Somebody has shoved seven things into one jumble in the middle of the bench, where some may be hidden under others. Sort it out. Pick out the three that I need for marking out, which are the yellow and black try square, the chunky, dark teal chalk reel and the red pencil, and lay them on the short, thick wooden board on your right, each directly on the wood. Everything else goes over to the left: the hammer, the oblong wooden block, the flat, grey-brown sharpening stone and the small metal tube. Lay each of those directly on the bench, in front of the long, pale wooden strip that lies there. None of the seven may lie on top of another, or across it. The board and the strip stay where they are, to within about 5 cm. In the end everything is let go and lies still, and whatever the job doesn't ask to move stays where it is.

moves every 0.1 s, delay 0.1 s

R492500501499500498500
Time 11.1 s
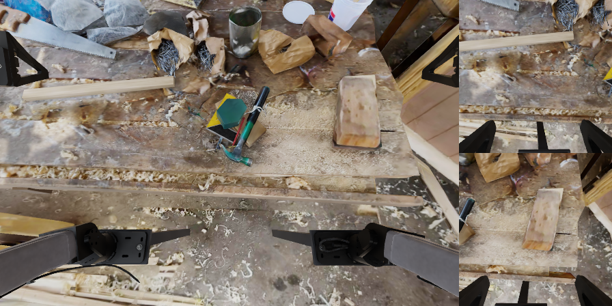C570 R588566306501588547600499501092 L412568307502589546600497500092

R483501502498500497500
R462500506498494494500
R448500510497490491500
R435498513499482489500
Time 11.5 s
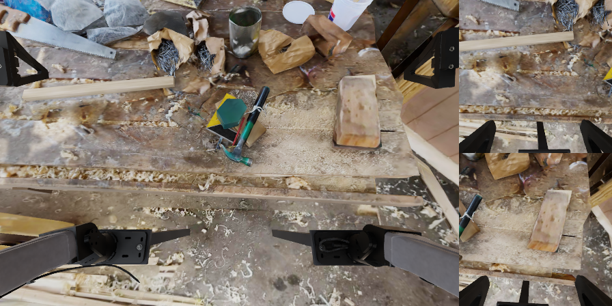C570 R578566307499589545599496510092 L412568307502589546600497500092

R431496515501478488500
R430495513503474487500
R428494514504471487500
R427495515505467487500
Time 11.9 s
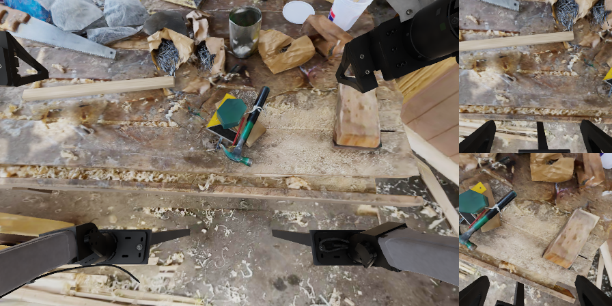C570 R551567311494590543590486541092 L412568307502589546600497500092

R426495516505463487500
R427506517504460486500
R428516518503458486500
R438536516499458484500
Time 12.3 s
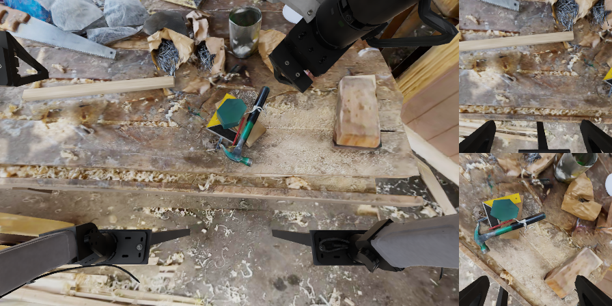C570 R525569316486590541565477572092 L412568307502589546600497500092

R443549517497458484500
R452560518495459485500
R457565518494460487500
R465566518496464492500
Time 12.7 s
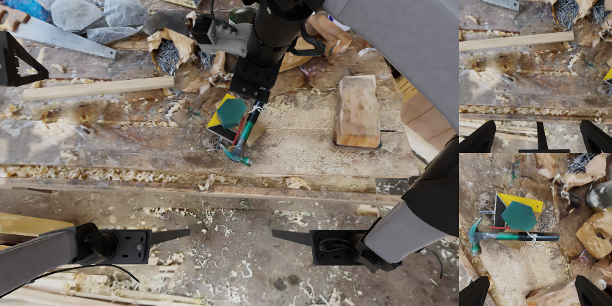C570 R509587321491595529527475593092 L412568307502589546600497500092

R471566516498468496500
R481560510498474498500
R486555507498480499500
R491543504497486499500
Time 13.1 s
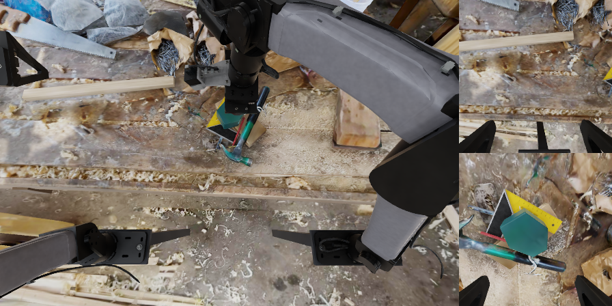C570 R503608324492597521498478598092 L412568307502589546600497500092

R496535500496491499500
R497522500497495500500
R499515499497497500500
R499510499497498500500
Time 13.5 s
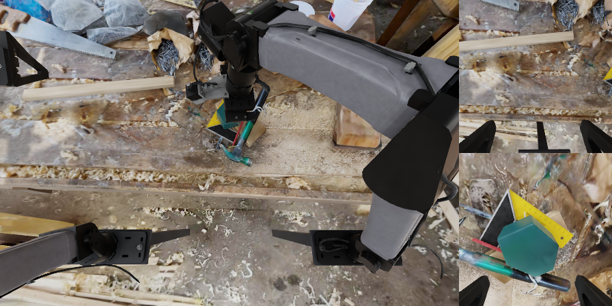C570 R502616325491598520490479597092 L412568307502589546600497500092

R500510498497498500500
R501510498497498500500
R501510497496498500500
R501508498497499500500
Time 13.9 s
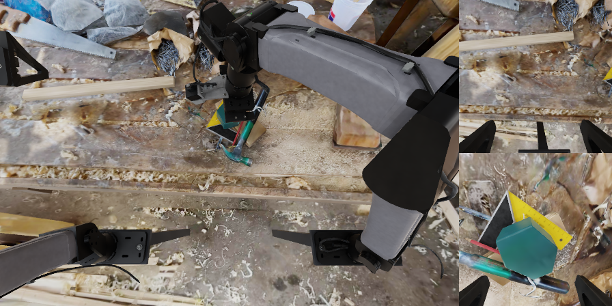C570 R501617325491598520489479597092 L412568307502589546600497500092

R501506499
R501503499
hold
hold
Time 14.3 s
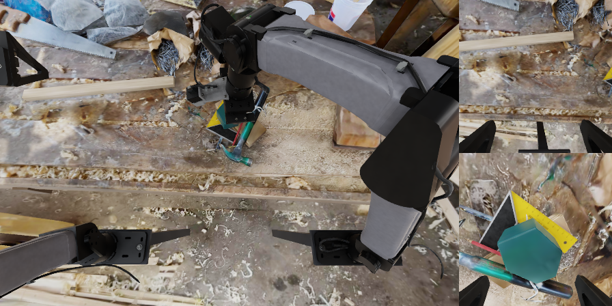C570 R501618325490598518488481598092 L412568307502589546600497500092

hold
R501506500498500499500
R501511501497500498500
R500517502496500496500
R499518503496500496500
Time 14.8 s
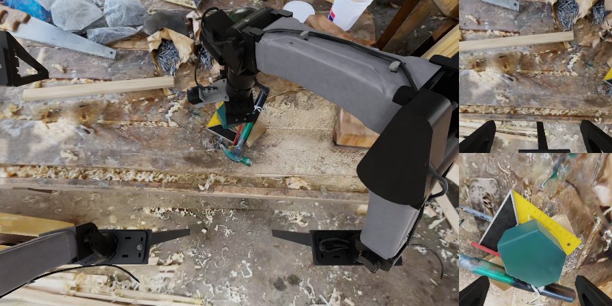C570 R502622324492599515488484598092 L412568307502589546600497500092

R497514505497500497500
R496509506498500498500
R497505505498500498500
R498505504
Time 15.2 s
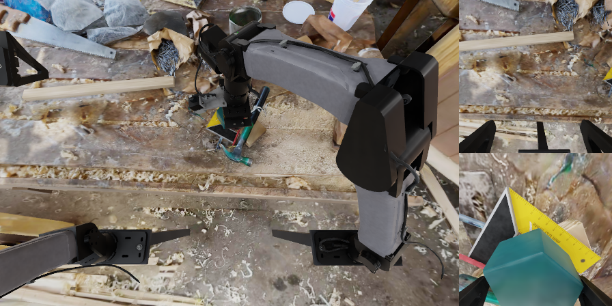C570 R501630325496599511488489599092 L412568307502589546600497500092

R500503502498500498500
R500501501
R500497501
R500494501
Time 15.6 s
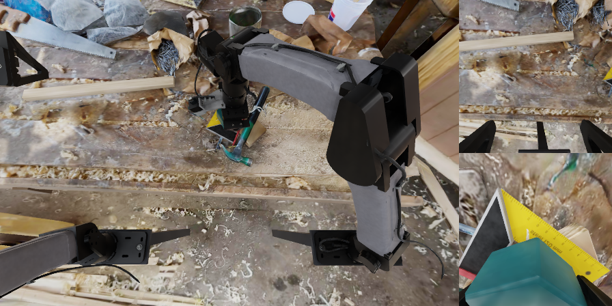C570 R501633326497600509488491599092 L412568307502589546600497500092

R500492501500500499460
R500492501500500499460
R500493500500500499460
R500492500500500499460
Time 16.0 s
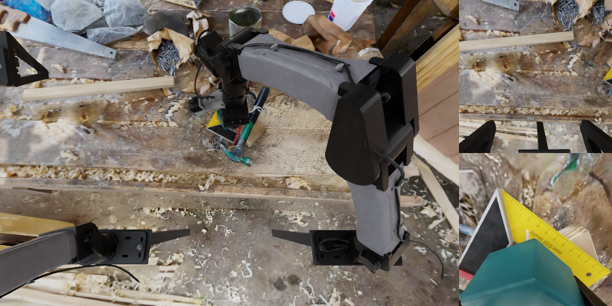C570 R501633326497600509487491599076 L412568307502589546600497500092

R500493500500500499460
R500494500
R501497499
hold
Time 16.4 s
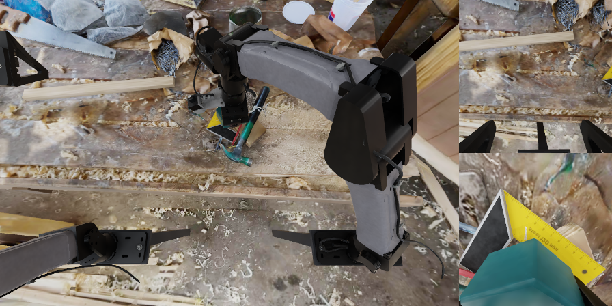C570 R501632327497600509487491599076 L412568307502589546600497500092

hold
hold
hold
hold
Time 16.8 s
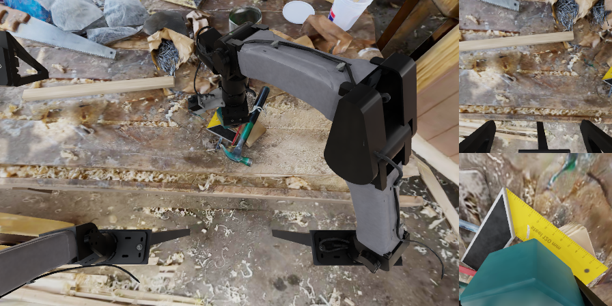C570 R501632326498600508487492599076 L412568307502589546600497500092

R502491498499500499490 L508500499499497500500
R505482494498500498490 L517501499498494501500
R504472494 L538501499497494501495
R504467494 L553500499497494501495
R514464499499502500490 L566499500497496501494
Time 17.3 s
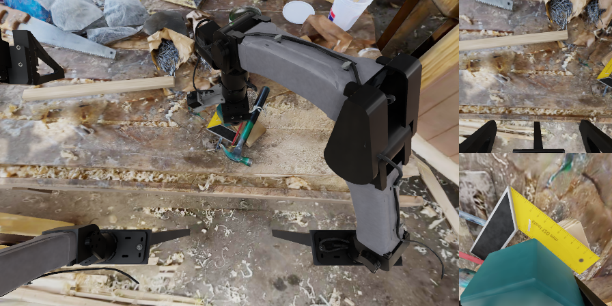C570 R501627326499600507487493599076 L421569308503589545600498498089

R524464504500504501490 L570498501498496501500
R549471511499509501490 L573497502500498500494
R569469519500513503490 L573497502501499499500
R582469521501518504490 L573496501502500497494
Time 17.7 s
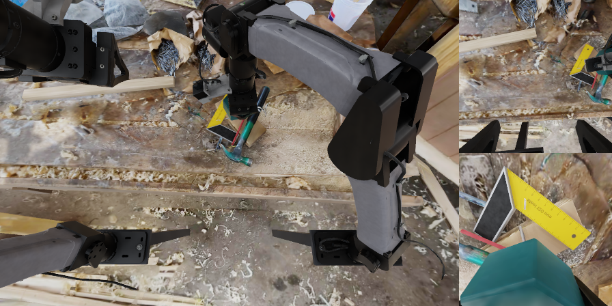C570 R509622329501600505493495600076 L449569308507590543599498489082

R585473518501519504490 L574496502502501496500
R580480515500520504490 L575496502501503495495
R576487512498520504490 L577496503501504495500
R575489511498521504490 L576506505499505496494
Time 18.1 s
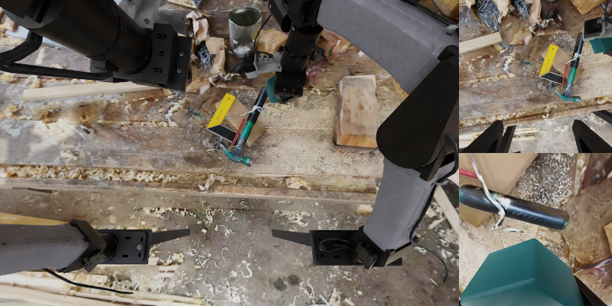C570 R539617337502600504518496598076 L477570308514590541598494479075

R576489509497521504490 L575516505496506497500
R576489509497521504490 L564537505493506501494
R574489512498521503490 L557552505491507503500
R573494518500519503490 L542567503487507507494
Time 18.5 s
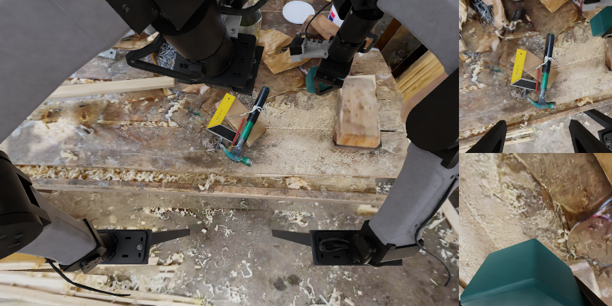C570 R566615343502600502543498590076 L500578310518592536595493471068

R572503518499518503490 L535572503486507508500
R567513516499516503490 L527573505487506508495
R562516515500514503490 L522571505488506507500
R545520512500510503490 L515562504492506504500
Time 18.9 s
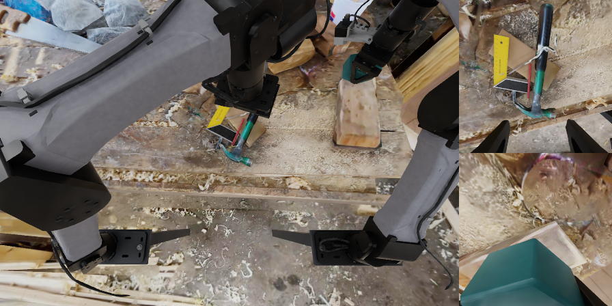C570 R595617351502600504564496577076 L510604312508598520594499467061

R533524511500507503490 L509557503494506502500
R515525506499503503490 L503545500495505502500
R505524504498501503490 L502534500497504501500
R499520505 L501522499497503501500
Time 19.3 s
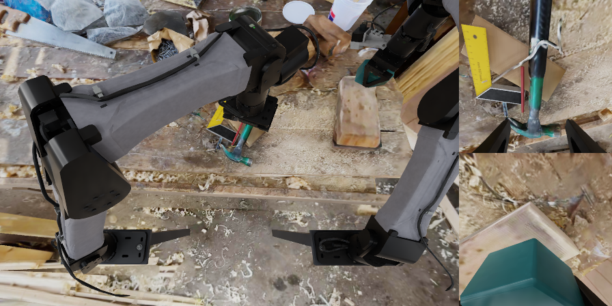C570 R604623352502600501569498572076 L511617312506599515593500464061

R498519506500500503490 L498516498497502502500
R498518505 L498509498497502502500
R498519502 L497509498497502502500
R498514502 L497509498497501502500
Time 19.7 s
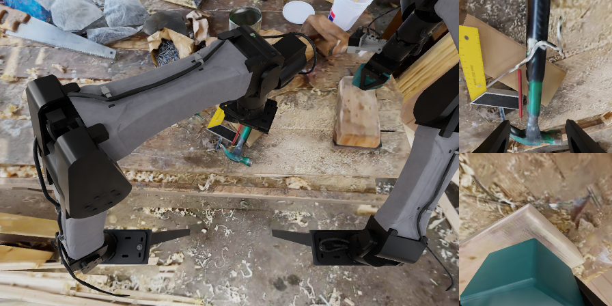C570 R604627353502600499569500572076 L512619312507599515593499463061

R498510502 L497509498497501502500
R498505504 L497509497497501503500
R498505504 L497509497497501503500
R498505503 L496509498497501503500
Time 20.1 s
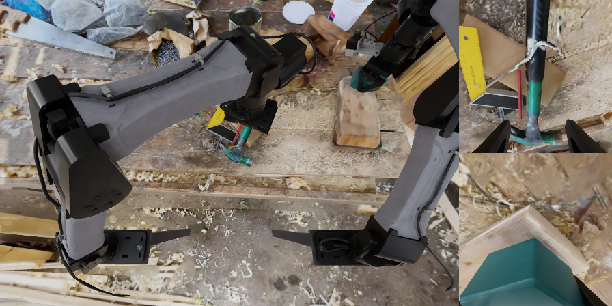C570 R604629353501600499569500572076 L512620312507599515593499463061

R498503502 L497505498498501502500
R499502501 L498501499
hold
hold
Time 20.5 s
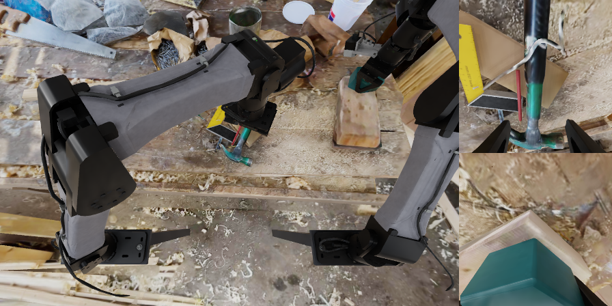C570 R604631353499600499569501572076 L512622312506599513593500462061

R501498500
R501498500
R500498499
R500498499
R500498500
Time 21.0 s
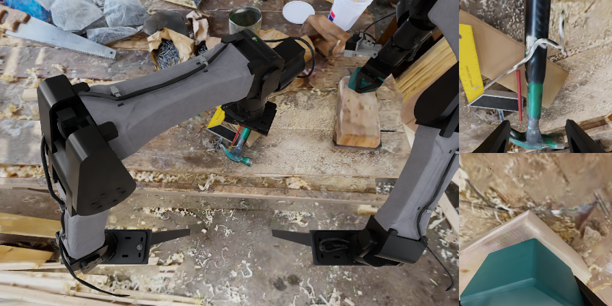C570 R604631353499600500569501572076 L512622312505599513593500462061

R500497500
R500496500
R500497500
R500497500
R500497500
R500497501
R500497500
R500497500
R500497500
R500497500
R500497500
R500497500
R500497500 L499505501499500501500
R500497501 L499510502
R500497500 L498518502498500503495
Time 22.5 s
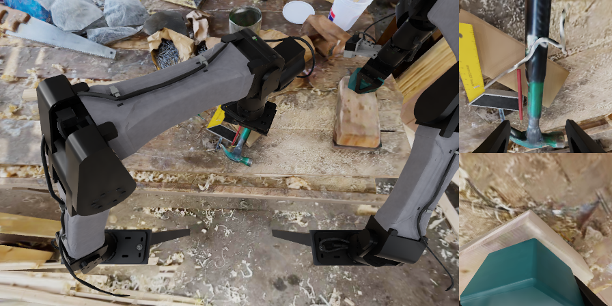C570 R604631353499600499569501572076 L511622312505599513593500462061

R500497500 L497524503497501504495
R500497500 L497527503497501505500
R500498500 L498526503497501505500
L500520503498500504500
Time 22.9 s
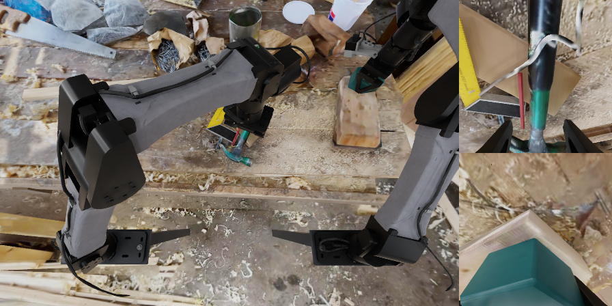C570 R604631353499600500569501572076 L510628312501600509593503462056

L501516503499500503500
L499513502
L498512501499500503500
L498509501
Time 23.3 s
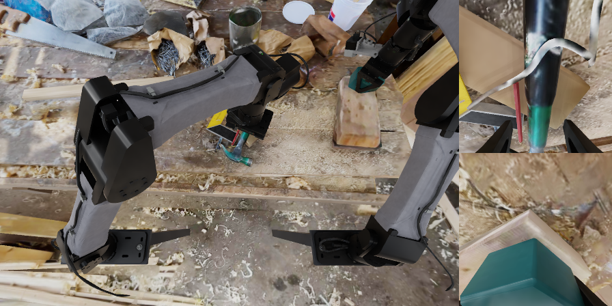C570 R604631353499600500569501572076 L511633312498600508593504462056

L498508501
L497505500
L497504500
L497503501
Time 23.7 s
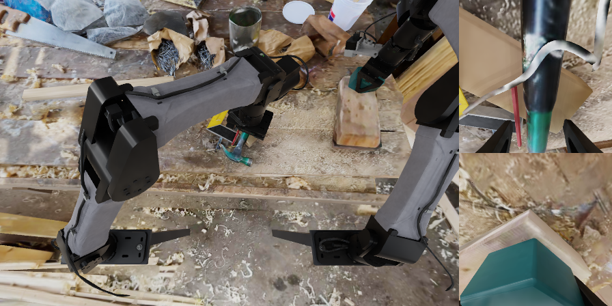C570 R604631353499600500569501572076 L511634313498600507593505462056

L498503501
L498503500
L498503500
L497502500
L497502500
L497502500
L497502500
L498502500
L498502500
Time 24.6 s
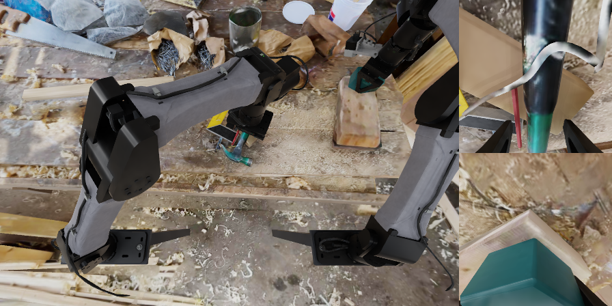C570 R604631353499600500569501572076 L511634313497600507593505462056

L498502500
L499501500
hold
hold
R500500500499500500514 L500500499500500500460
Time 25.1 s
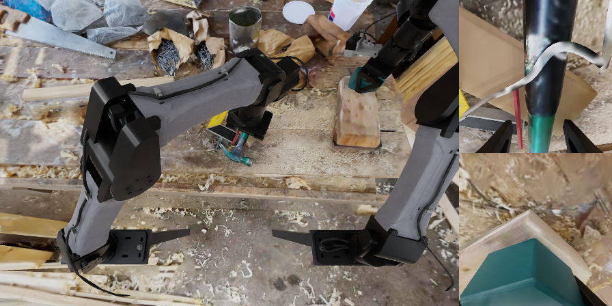C570 R604631353499600500569501572076 L510635313496600507592506462056

R500500500499500500512 L500500499500500500460
R500500500499500500510 L500500499500500500464
L499500500500500500470
L499500499500500500470
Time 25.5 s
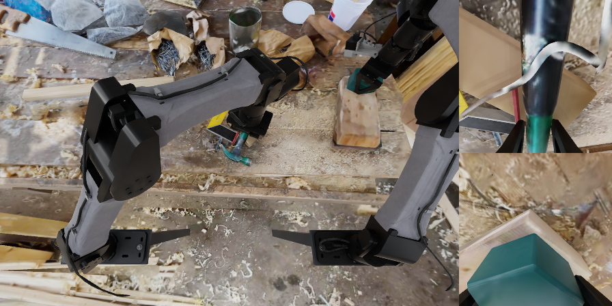C570 R604631353499600500569501572088 L510635313497600507592506462031

L499500499500500500470
R500503499
R500505499
R500505499
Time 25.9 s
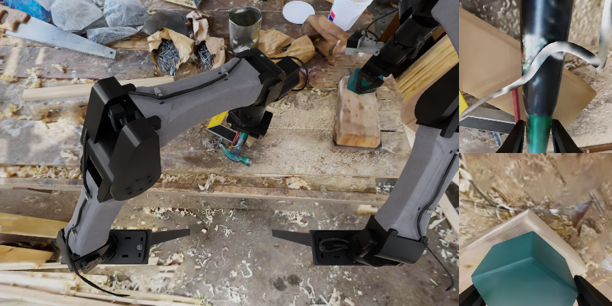C570 R604629353499600501569500572088 L510635313497600507592506462031

R500506499
R500507499
R500507499
R500507499
R500507499
R500507499
R500506499
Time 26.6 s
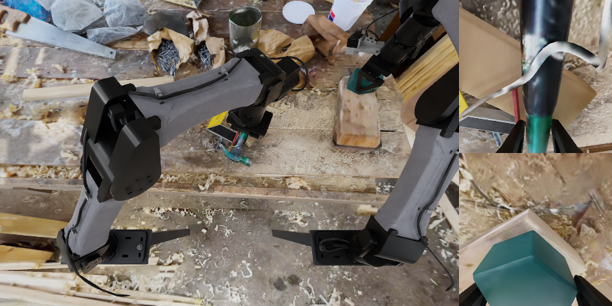C570 R604629353499600500569500572088 L510635313497600507592506462031

R500505500
R500503500
hold
hold
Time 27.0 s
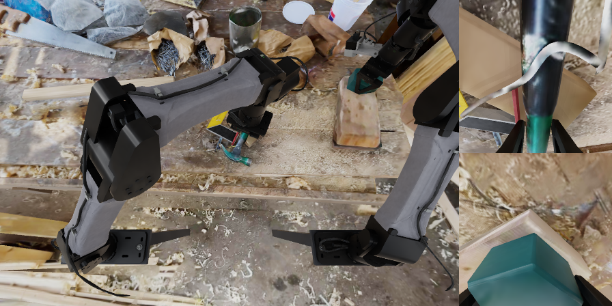C570 R604631353499600499569501572088 L510635313497600507592506462031

hold
R500490499 L496492497499500501490
R499481498502500500500 L493483495498500503490
R499470498504500499500 L494473496498501502490
R499462497505501499500 L495462497499502501490
R496451498507504499500 L489454504502504498490
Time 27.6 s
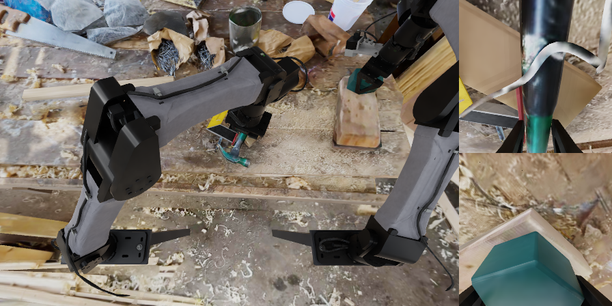C570 R604630352499600498569503572088 L508633311493600504592508461031

R493440499509507499500 L483450511505506495490
R473438492510515500493 L460452514506508494490
R454442484509521501493 L441449515507510493490
R433455474507525503489 L430451515508511492490
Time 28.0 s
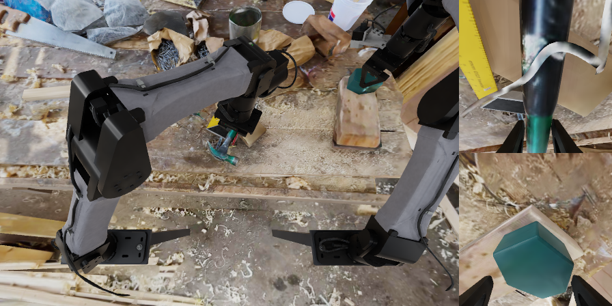C570 R601621351499600501575500567083 L498630312489599501590510457031

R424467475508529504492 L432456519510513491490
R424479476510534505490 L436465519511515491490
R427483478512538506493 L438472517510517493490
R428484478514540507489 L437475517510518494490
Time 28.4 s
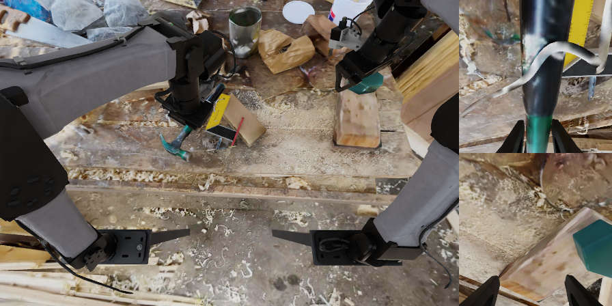C570 R577615338499600499587501549069 L469624313490600499587508451031

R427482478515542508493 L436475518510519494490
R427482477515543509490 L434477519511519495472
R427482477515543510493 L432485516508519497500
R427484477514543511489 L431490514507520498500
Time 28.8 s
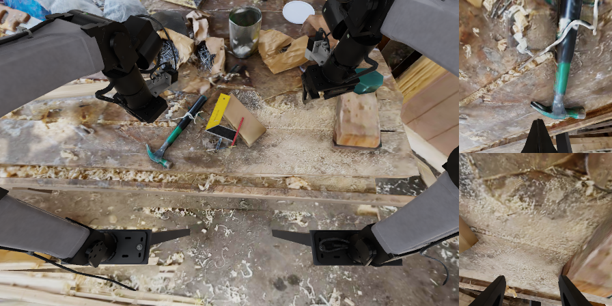C570 R552615326497600505598502519056 L444621315493600503581507442000

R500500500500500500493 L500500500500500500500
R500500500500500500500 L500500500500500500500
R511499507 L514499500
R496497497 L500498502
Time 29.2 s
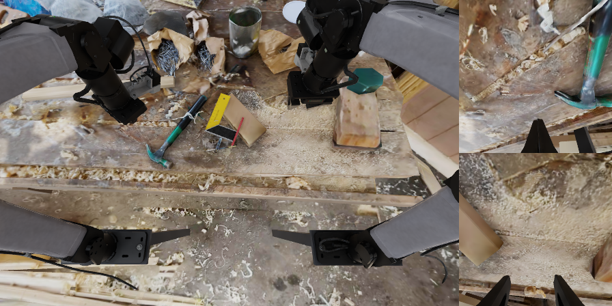C570 R544615323496600507600504506047 L434622315491600502578509438000

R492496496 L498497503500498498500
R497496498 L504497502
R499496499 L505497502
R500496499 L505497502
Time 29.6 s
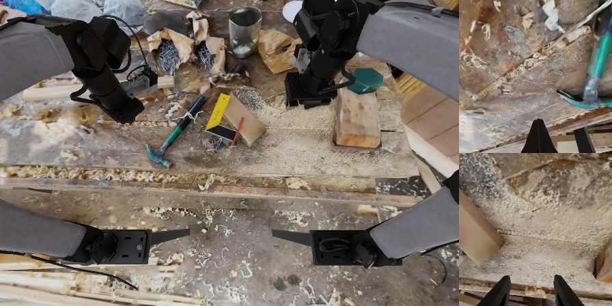C570 R543615322496600507600503508047 L432622315491600502579508439000

R500496499 L511490501501498496514
R499496499 L516483501501496495509
R500496499 L536480506505494491519
R499496500 L556481510508493488512
R499495500 L568493511510494486523
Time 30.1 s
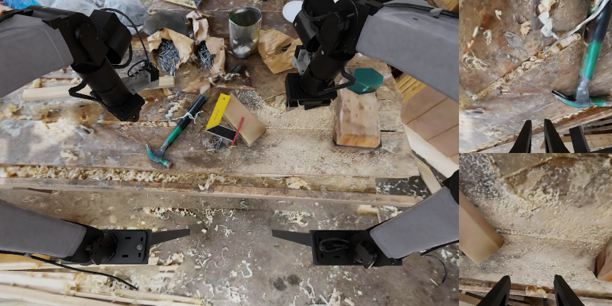C570 R543616321496600507600503506047 L437618316494600503580507440019

R499495501 L569502514511494484516
R499496502 L552515515510494486518
R499499502 L537526513508495488510
R499501502 L520530505504495492510
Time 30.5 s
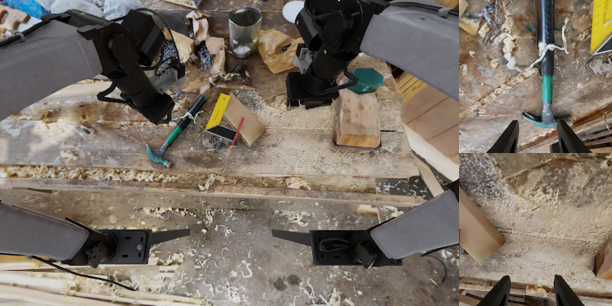C570 R543614321496600508600504506047 L455620317504599510581503441045

R499501502 L512526502502496495505
L511514505503497495500
L511506507503498495500
L510503507503498496500
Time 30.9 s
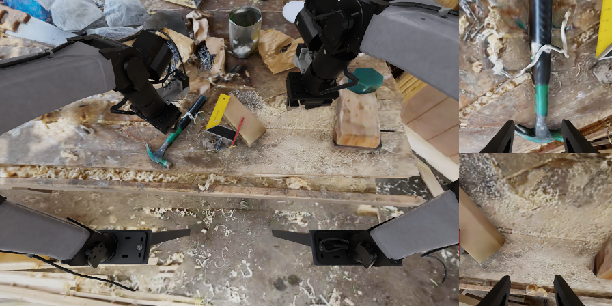C570 R543614321496600508600504506047 L456627315505600508582501443052

L509502505503499496500
L508502505503499496500
L508502505503499496500
L507501503502499497500
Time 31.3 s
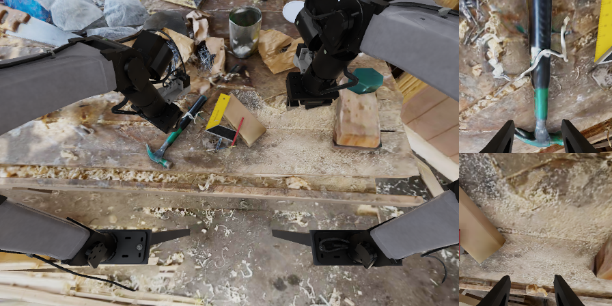C570 R543614321496600508600504506047 L457627316506599510582500443052

L505500502
L503500501
hold
hold
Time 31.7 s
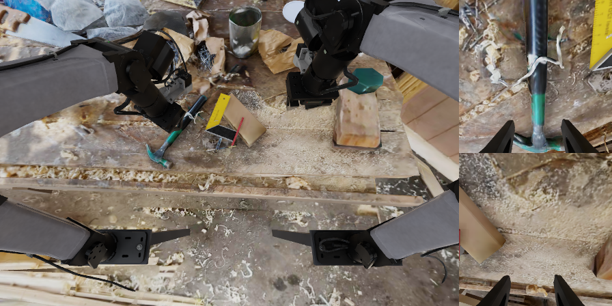C570 R543614321496600508600504506047 L458628317509599511582499443052

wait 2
L499506500498499501500
L499512500497499502500
L499520499495499503500
L499525500493499504500
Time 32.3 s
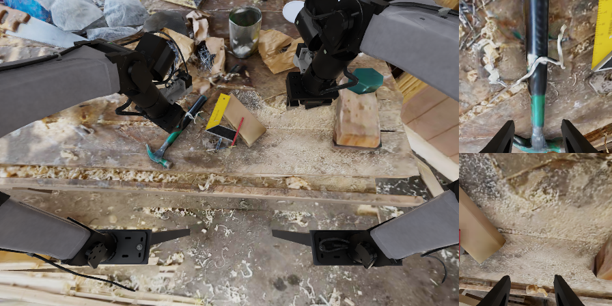C570 R543614321496600508600504506047 L458630317508599509583499444052

L499525500493499504500
L499523501494499504500
L500517503496500503500
L501513505497500503500
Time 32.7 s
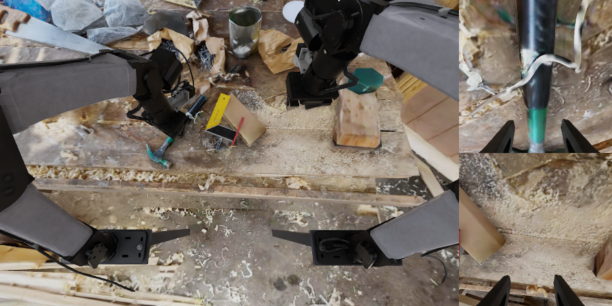C570 R543614321496600508600504506047 L457639315504600500584497445052

L502509506498500502500
L502507507499500502500
L502502507
L502498508
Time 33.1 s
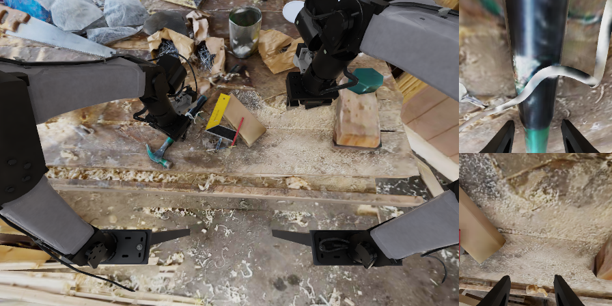C570 R543614321496600508600504506047 L457643314502600497584496445052

L502497507501501501460
L501497507501501501460
L501498507501501501468
L502498506501501501470
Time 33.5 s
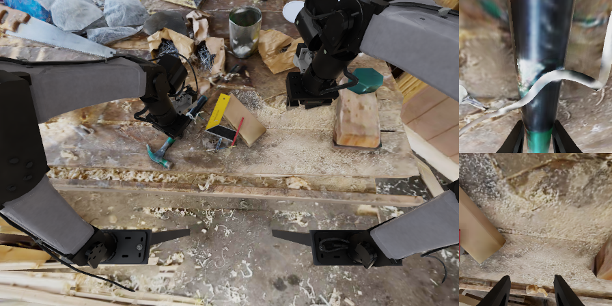C570 R543614321496600508600504506047 L458643315502600497584497445031

L501498506501501501470
L500498504501501501470
L500498503
L499498502
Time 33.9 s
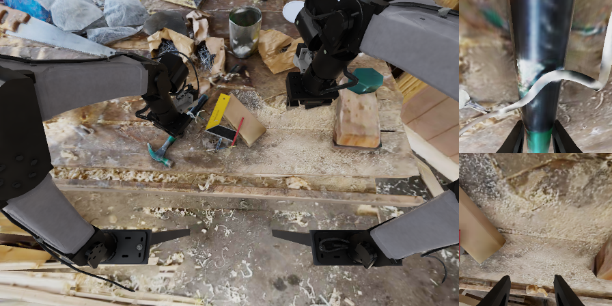C570 R543614321496600508600504506047 L458643316502600497584497445031

L500498501
L500498501
L500498501
L500498501
L500498501
L500498501
L500498501
L499498501
L499498500
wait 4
R490499499500506500500 L498491496499499500490
R480500497500513501500 L497483493497499501490
R459499496500522501495 L497472494497500501490
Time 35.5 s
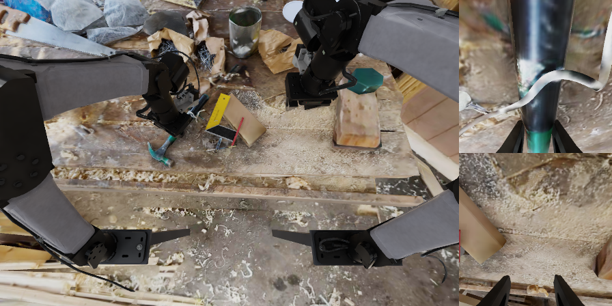C570 R541615321496600508600504505047 L458643316501600496583497445031

R444498496501530502495 L498464495498501500490
R436498498502533502490 L487460498500504500490
R436500497502534502492 L475457499502507499490
R449506499501529502491 L452462501502510499490
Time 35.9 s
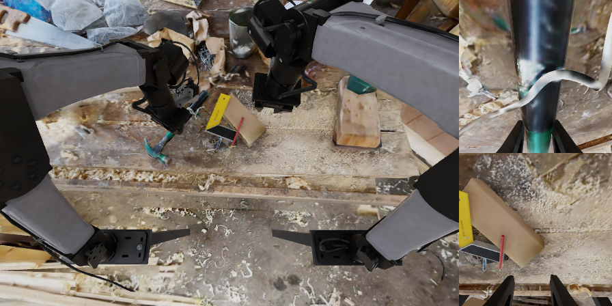C570 R520615320493599510599508486037 L458636316500600495582497442031

R461511501501523501495 L430468505503511500490
R481515501501517499495 L418478505502511501490
R492516504502512498500 L416485501502513502490
R501509505502508498500 L420491496500515502490
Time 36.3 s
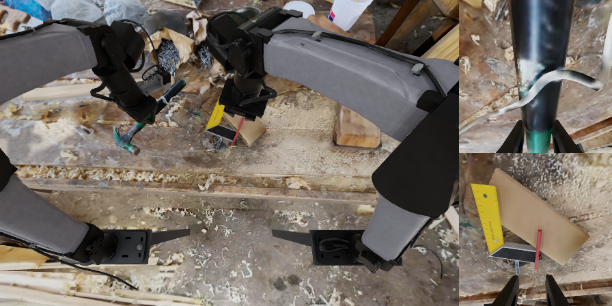C570 R505619318493599510595510469029 L437628321501600498578498438031

R505505504502505497500 L423494494499517502490
R507505502501503497500 L424495494499517501490
R508505502501503496500 L424495496499516501490
R507505502500502496500 L424495500500515501490
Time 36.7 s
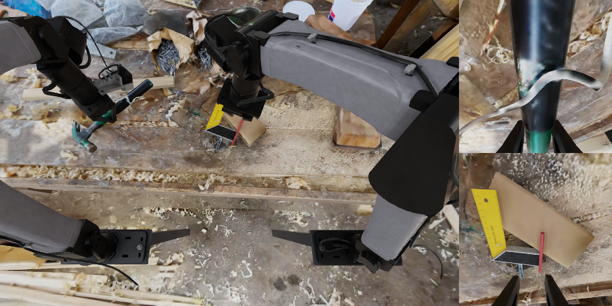C570 R504620318493599511593511466028 L407627321499600499571500430031

R508505501500502496500 L425499504500515501490
R507504501500502497500 L430506504499513501490
R506502502501502498500 L435510502498511501490
R505502501 L447513502498508500490
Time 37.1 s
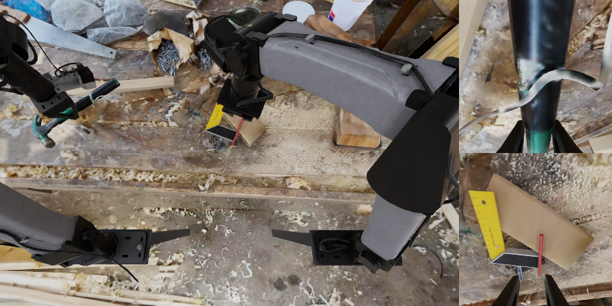C570 R505621319494599512593510465028 L384626324497600501565503424031

R504502500 L456515502499505500490
R503501499 L473516500499503499490
L485517498498502499490
L493512500
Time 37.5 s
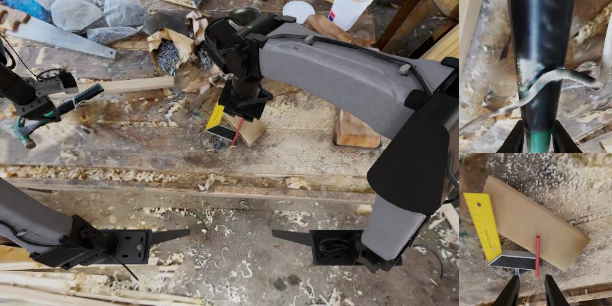C570 R506621319496599512593508465028 L371631324497600499563501422031

L495507502
L496503503
L496502503
L497502503
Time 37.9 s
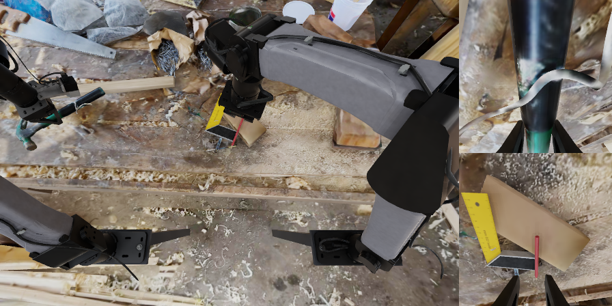C570 R506622319496599512593508465028 L370633324497600498561500421031

L497502501
L498501500
hold
hold
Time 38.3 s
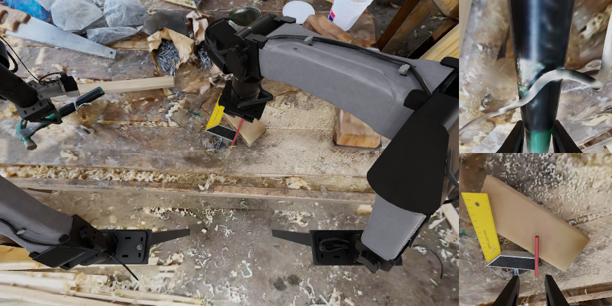C570 R506622319496599512593508465028 L370633324497600499561501421031

hold
hold
R500504500499500499500 L496506503503499502490
R500510500498500498500 L493513506505499504490
R500517500497499497500 L494519503504500504490
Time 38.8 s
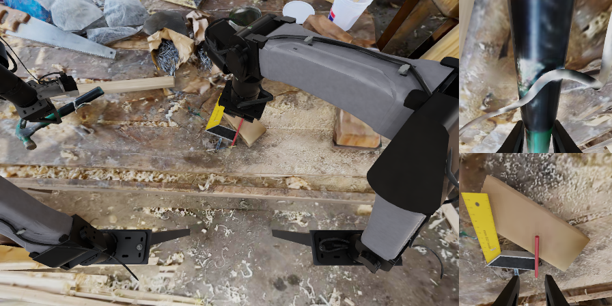C570 R506622319496599512593508465028 L369634325496600500562503421031

R500524500495499496500 L497523497502500503490
R501530500494499495500 L500520493499500502490
R501532501494499495500 L501517493
R500527502495499496500 L501512494499500500490
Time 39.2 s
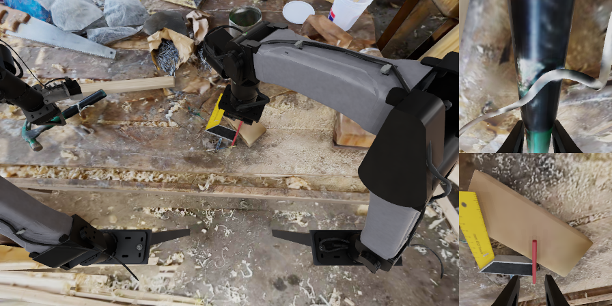C570 R506627318499600508593504464028 L368639325494600503562506421031

R500523503496499496500 L502510493
R500518503497500497500 L502508493
R499515504497500498500 L502508493
R498510505 L503507493
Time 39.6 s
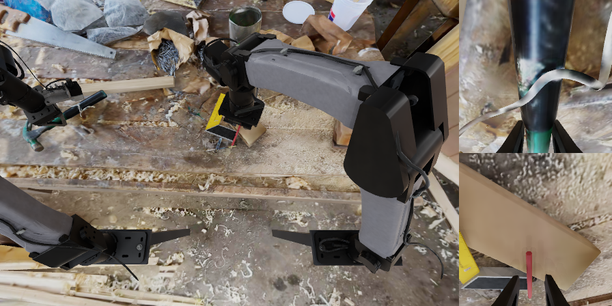C570 R507633317503600504593499464028 L368639325493600504562507422031

R498507505 L503507493
R498505505 L502506493
R498504505 L501503496
R498504505
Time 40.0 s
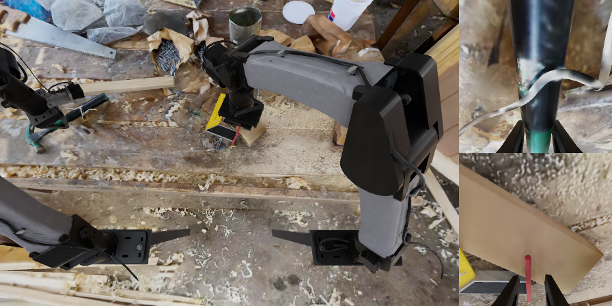C570 R507634317503600503593498464028 L369641324494600502562505421031

R498504505
R499503504
R500503502
hold
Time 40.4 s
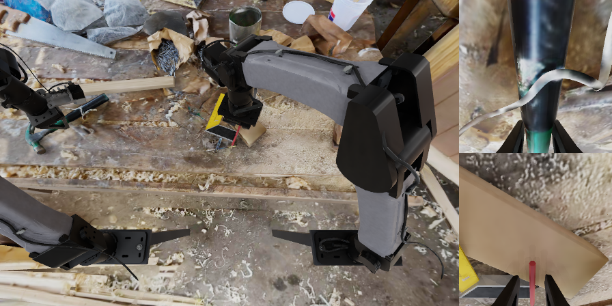C570 R506635319503600504593498464028 L369641324494600502562505421031

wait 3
R500500498
R500500498
R500500498
R501500498
R501500497
R501500497
R501500497
R501500498
R501500498
R500500498
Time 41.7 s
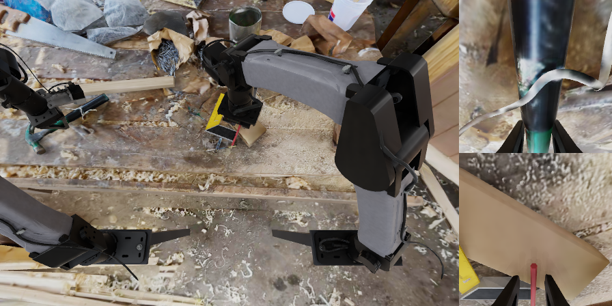C570 R506635319503600503593498464028 L368641324494600502562506421031

hold
hold
hold
hold
R500500499500500500472 L500500500499500500516
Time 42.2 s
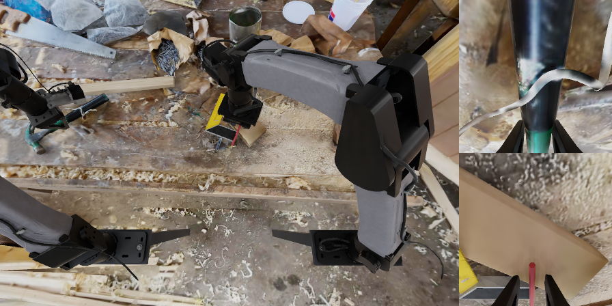C570 R507635319503600503593498464028 L368641324494600502562505421031

R500500500500500500472 L500500500499500500516
R500500500500500500490 L500500500499500500515
R500500500500500500495
R500500500500500500495
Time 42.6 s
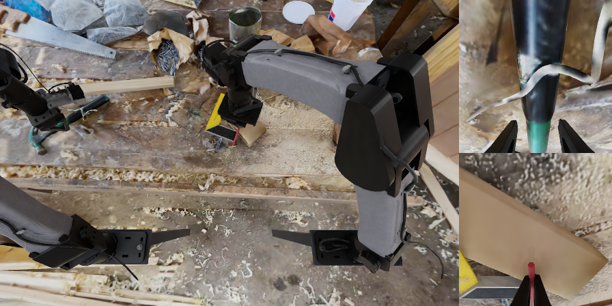C570 R507635319503600503593498464005 L368641324494600502562506421046

hold
hold
L502501499
L502502498
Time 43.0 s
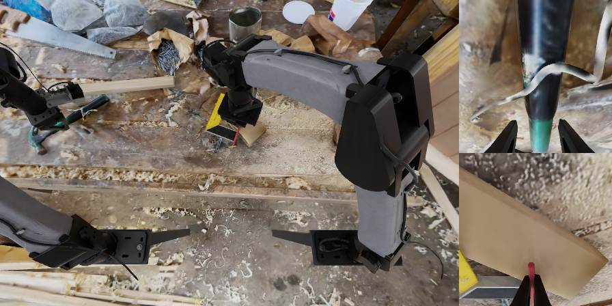C570 R507635319503600503593498464005 L368641324493600503562506421046

L502502498
L502502499
L501502499
L501502499
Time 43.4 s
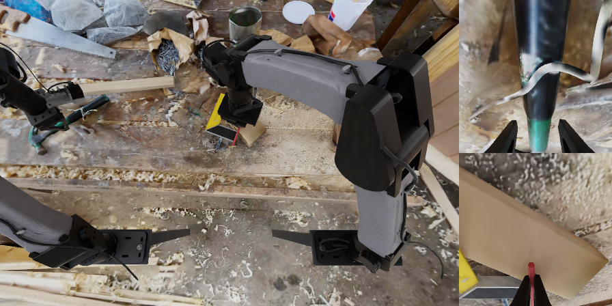C570 R507635319503600503593498464005 L368641324494600502562505421046

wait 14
R502492497499500499496 L503493496499499499500
R504484495498500498496 L505484493497499498500
R508472499499503500496 L508471493498497499500
R511464504501505502496 L509459496500495500500
R532465510502513504496 L524449498504491501500
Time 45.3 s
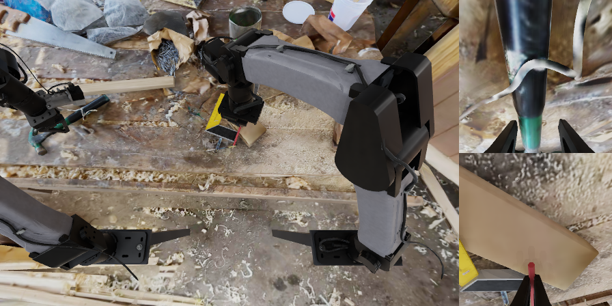C570 R507632318505600501593496464005 L369640322496600498562501422046

R552464516504519506496 L542441498507489502500
R569467518505527507496 L562448496509487502500
R576473518505532508496 L574462491508485500500
R573482518504535508496 L579480485507483498495
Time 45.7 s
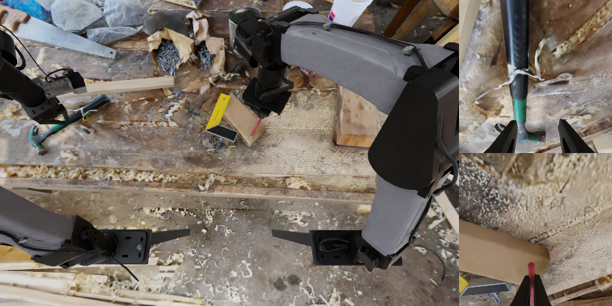C570 R529625323502600498582497443005 L386626321493600503568507427046

R570488518504537509496 L578488485507481497495
R570490517503538508496 L577491487508479498500
R570489516503539508496 L575489493511478498500
R570487517503539507496 L574489496513477498500
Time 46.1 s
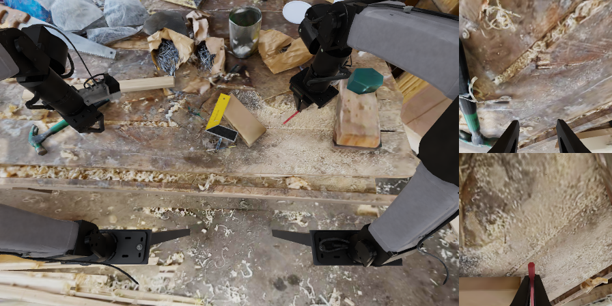C570 R552625327497600496558498419005 L410626313494600501575505433042

R570487515503539507496 L573489496513476497500
R571487515502537506496 L574489496514476496495
R571487517501535506496 L575489497513476496495
R568491519500530505496 L575489496513477496500
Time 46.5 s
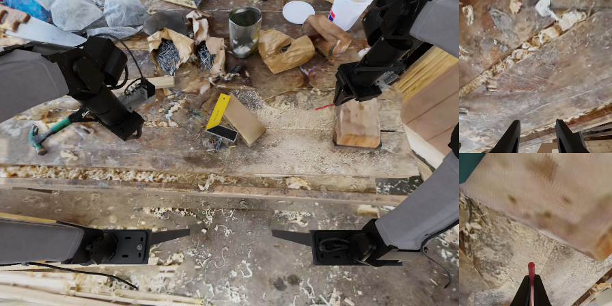C570 R578623332491600499521500402005 L436626308495600506583507444038

R564500515497527505496 L576489497513477496500
R552508510496520504496 L576489498513478495500
R542509508497516503496 L578490501512480495500
R527509506498511502496 L575492503511483494500
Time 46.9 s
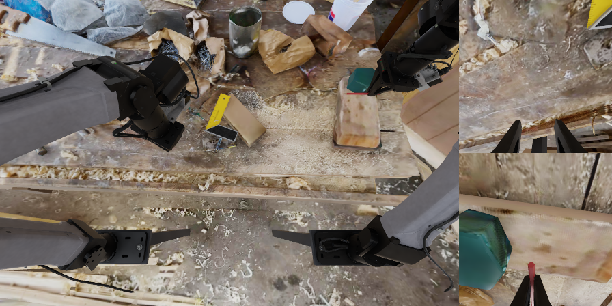C570 R601623338488599502494501400005 L461625302494599511589510455037

R516509505499508502496 L572494504510485494500
R506506502499506502496 L561496505509488494495
R502503500499504501496 L553497507509490494495
R501500501500504501496 L537500508508493495500
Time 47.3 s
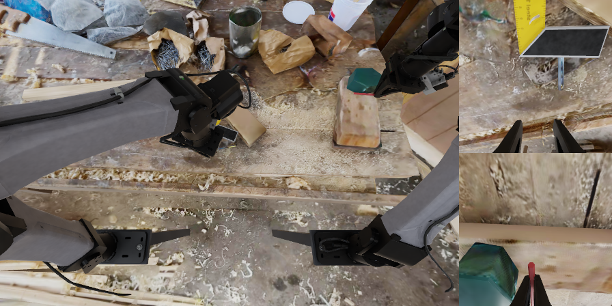C570 R607626339487599501488499401005 L482627299495599514592510462034

R501499501500503501496 L527502509507495496500
R501499501500503501496 L518499511506496496500
R501499501500503501496 L515495512506497496500
R501500500500503501496 L514491512507498495500
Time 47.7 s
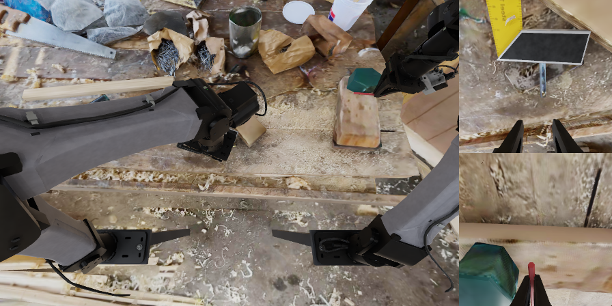C570 R607626339487599501487500401005 L487630297494599514593511465033

L514489512507498495500
L513490512507499495500
L513490512507499495500
L511491510505499496500
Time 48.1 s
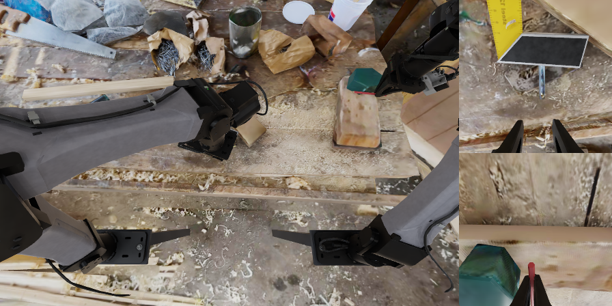C570 R607626339486599502485500401005 L488630298494599516593511466033

L508493507504499497500
L504495504
hold
hold
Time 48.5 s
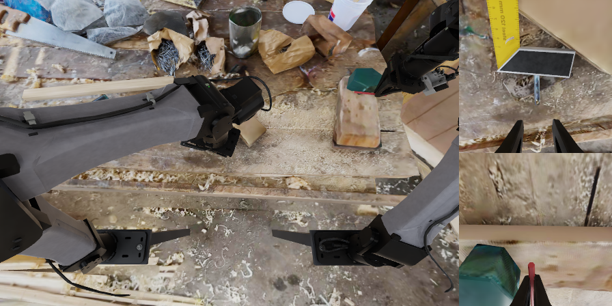C570 R607626339486599502485499401005 L490628300497598520594510467033

hold
R499509502501500501496 L498505499498500501500
R499518504502500503496 L497511499496500503500
R499522502 L498518500494500505500
R500524502501500501496 L498525500492499507500
R501516503 L496528500491499507500
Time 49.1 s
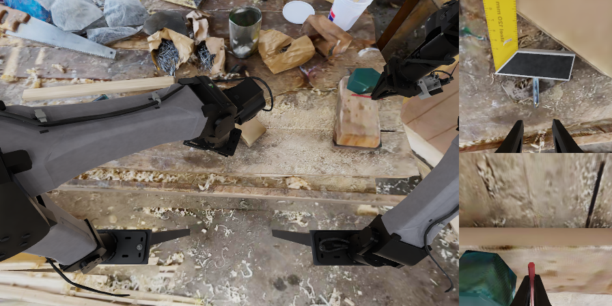C570 R606630338483599500484497401005 L491630301496598519594511467033

R501509505502499499496 L493527498490499507500
R501505505 L491523496490499507500
R501505504 L491520496490499506500
R501504504 L490517495491499506500
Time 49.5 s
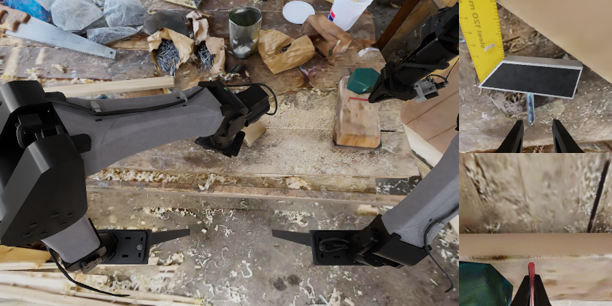C570 R606632338483598500484497401005 L492637302491598515593514467033

R501504505 L489516494491499505500
R501504503 L489512493492500505500
R501503502 L489509493492500504500
R500502501 L490507493493500503500
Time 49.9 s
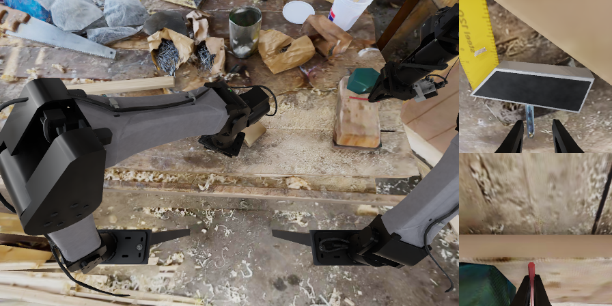C570 R607632339483599501484498401005 L492640303488598513593515467033

L490506492493500503500
L490506492493500503500
L490507492493500503500
L491506493493500503500
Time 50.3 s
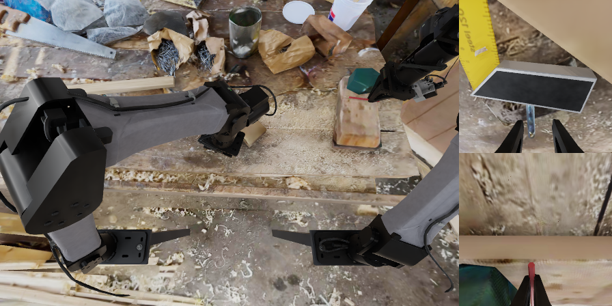C570 R607633339483599502484499401005 L491640303488599512593515468033

L494505494495501502500
L497502496497501501500
L499500497
L499500497
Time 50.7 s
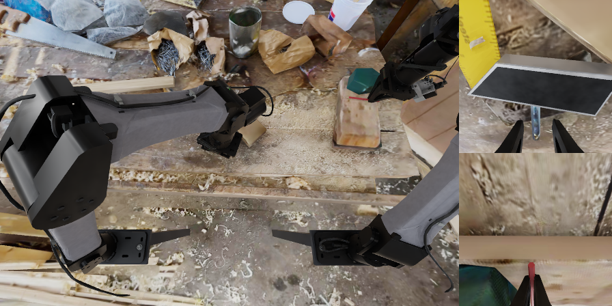C570 R607633339483599502484499401005 L489642302486599508593516467033

L499500498
L499500498
hold
hold
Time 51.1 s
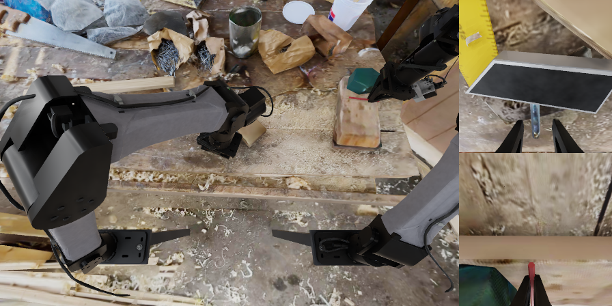C570 R607633339483599502485499401005 L489642301486599506593515467033

hold
hold
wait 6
R500500499500500500514 L501500501501500500468
R500500499500500501512 L501500501501500500468
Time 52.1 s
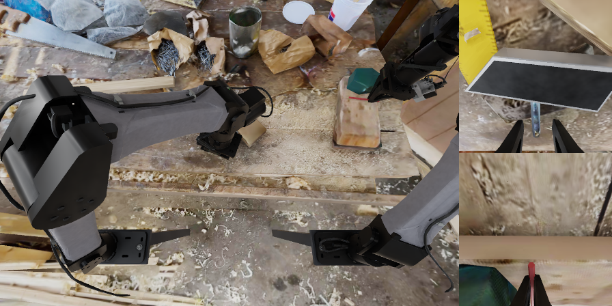C570 R607633339483599502485499401006 L488641301484599506593517467023

R500500499500500500509 L505501500500500498488
L506503500500500497493
L505503501500500498493
L504502501501500499493
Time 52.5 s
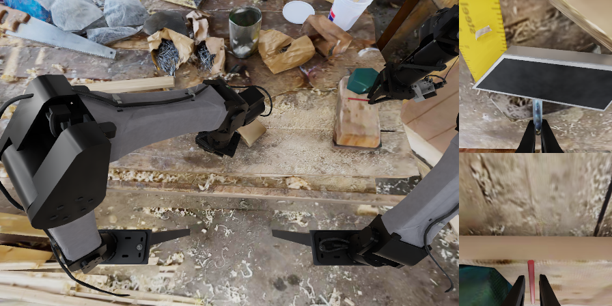C570 R607633339483599501485499401017 L488641301484599506593517467008

L502502501
L501501501
hold
hold
R500498501
R500498501
R500498501
R500498501
hold
hold
R500498501
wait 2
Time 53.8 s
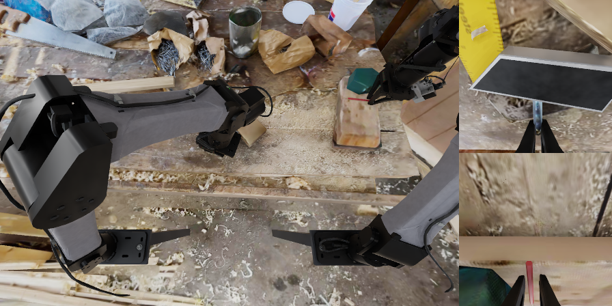C570 R606633339483599501485498401017 L488641301484599506593517467008

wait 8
R501490498500499501500 L497493495499499500493
R502480496499499501500 L494485490498499501493
R494470497502492500500 L493475485
R487461498505485498500 L493466481498501501493
R464464493509472497505 L483456491498502499493
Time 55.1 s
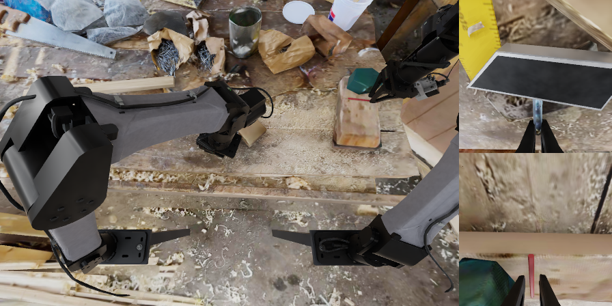C570 R606630339483599501487499401017 L489641300484599507593517466008

R443466490512462495505 L471450501497502498493
R431477486511455494506 L453456521496502497493
R433486490512453494500 L439465537494501497493
R445495493512454493505 L433476545492500496493
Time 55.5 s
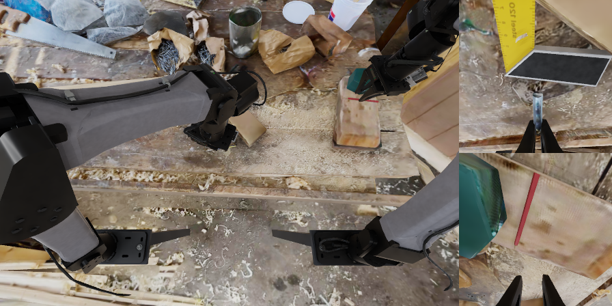C570 R584621334484599504530509405024 L480631308489599508594513468008

R452498492512455492500 L436480545492501495493
R455497493513454491500 L445482547493502493493
R456495495514454490500 L449488548493503493493
R457494497514453490505 L453501543492502495493
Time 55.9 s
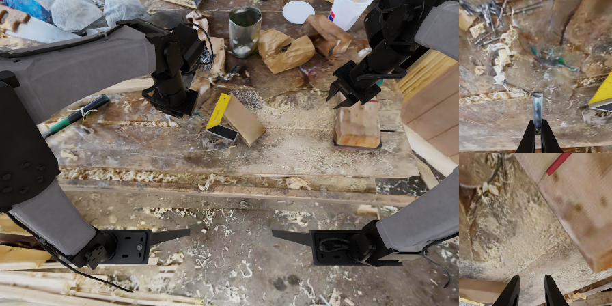C570 R568622329485599504565513425027 L462628325493600506596509474008

R458495497514454490505 L456508537492502495493
R460496497513454489505 L469514525493502496493
R460496496513454489500 L479516517495502496493
R459495497513454489500 L490515506496502496493
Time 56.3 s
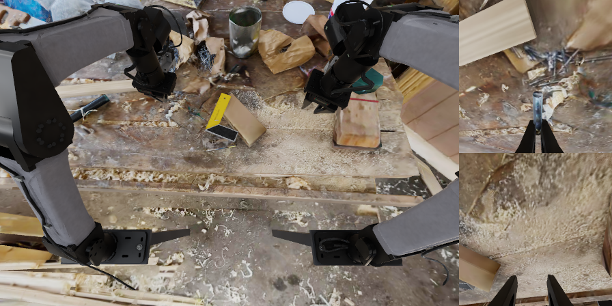C570 R552622324489599506593513465034 L447635340495600502597505478008

R459494498513454489500 L497512504498502496493
R459494498512454489505 L501509502499502496493
R458494498512454488505 L501509498498502497493
R456494499511454488506 L500510493496502497493
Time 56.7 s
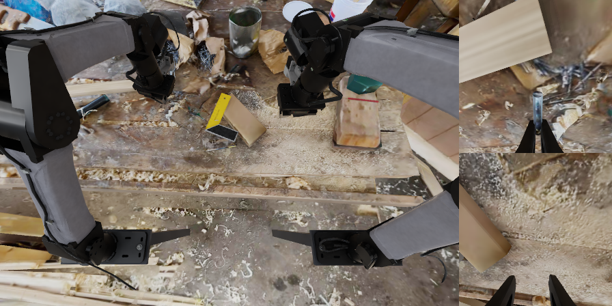C570 R537622319493599509599506513038 L445640342496600502597504477008

R453494501511454488500 L499510492495502498493
R448495503510454488505 L499505492495502498493
R447501500509455486500 L499502492496501498493
R445506498507457486505 L499499492496501498493
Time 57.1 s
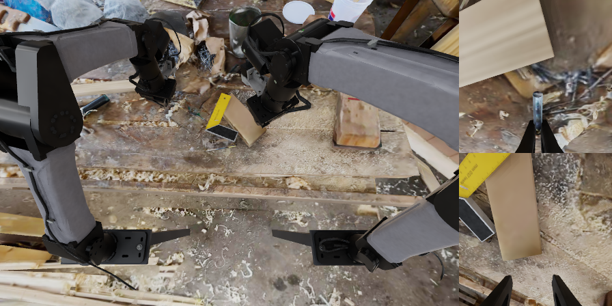C570 R516619316494599516578494562045 L445643342496600501597504477008

R445507495506460486500 L499498492496501497493
R449509497505468488500 L499498492496501498493
R455512498505474489500 L499498492496501498493
R471515501504483491500 L499498492496501498493
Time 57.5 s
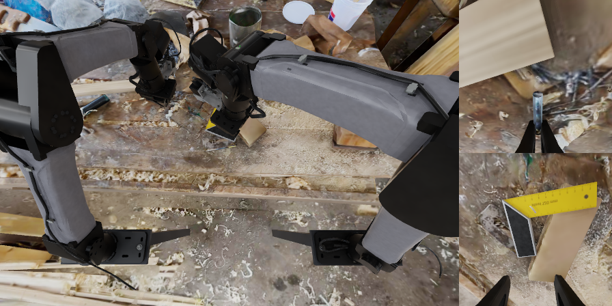C570 R499621313495598519553486584048 L445643342496600501597504477008

R483517503503489492500 L499498492496501497493
R495513505502494494500 L499498492496501497493
R498508507502496495500 L499498492496501498493
R500505508503498496500 L499498492496501498493
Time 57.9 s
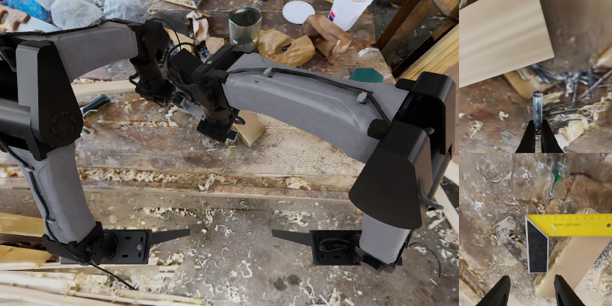C570 R492624311497598519542484589048 L445643342496600501597504477007

R500504508503499497500 L499498492496501498493
R501505507502499497500 L499498492496501497493
R501505507502499497500 L499498492496501498493
R500505506502499497500 L500498492496501498493
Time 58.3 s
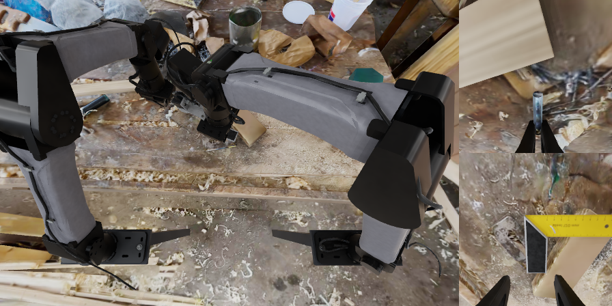C570 R492624312498598520541482590048 L445643342497600501597503477007

R500504504 L499498493497501499493
R500501503 L499498494
L498498495
L498498496
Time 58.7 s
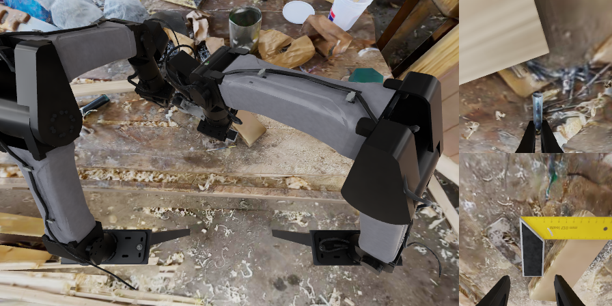C570 R493626313500598522539480590048 L446644341499600500597501476007

L498498496
L498498497
L498498497
R501506500499501499500 L498498497
R501512501498502499500 L499498499
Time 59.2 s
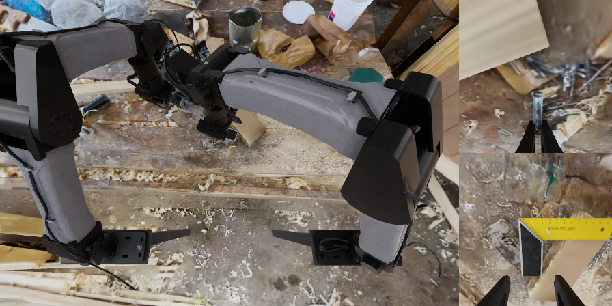C570 R492625314500598522539480590048 L446643340499600498597501475007

R501519502497502498500
R501522502497503497500 L499498500
R501522504497503497505
R501520505497503498505
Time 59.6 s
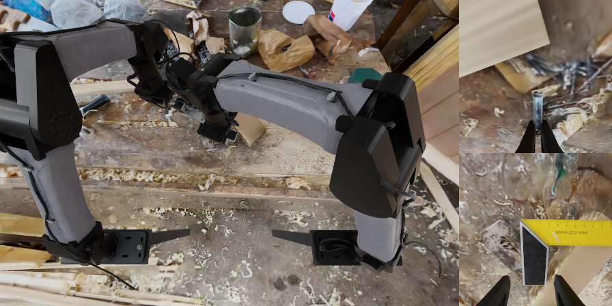C570 R493631313504598519539481590049 L445643340499600498597501475007

R502517505498503498500
R503515506498503499500
R502512506498503499500 L500498502
R502510506499503500500 L500499502
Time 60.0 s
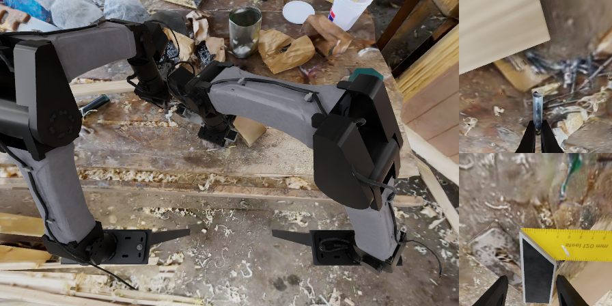C570 R493637314507598516538482591053 L445643340499600498597501476007

R501506504 L500499502
R502502503 L500498502
R502502502 L500499502
R502502502 L500499502
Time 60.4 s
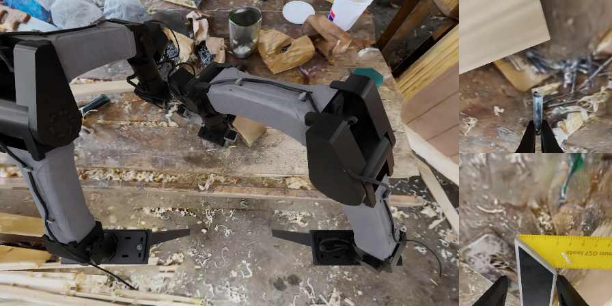C570 R493639314508598516539483591053 L445643340498600497597501476007

R502502502 L501499503
R502502503 L501499503
R502502502 L501499503
R501502501 L501499503
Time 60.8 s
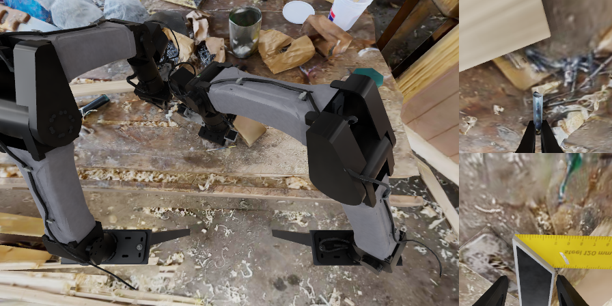C570 R493639315508598516539483590053 L445643339498600497597501476007

L501499503
R499502499 L501499503
R499502499 L501499503
R500502498 L501499503
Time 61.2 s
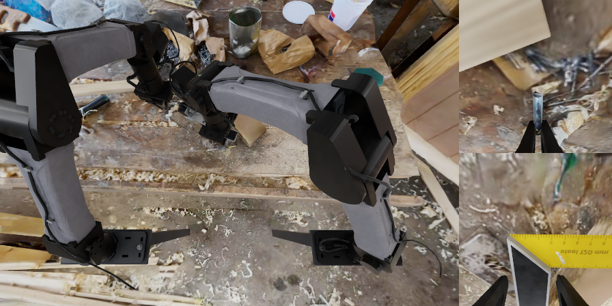C570 R494639315508598516540482590053 L445643339498600497597501476007

R500502498 L500499503
R500502498 L501499503
L501499503
L500499503
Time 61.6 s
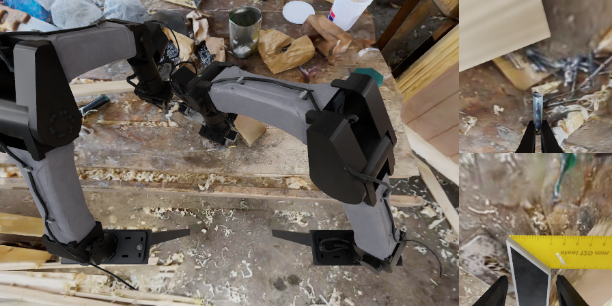C570 R493639315508598516541482590053 L445643339498600497597501476007

L501499503
L501499503
L501499503
L500499503
L500499502
L501499502
L501499502
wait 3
R500500500500500499460 L500499501500500500516
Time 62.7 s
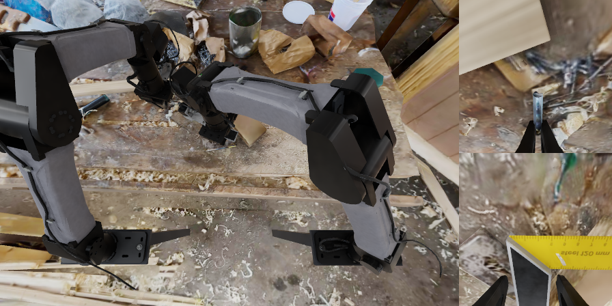C570 R494639315508598516541482590053 L445643340499600498597501476007

R500499500500500500460 L500499501500500500516
R500499499500500500466 L500499501500500500513
R500499499499500500466
R500499499499500500466
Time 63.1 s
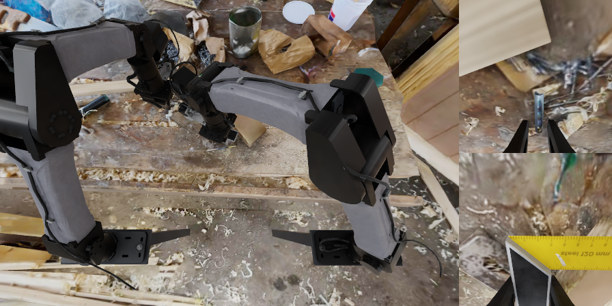C570 R494639315508598516541482590034 L445643340498600498597501476022

hold
hold
hold
L500501498
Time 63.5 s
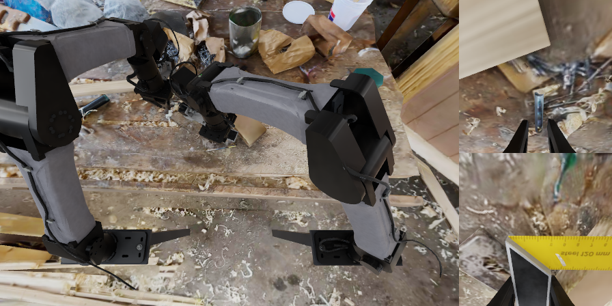C570 R494639315508598516541482590034 L445643340499600499597501476023

L500501498
L499501498
L499501498
L500501498
L500501498
L500501498
L500501498
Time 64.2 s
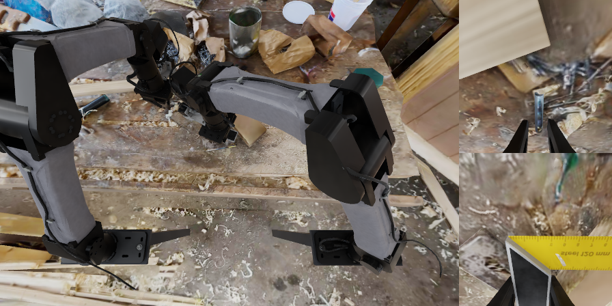C570 R493639315508599515541483590034 L445643340499600499597501476023

L500501498
L500501498
hold
L499501498
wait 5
R503491499500500498490
R506482496499500497490
R504471498499499498490
R501464499500498500490
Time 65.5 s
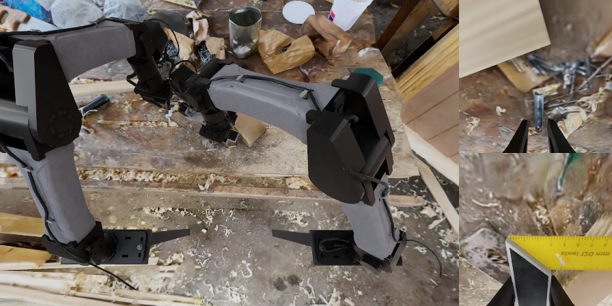C570 R494637314510599513540484590034 L445643340499600498597501476023

R515459501501495503490
R531457501501493504490
R557459500500491504490
R571458502502489506490
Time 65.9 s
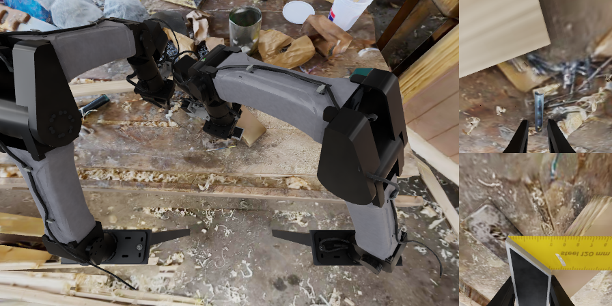C570 R500631314511599510538487591034 L445643340499600498597501476023

R578468500502487507490
R575478500502485507490
R572486499501483507490
R571490498501482507490
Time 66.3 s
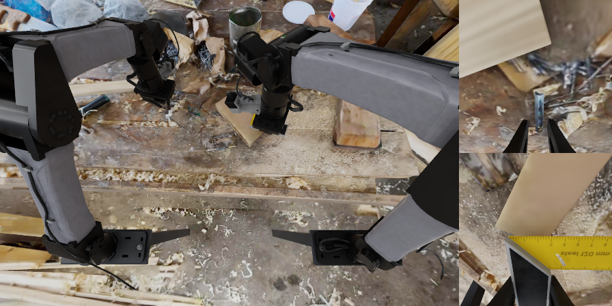C570 R529624311510599504534493594034 L445643340498600498597501476023

R572490498501482507490
R573490498502481507490
R574490499503481507490
R574492497503481506490
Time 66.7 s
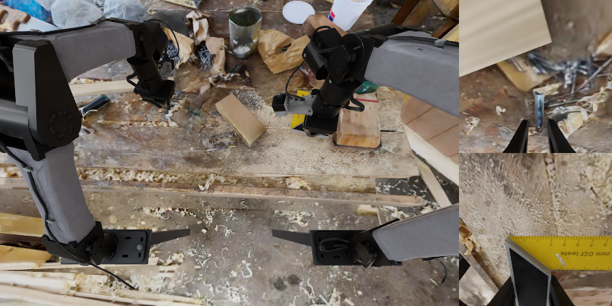C570 R560623309505600497527501596034 L445643340498600498597501476023

R571495498503483505490
R568497498503485504490
R556500498504487503490
R547503498504490502490
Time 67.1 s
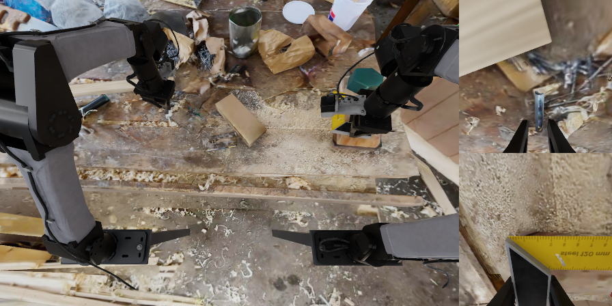C570 R583623308502600496523503597034 L445643340498600498597501476023

R529508499504491502490
R517512500504493502490
R506512500503495502490
R500509501502496502490
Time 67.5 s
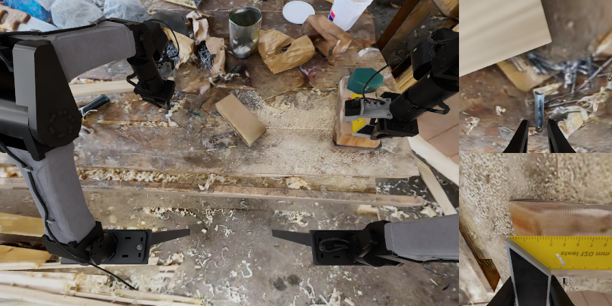C570 R594624307501600497520503598034 L445643340498600498597501476023

R498506502502497502490
R498505502503497501490
R498504502503497501490
R498504502503497501490
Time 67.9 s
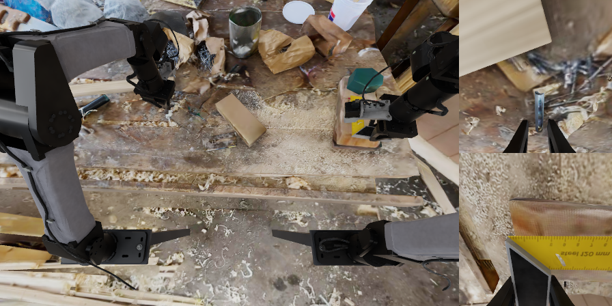C570 R595625307500600496519504598034 L445643340498600498597501476023

R499502501502498501490
hold
hold
hold
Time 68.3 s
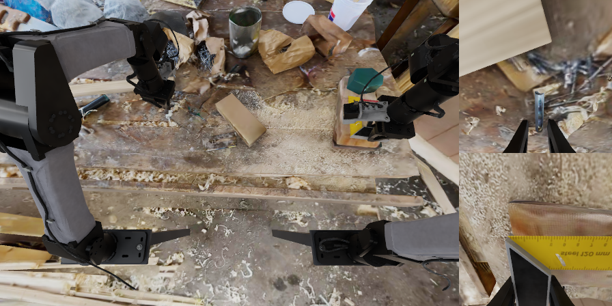C570 R594626307499600497517503599034 L445643340498600498597501476023

R500498500
R500497500
R500497500
R500497500
R500498500
R500498500
R500498500
R500498500
R500498500
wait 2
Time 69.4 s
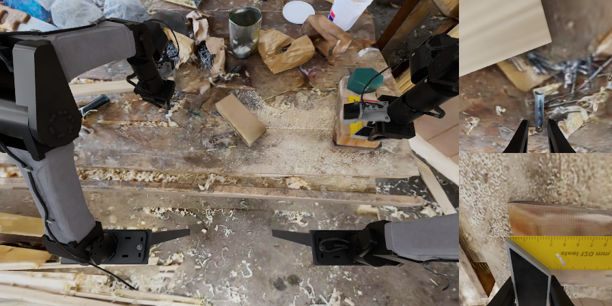C570 R594626307499600498517502599034 L445643340498600498597501476023

hold
hold
hold
hold
hold
hold
hold
hold
hold
hold
hold
hold
hold
hold
hold
hold
hold
hold
hold
hold
hold
hold
hold
hold
hold
hold
hold
hold
hold
hold
hold
hold
hold
hold
L501500501
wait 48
L499491496498500500500
L498482493497500501500
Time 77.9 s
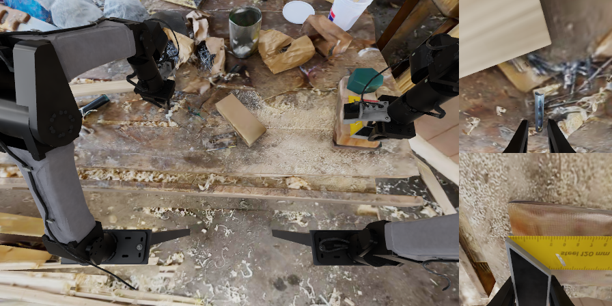C570 R594626307499600498517502599034 L445643340498600498597501476023

L498472493497499501500
L499466493497497501500
L507459493499491500506
L515454493501484500506
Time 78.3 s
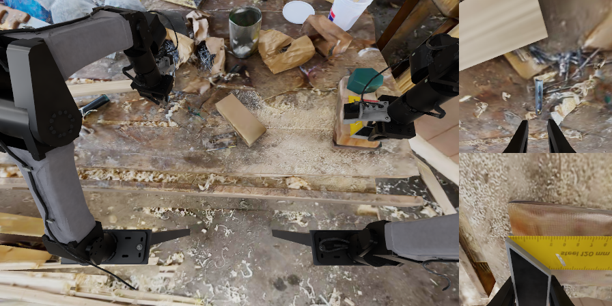C570 R594626307499600498517502599034 L445637340498600495597501477024

L537457489502473499517
L560459486504466498514
L576466482505460497520
L581473480505456496514
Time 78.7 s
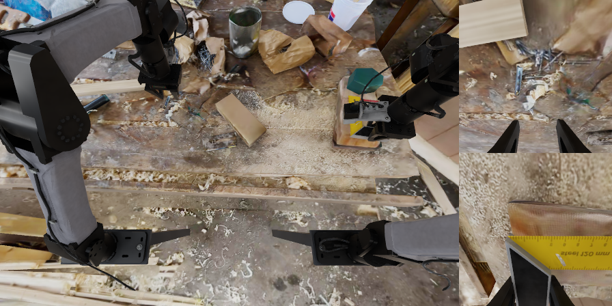C570 R594626307499600498517502599034 L461628338498600498600502502048

L578481479504453495521
L574488481503452495514
L569497482501457496519
L565505482499463497512
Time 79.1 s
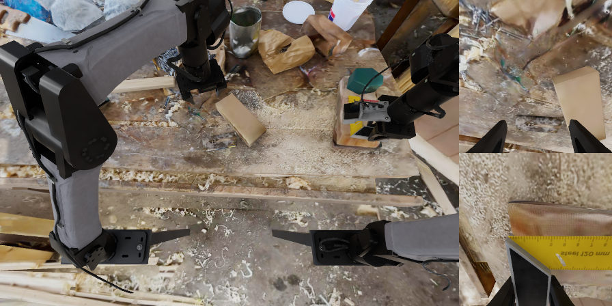C570 R594626307499600498517502599034 L485622333503600504594496535071

L554510484498471497513
L544510487499478498508
L528510491499485499507
L518511494500491499500
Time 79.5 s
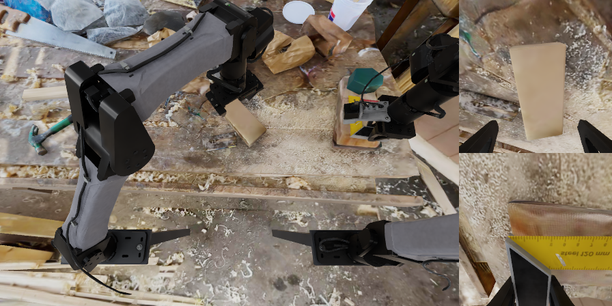C570 R594626307499600498517502599034 L504625328505600505583493556088

L507508496499494500500
L503505499500496500500
L502505500
L502504500
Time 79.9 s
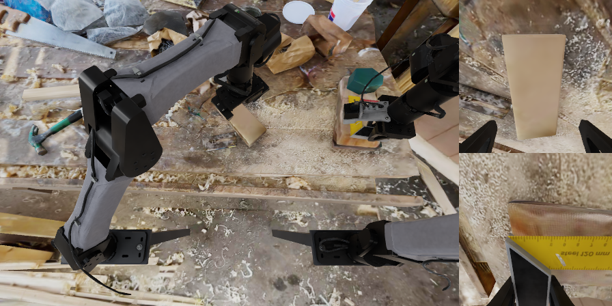C570 R594626307499600498517502599034 L507627327505600505580493560090

L502503500
L502503500
L502503500
L502503500
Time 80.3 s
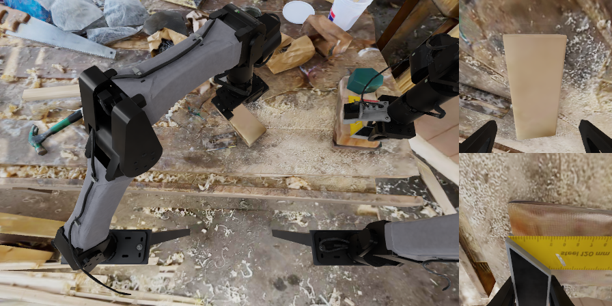C570 R594626307499600498517502599034 L507627327505600504579493561090

L502503500
L501503500
L500503500
L499502500
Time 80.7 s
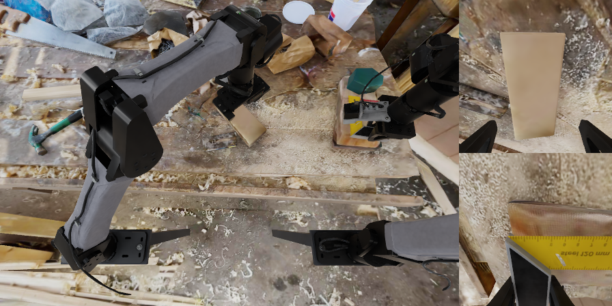C570 R594626307499600498517502599034 L508627327505600505579493561090

hold
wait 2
R502509502501500499490 L499506500499500501500
R503518505 L499511500
R502523503 L499518499497500503500
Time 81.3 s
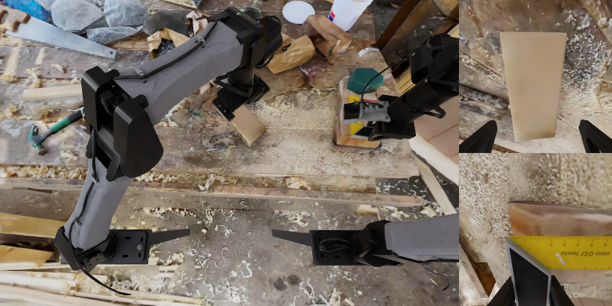C570 R594626307500600499517502599034 L507628327505600504579493561090

R502528500499500499490 L499522499497500504500
R501525496 L500522500497500503500
R501520496497500500490 L501516501498500502500
R501517497 L503509503499500501500
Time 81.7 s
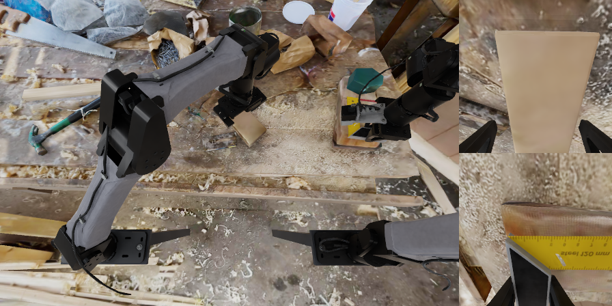C570 R594629308500600500517500599034 L506638325500600499579501561090

R501516497 L503507503
R501516497 L503504503500500501500
R501516497 L502502502
R501516496 L502500502
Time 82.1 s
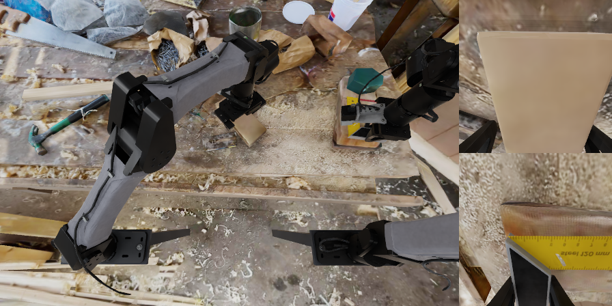C570 R594629308500600500517500599034 L507642326499600497579503561090

R501514496 L501497501
R501508498499500499514 L501494502501500500460
R501503501500500499512 L501493502501500500460
R501500501500500499511 L500494502501500500460
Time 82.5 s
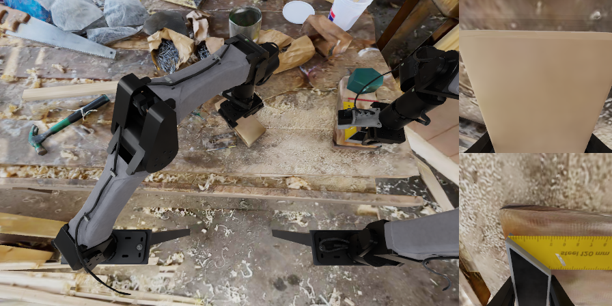C570 R594633307499600498517502599040 L507643326498600497579503561070

L500494501500500500460
L500494501500500500460
L500494501500500500460
L498494499
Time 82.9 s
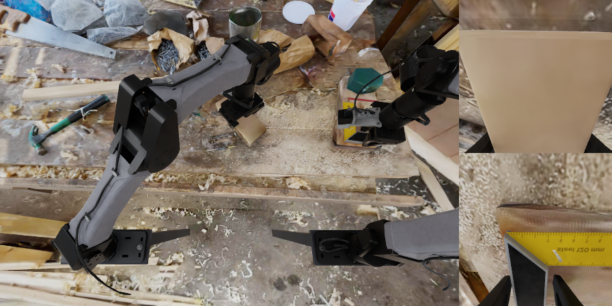C570 R594633307500600498517502599046 L508643327499600498579502561070

L497495499
L498496499
L499496500
L499496501
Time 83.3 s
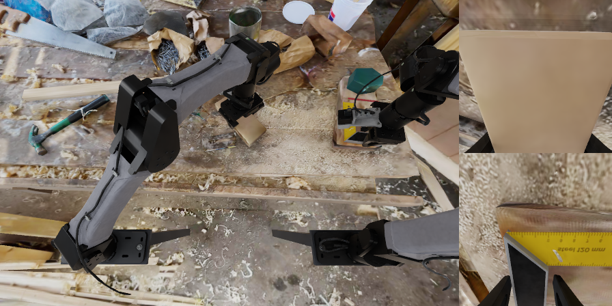C570 R595633307500600498517502599046 L507643326498600497579504561070

L500496501
L501496502
L501496501
L501496502
L500497501
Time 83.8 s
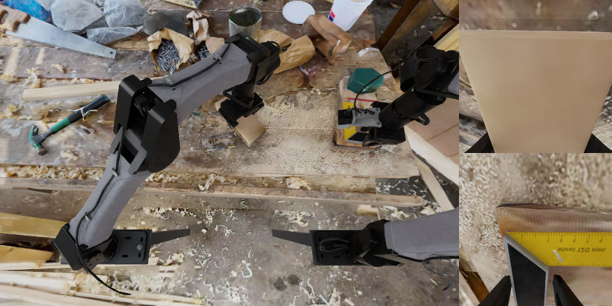C570 R595633307500600498517502599046 L507642326498600497579504561070

L500497501
L501498501
L501498501
L501498501
L501498501
L501498501
L501498501
L501498501
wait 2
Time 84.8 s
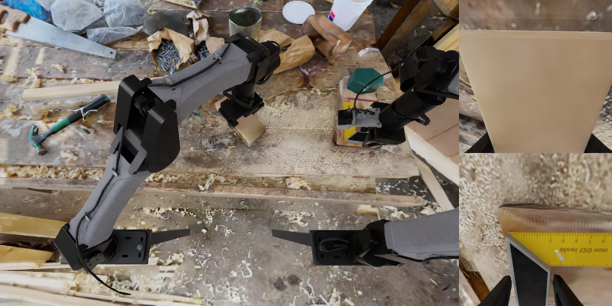C570 R594633307500600497517503598046 L507642326498600497579503561070

hold
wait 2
R499490497499500501500 L498491498
R497481492497501502500 L496483495499500501490
R496470492496507503500 L496472498500502500490
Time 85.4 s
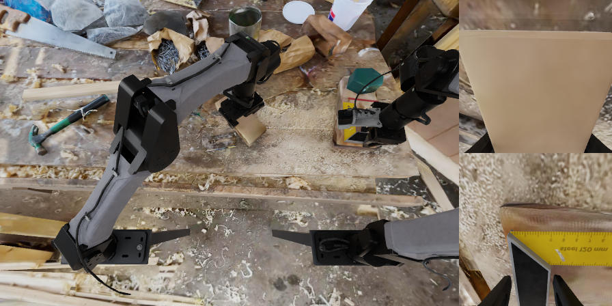C570 R594632307500600496517504598046 L507642326498600497579504561070

R494462491497512504500 L498462501502504498490
R492453492497525506500 L481463504503508498490
R489448492497536509500 L463468504503512498490
R485445495498544511506 L438476504502516500490
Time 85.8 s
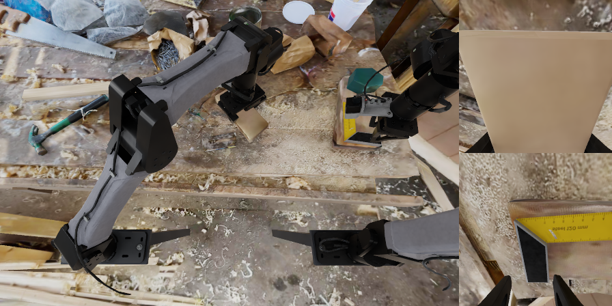C570 R594622307498600493530508595046 L506633326499600498581502558070

R482447496497549513506 L427483511504518498490
R474453500496550514506 L424493512505521498490
R469459504496551515500 L425500510505523498490
R462473509495548515500 L428504508505526498490
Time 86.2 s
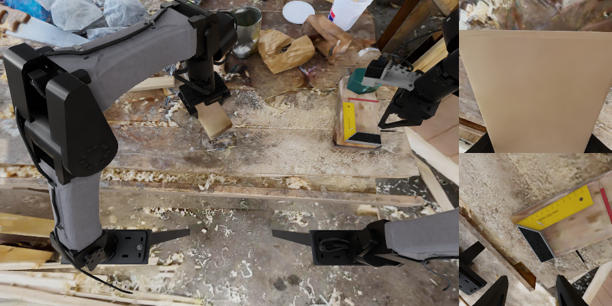C570 R592607310488599496568511573053 L480626325498600497588504548070

R456485512494544515500 L428504506504527498490
R454495514493536514505 L426503506504527498490
R457500515494530512505 L424502506505527499490
R467504513496522510500 L425505505505525499490
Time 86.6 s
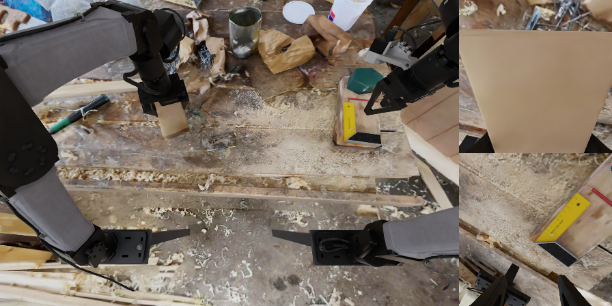C570 R581602313478598498589521540057 L454626325498600497595502531070

R474506511498515508500 L426507504505523499490
R484504509501508506500 L435513505505520500490
R489504508502504505500 L442517506504517500490
R491503508503501504500 L458522506504513500490
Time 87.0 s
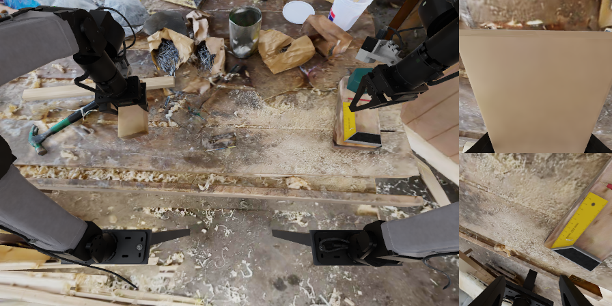C570 R576603314475597496593526526058 L428627325499600498599501517070

R492503507503500504500 L469526506504510500490
R492503507504500504500 L484529504503507499490
R492503507504500504500 L493530503502505499490
R493503506503500504500 L498529503501503499490
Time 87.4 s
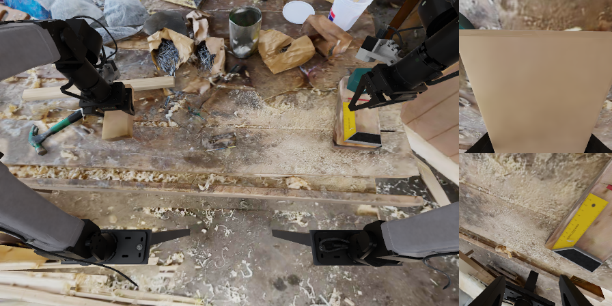C570 R575603314474596497593526525058 L418632326499600501599501511070

R495502504502500503500 L500530501
R497501502 L500529499
L500530496497502499490
L500526497497502499490
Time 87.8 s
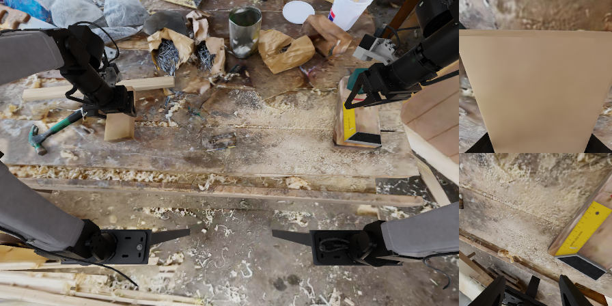C570 R573604316471596499592529525058 L418635326499600502600501510070

L500523498498502499490
L500520497
L500519497
L500519496
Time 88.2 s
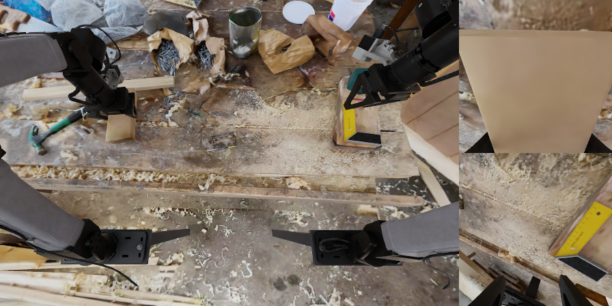C570 R573604316470596499592529525058 L418636326499600502600501509070

L500518497
L500516497
L500510499
L500504500
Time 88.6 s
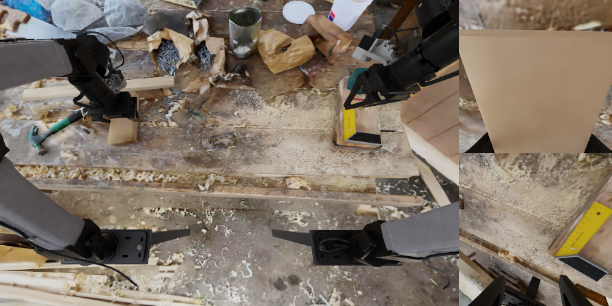C570 R573604316470596499592529525058 L418640325499600500600501508070

hold
hold
hold
hold
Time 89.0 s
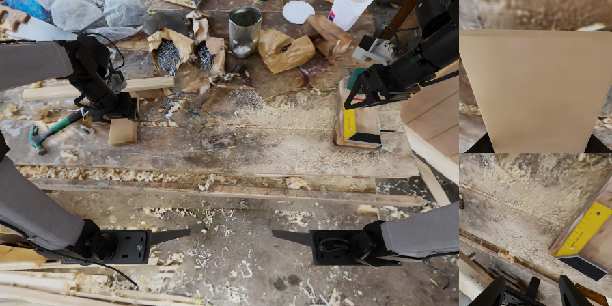C570 R573604316470596499592529525058 L418641326499600501600501508070

L501500499499499500516
L501499499499499500516
L501499499499499500514
hold
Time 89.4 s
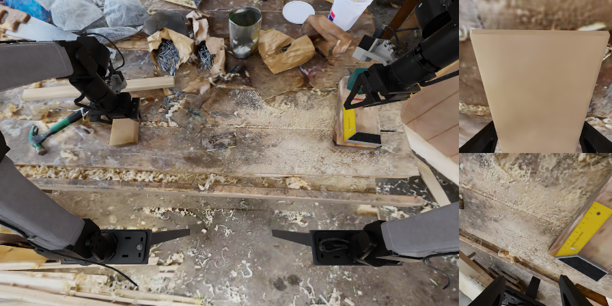C570 R573604316470596499592529525058 L418641325499600501600501508084

hold
hold
L501490495497500500500
L501481491496500500500
L501470493497501500500
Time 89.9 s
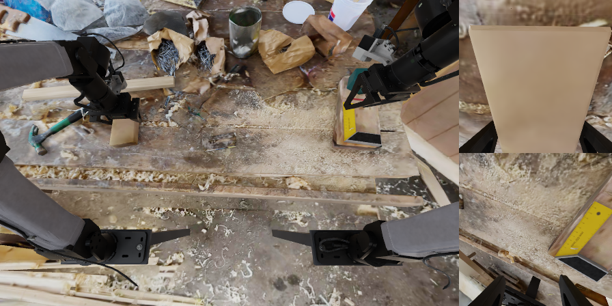C570 R573604316470596499592529525058 L418640325499600499600501508084

L501462496499502500500
L518457497502511499500
L535455495505520499500
L556462490506533498495
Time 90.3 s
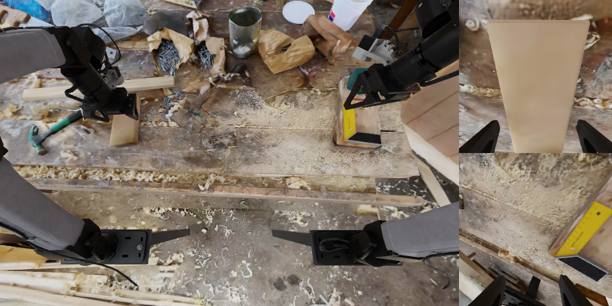C570 R573604316470596499592529525058 L419633324499600497600501505084

L571470488507543497495
L572480485506547497494
L568488483505548498500
L563493482505547498500
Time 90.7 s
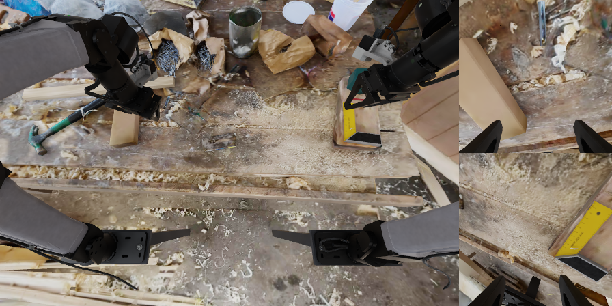C570 R573604316470596499592529525058 L441626322500600503593501464078

L562494483506548498500
L563493485507548498495
L564493487508548497495
L566494489509545497494
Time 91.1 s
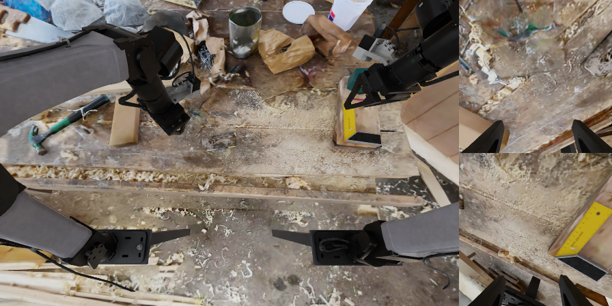C570 R573604316470596499592529525058 L461626315502600503566501425074

L569495492509542497500
L565499497509534496500
L558505499508527497500
L540510501506518498500
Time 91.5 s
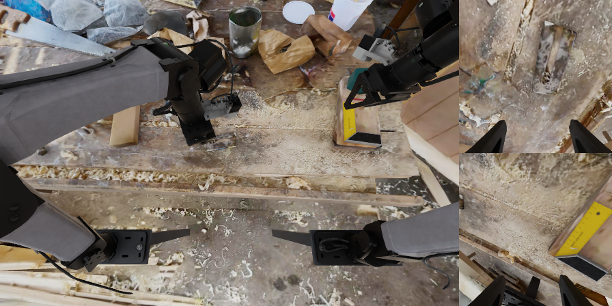C570 R573604316470596499592529525058 L481626309505600506531504405069

L528511503504512499500
L517506506504507498500
L513501508504505498500
L511497508505504497500
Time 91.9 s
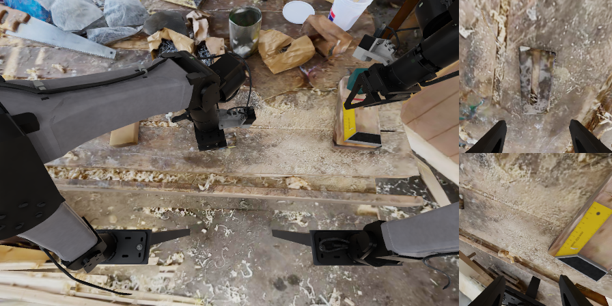C570 R573604316470596499592529525058 L487630307505600505520504402069

L510497507505503497500
L510497507504503498500
L509497506504503498500
L507497505503503498500
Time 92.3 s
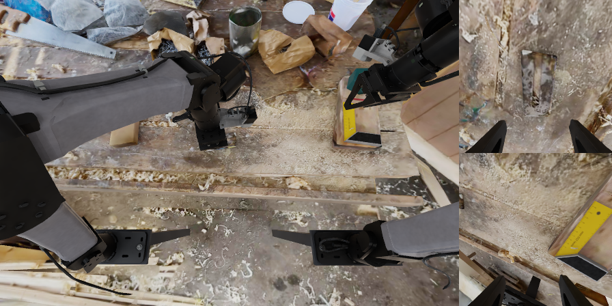C570 R573604316470596499592529525058 L488630308506600506519505402069

L505498504502502499500
L503499503
L501499502
hold
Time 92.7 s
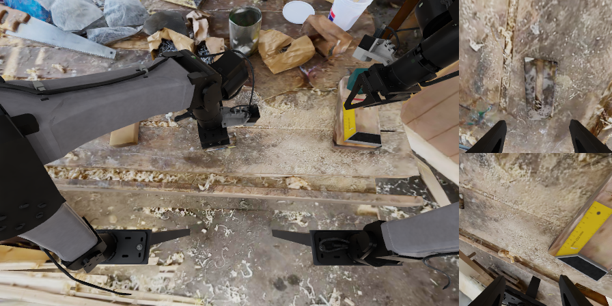C570 R573604316470596499592529525058 L490629309508599508517507402069

L499502499
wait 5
L499506499499500501500
L499512499498500502500
L498519500496499504500
L498523500495499504500
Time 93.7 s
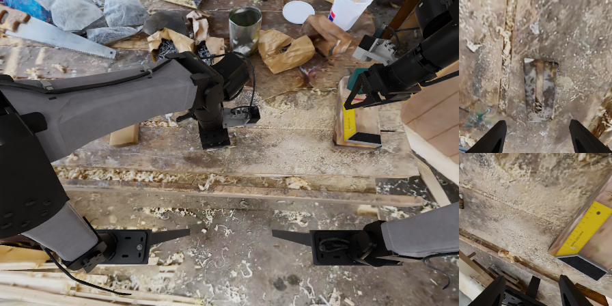C570 R573604316471596499592529525058 L490631309507600507517506402069

L499522500495499504500
L499519501496499504500
L500515503497499503500
L500513502498499502500
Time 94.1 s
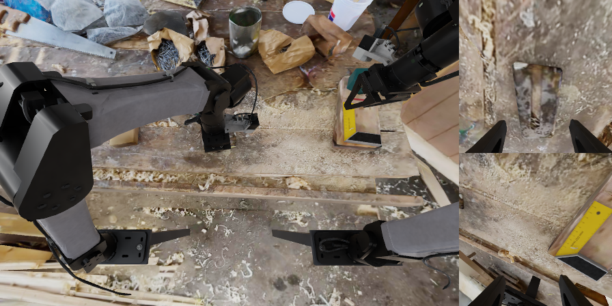C570 R573604316471596499592529525058 L489639309501600502517502401069

L499510501498499502500
L499508501
L500505502
L500502502
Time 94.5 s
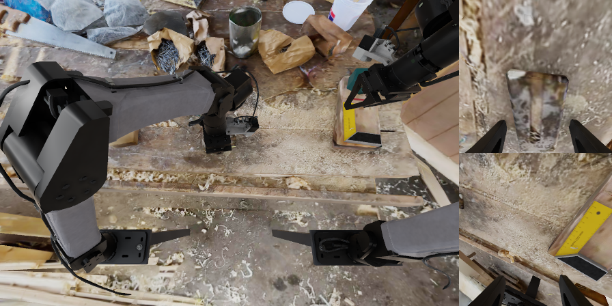C570 R573604316471596499592529525058 L489643309499600500517500401069

hold
hold
hold
hold
hold
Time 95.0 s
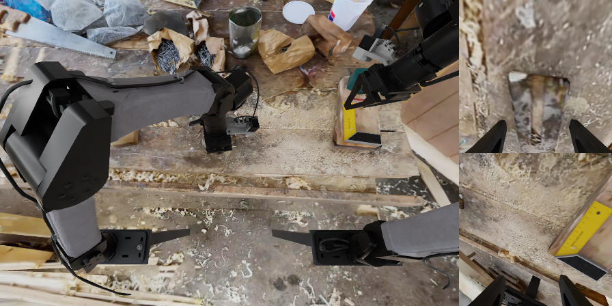C570 R573604316471596499592529525058 L490643309499600500517500401069

hold
hold
L499500500499500501460
L499500499499500501460
L498500499499500501460
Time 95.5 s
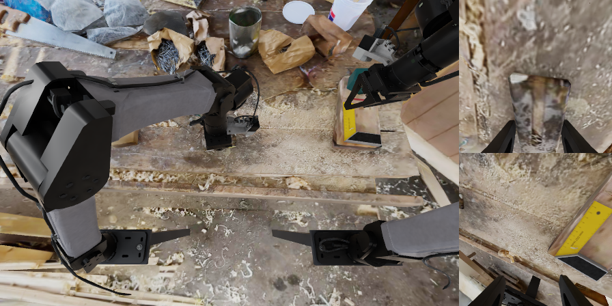C570 R573604316471596499592529525058 L490643309500600500517500401048

L498500499499500501460
L498500498499500501460
L498500498500500501460
L498500498
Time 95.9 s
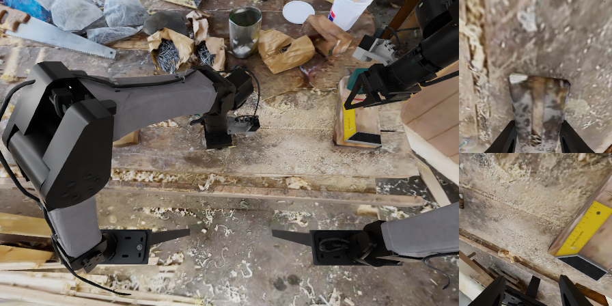C570 R573604316471596499592529525058 L490643309499600500517500401046

L498500499
L498500499
L498500499
L498500499
L497500499
L498500499
L498500499
L498500499
L497500499
L497500499
L498500499
L498500499
L498501499
L495492497498499501490
L493483494497499502490
L491471495498493502490
L489460497498488501490
L478456505500475498490
L470455515503465495490
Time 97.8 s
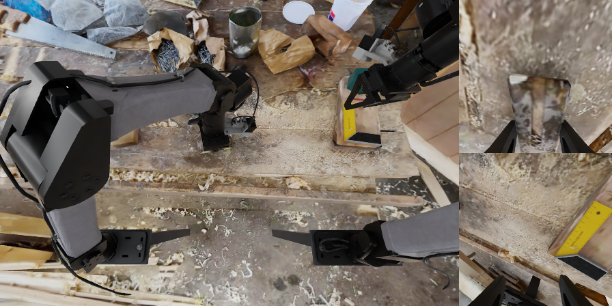C570 R573604316471596499592529525058 L485640307493600496526498404046

L461462519504456494490
L457473514503453495490
L458484508501453496490
L462488507501453496490
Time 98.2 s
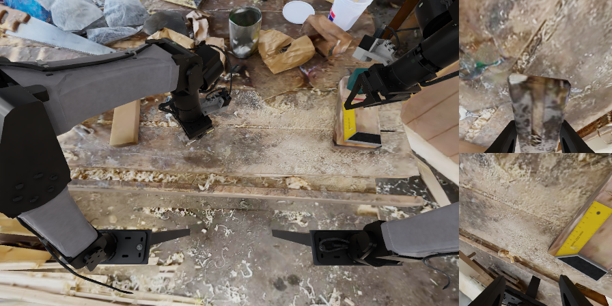C570 R573604316471596499592529525058 L471633313495600497562501421046

L464488510502454496490
L464488514504454495490
L465490516505458495490
L466493517506462495490
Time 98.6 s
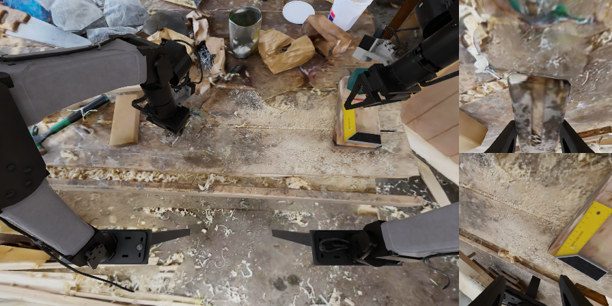C570 R573604316471596499592529525058 L454634314494600493593503463046

L473499518507469495490
L479505519508475494490
L490508517508483494490
L499509516508490494490
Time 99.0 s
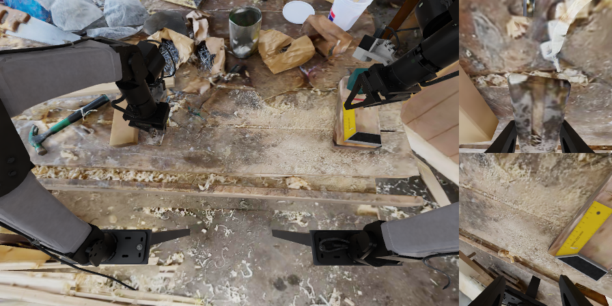C570 R573604316471596499592529525058 L443637315494599491599505489046

L506509515507495494490
L509509514506498495490
L508509512505499495490
L507510509503499495490
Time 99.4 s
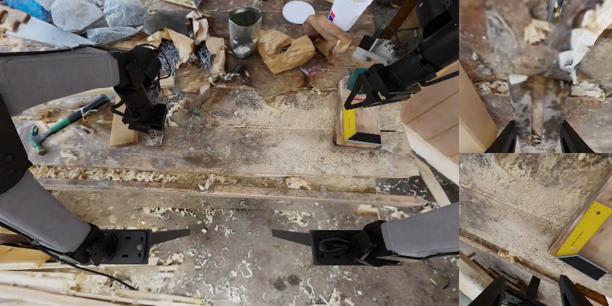C570 R573604316471596499592529525058 L442640316495600494600504495046

L507508507502499496490
L507505508502499496490
L507502509503500495490
L507502509503500495490
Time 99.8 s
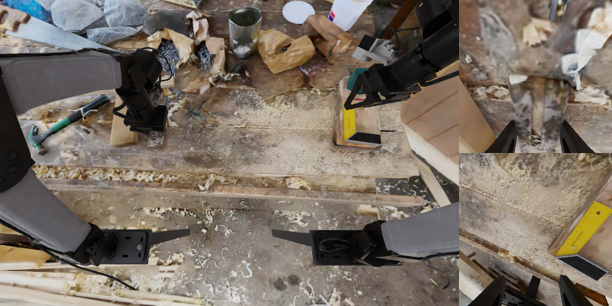C570 R573604316471596499592529525058 L442642316495600494600505495046

L507502508503500495490
L507501508503500496490
L507501507502500496490
L505501505501500496490
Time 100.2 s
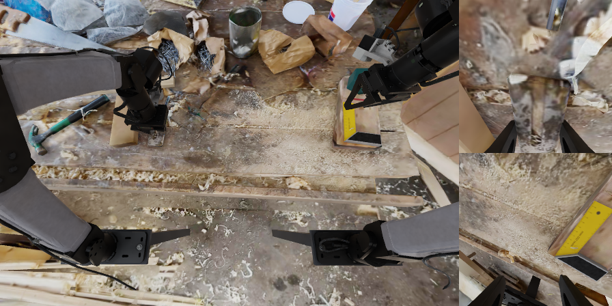C570 R573604316471596499592529525058 L442642317496600496600504495046

L504500503
L503499502
L502498502
L502498501
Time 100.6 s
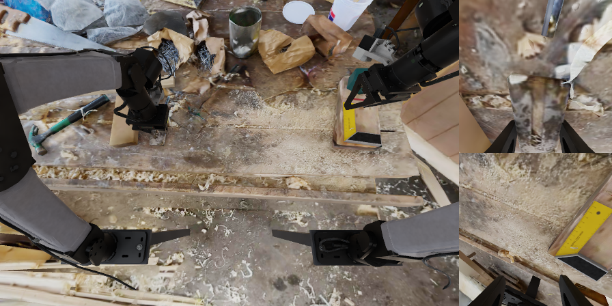C570 R573604316471596499592529525058 L443643317498600496600502496046

L501498501
L500498501
L500499501
L500499501
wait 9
L500499501500500500516
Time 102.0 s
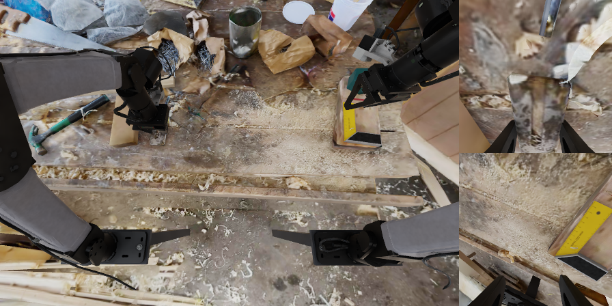C570 R573604316471596499592529525058 L444643317499600496600501496046

L500499501500500500516
L500499501500500500514
hold
hold
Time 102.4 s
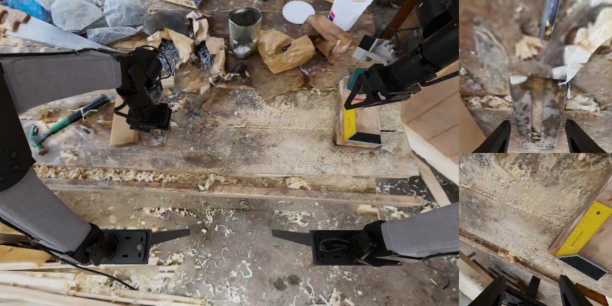C570 R573604316471596499592529525058 L444643318499600496600501496060

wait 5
L498490495498500501500
L497481490496500502500
L496465488495500502505
L496453486494500502500
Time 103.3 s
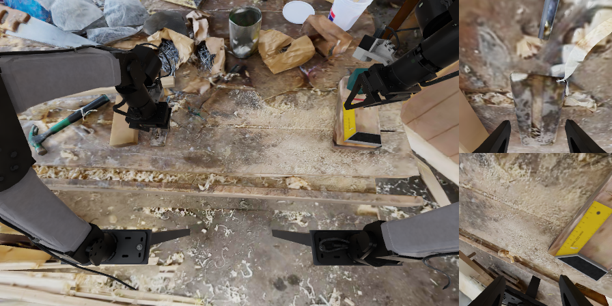C570 R573604316471596499592529525058 L444640318499600495600501496061

L498437486497500501510
L498427484500499500508
L499442473502499500509
L500462464502499500506
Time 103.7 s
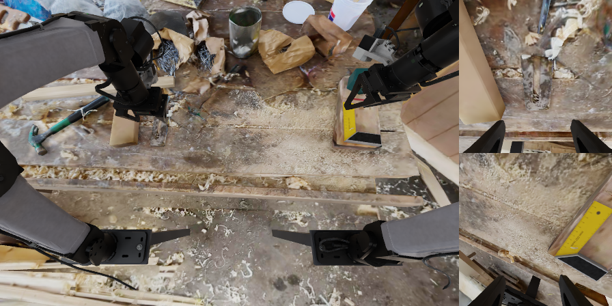C570 R573604316471596499592529525058 L444623318499600496600501496073

L499488461499500501506
L499506464496500501500
L500510475496499501500
L501506485498498501500
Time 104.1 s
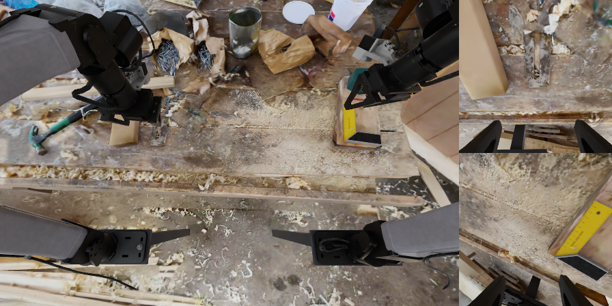C570 R573604316471596499592529525058 L443618310499600497600501495080

L502500493
L503499494
L502499494
L502499494
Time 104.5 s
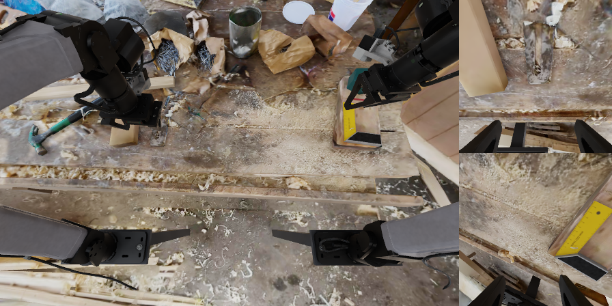C570 R573604316471596499592529525058 L443619308499600495600501495080

L502499496
hold
hold
hold
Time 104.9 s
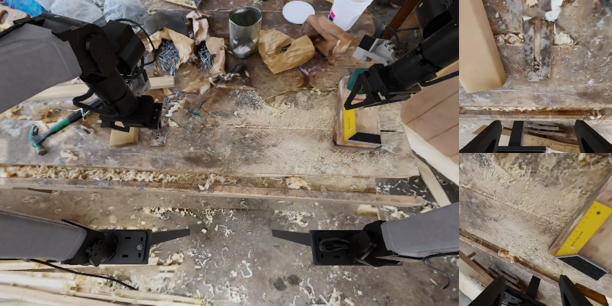C570 R573604316471596499592529525058 L443618307499600496600501496080

hold
hold
hold
hold
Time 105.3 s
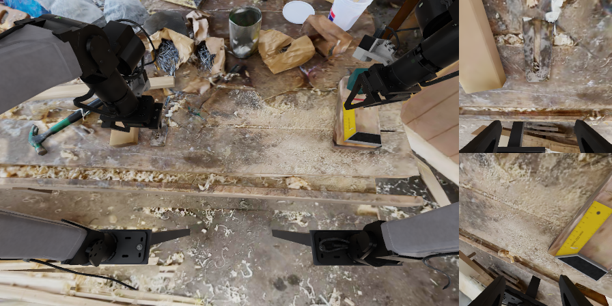C570 R573604316471596499592529525058 L444619307499600496600501497080

hold
hold
hold
hold
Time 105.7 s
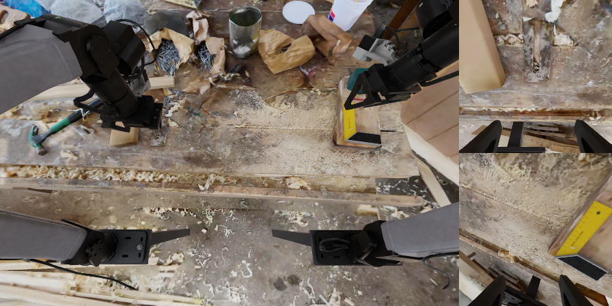C570 R573604316471596499592529525058 L444619307499600496600501497080

hold
hold
hold
hold
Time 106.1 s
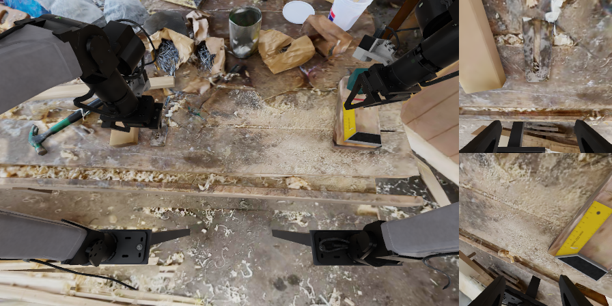C570 R573604316471596499592529525058 L444619307499600496600501497080

hold
hold
hold
hold
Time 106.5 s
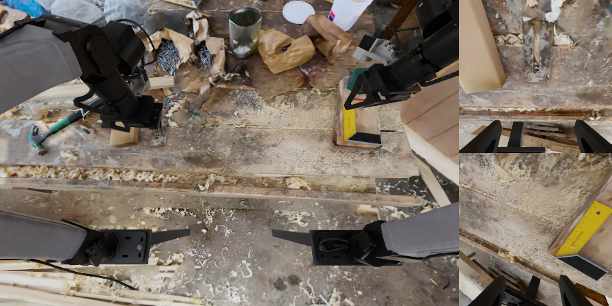C570 R573604316471596499592529525058 L444619307499600496600501497080

done
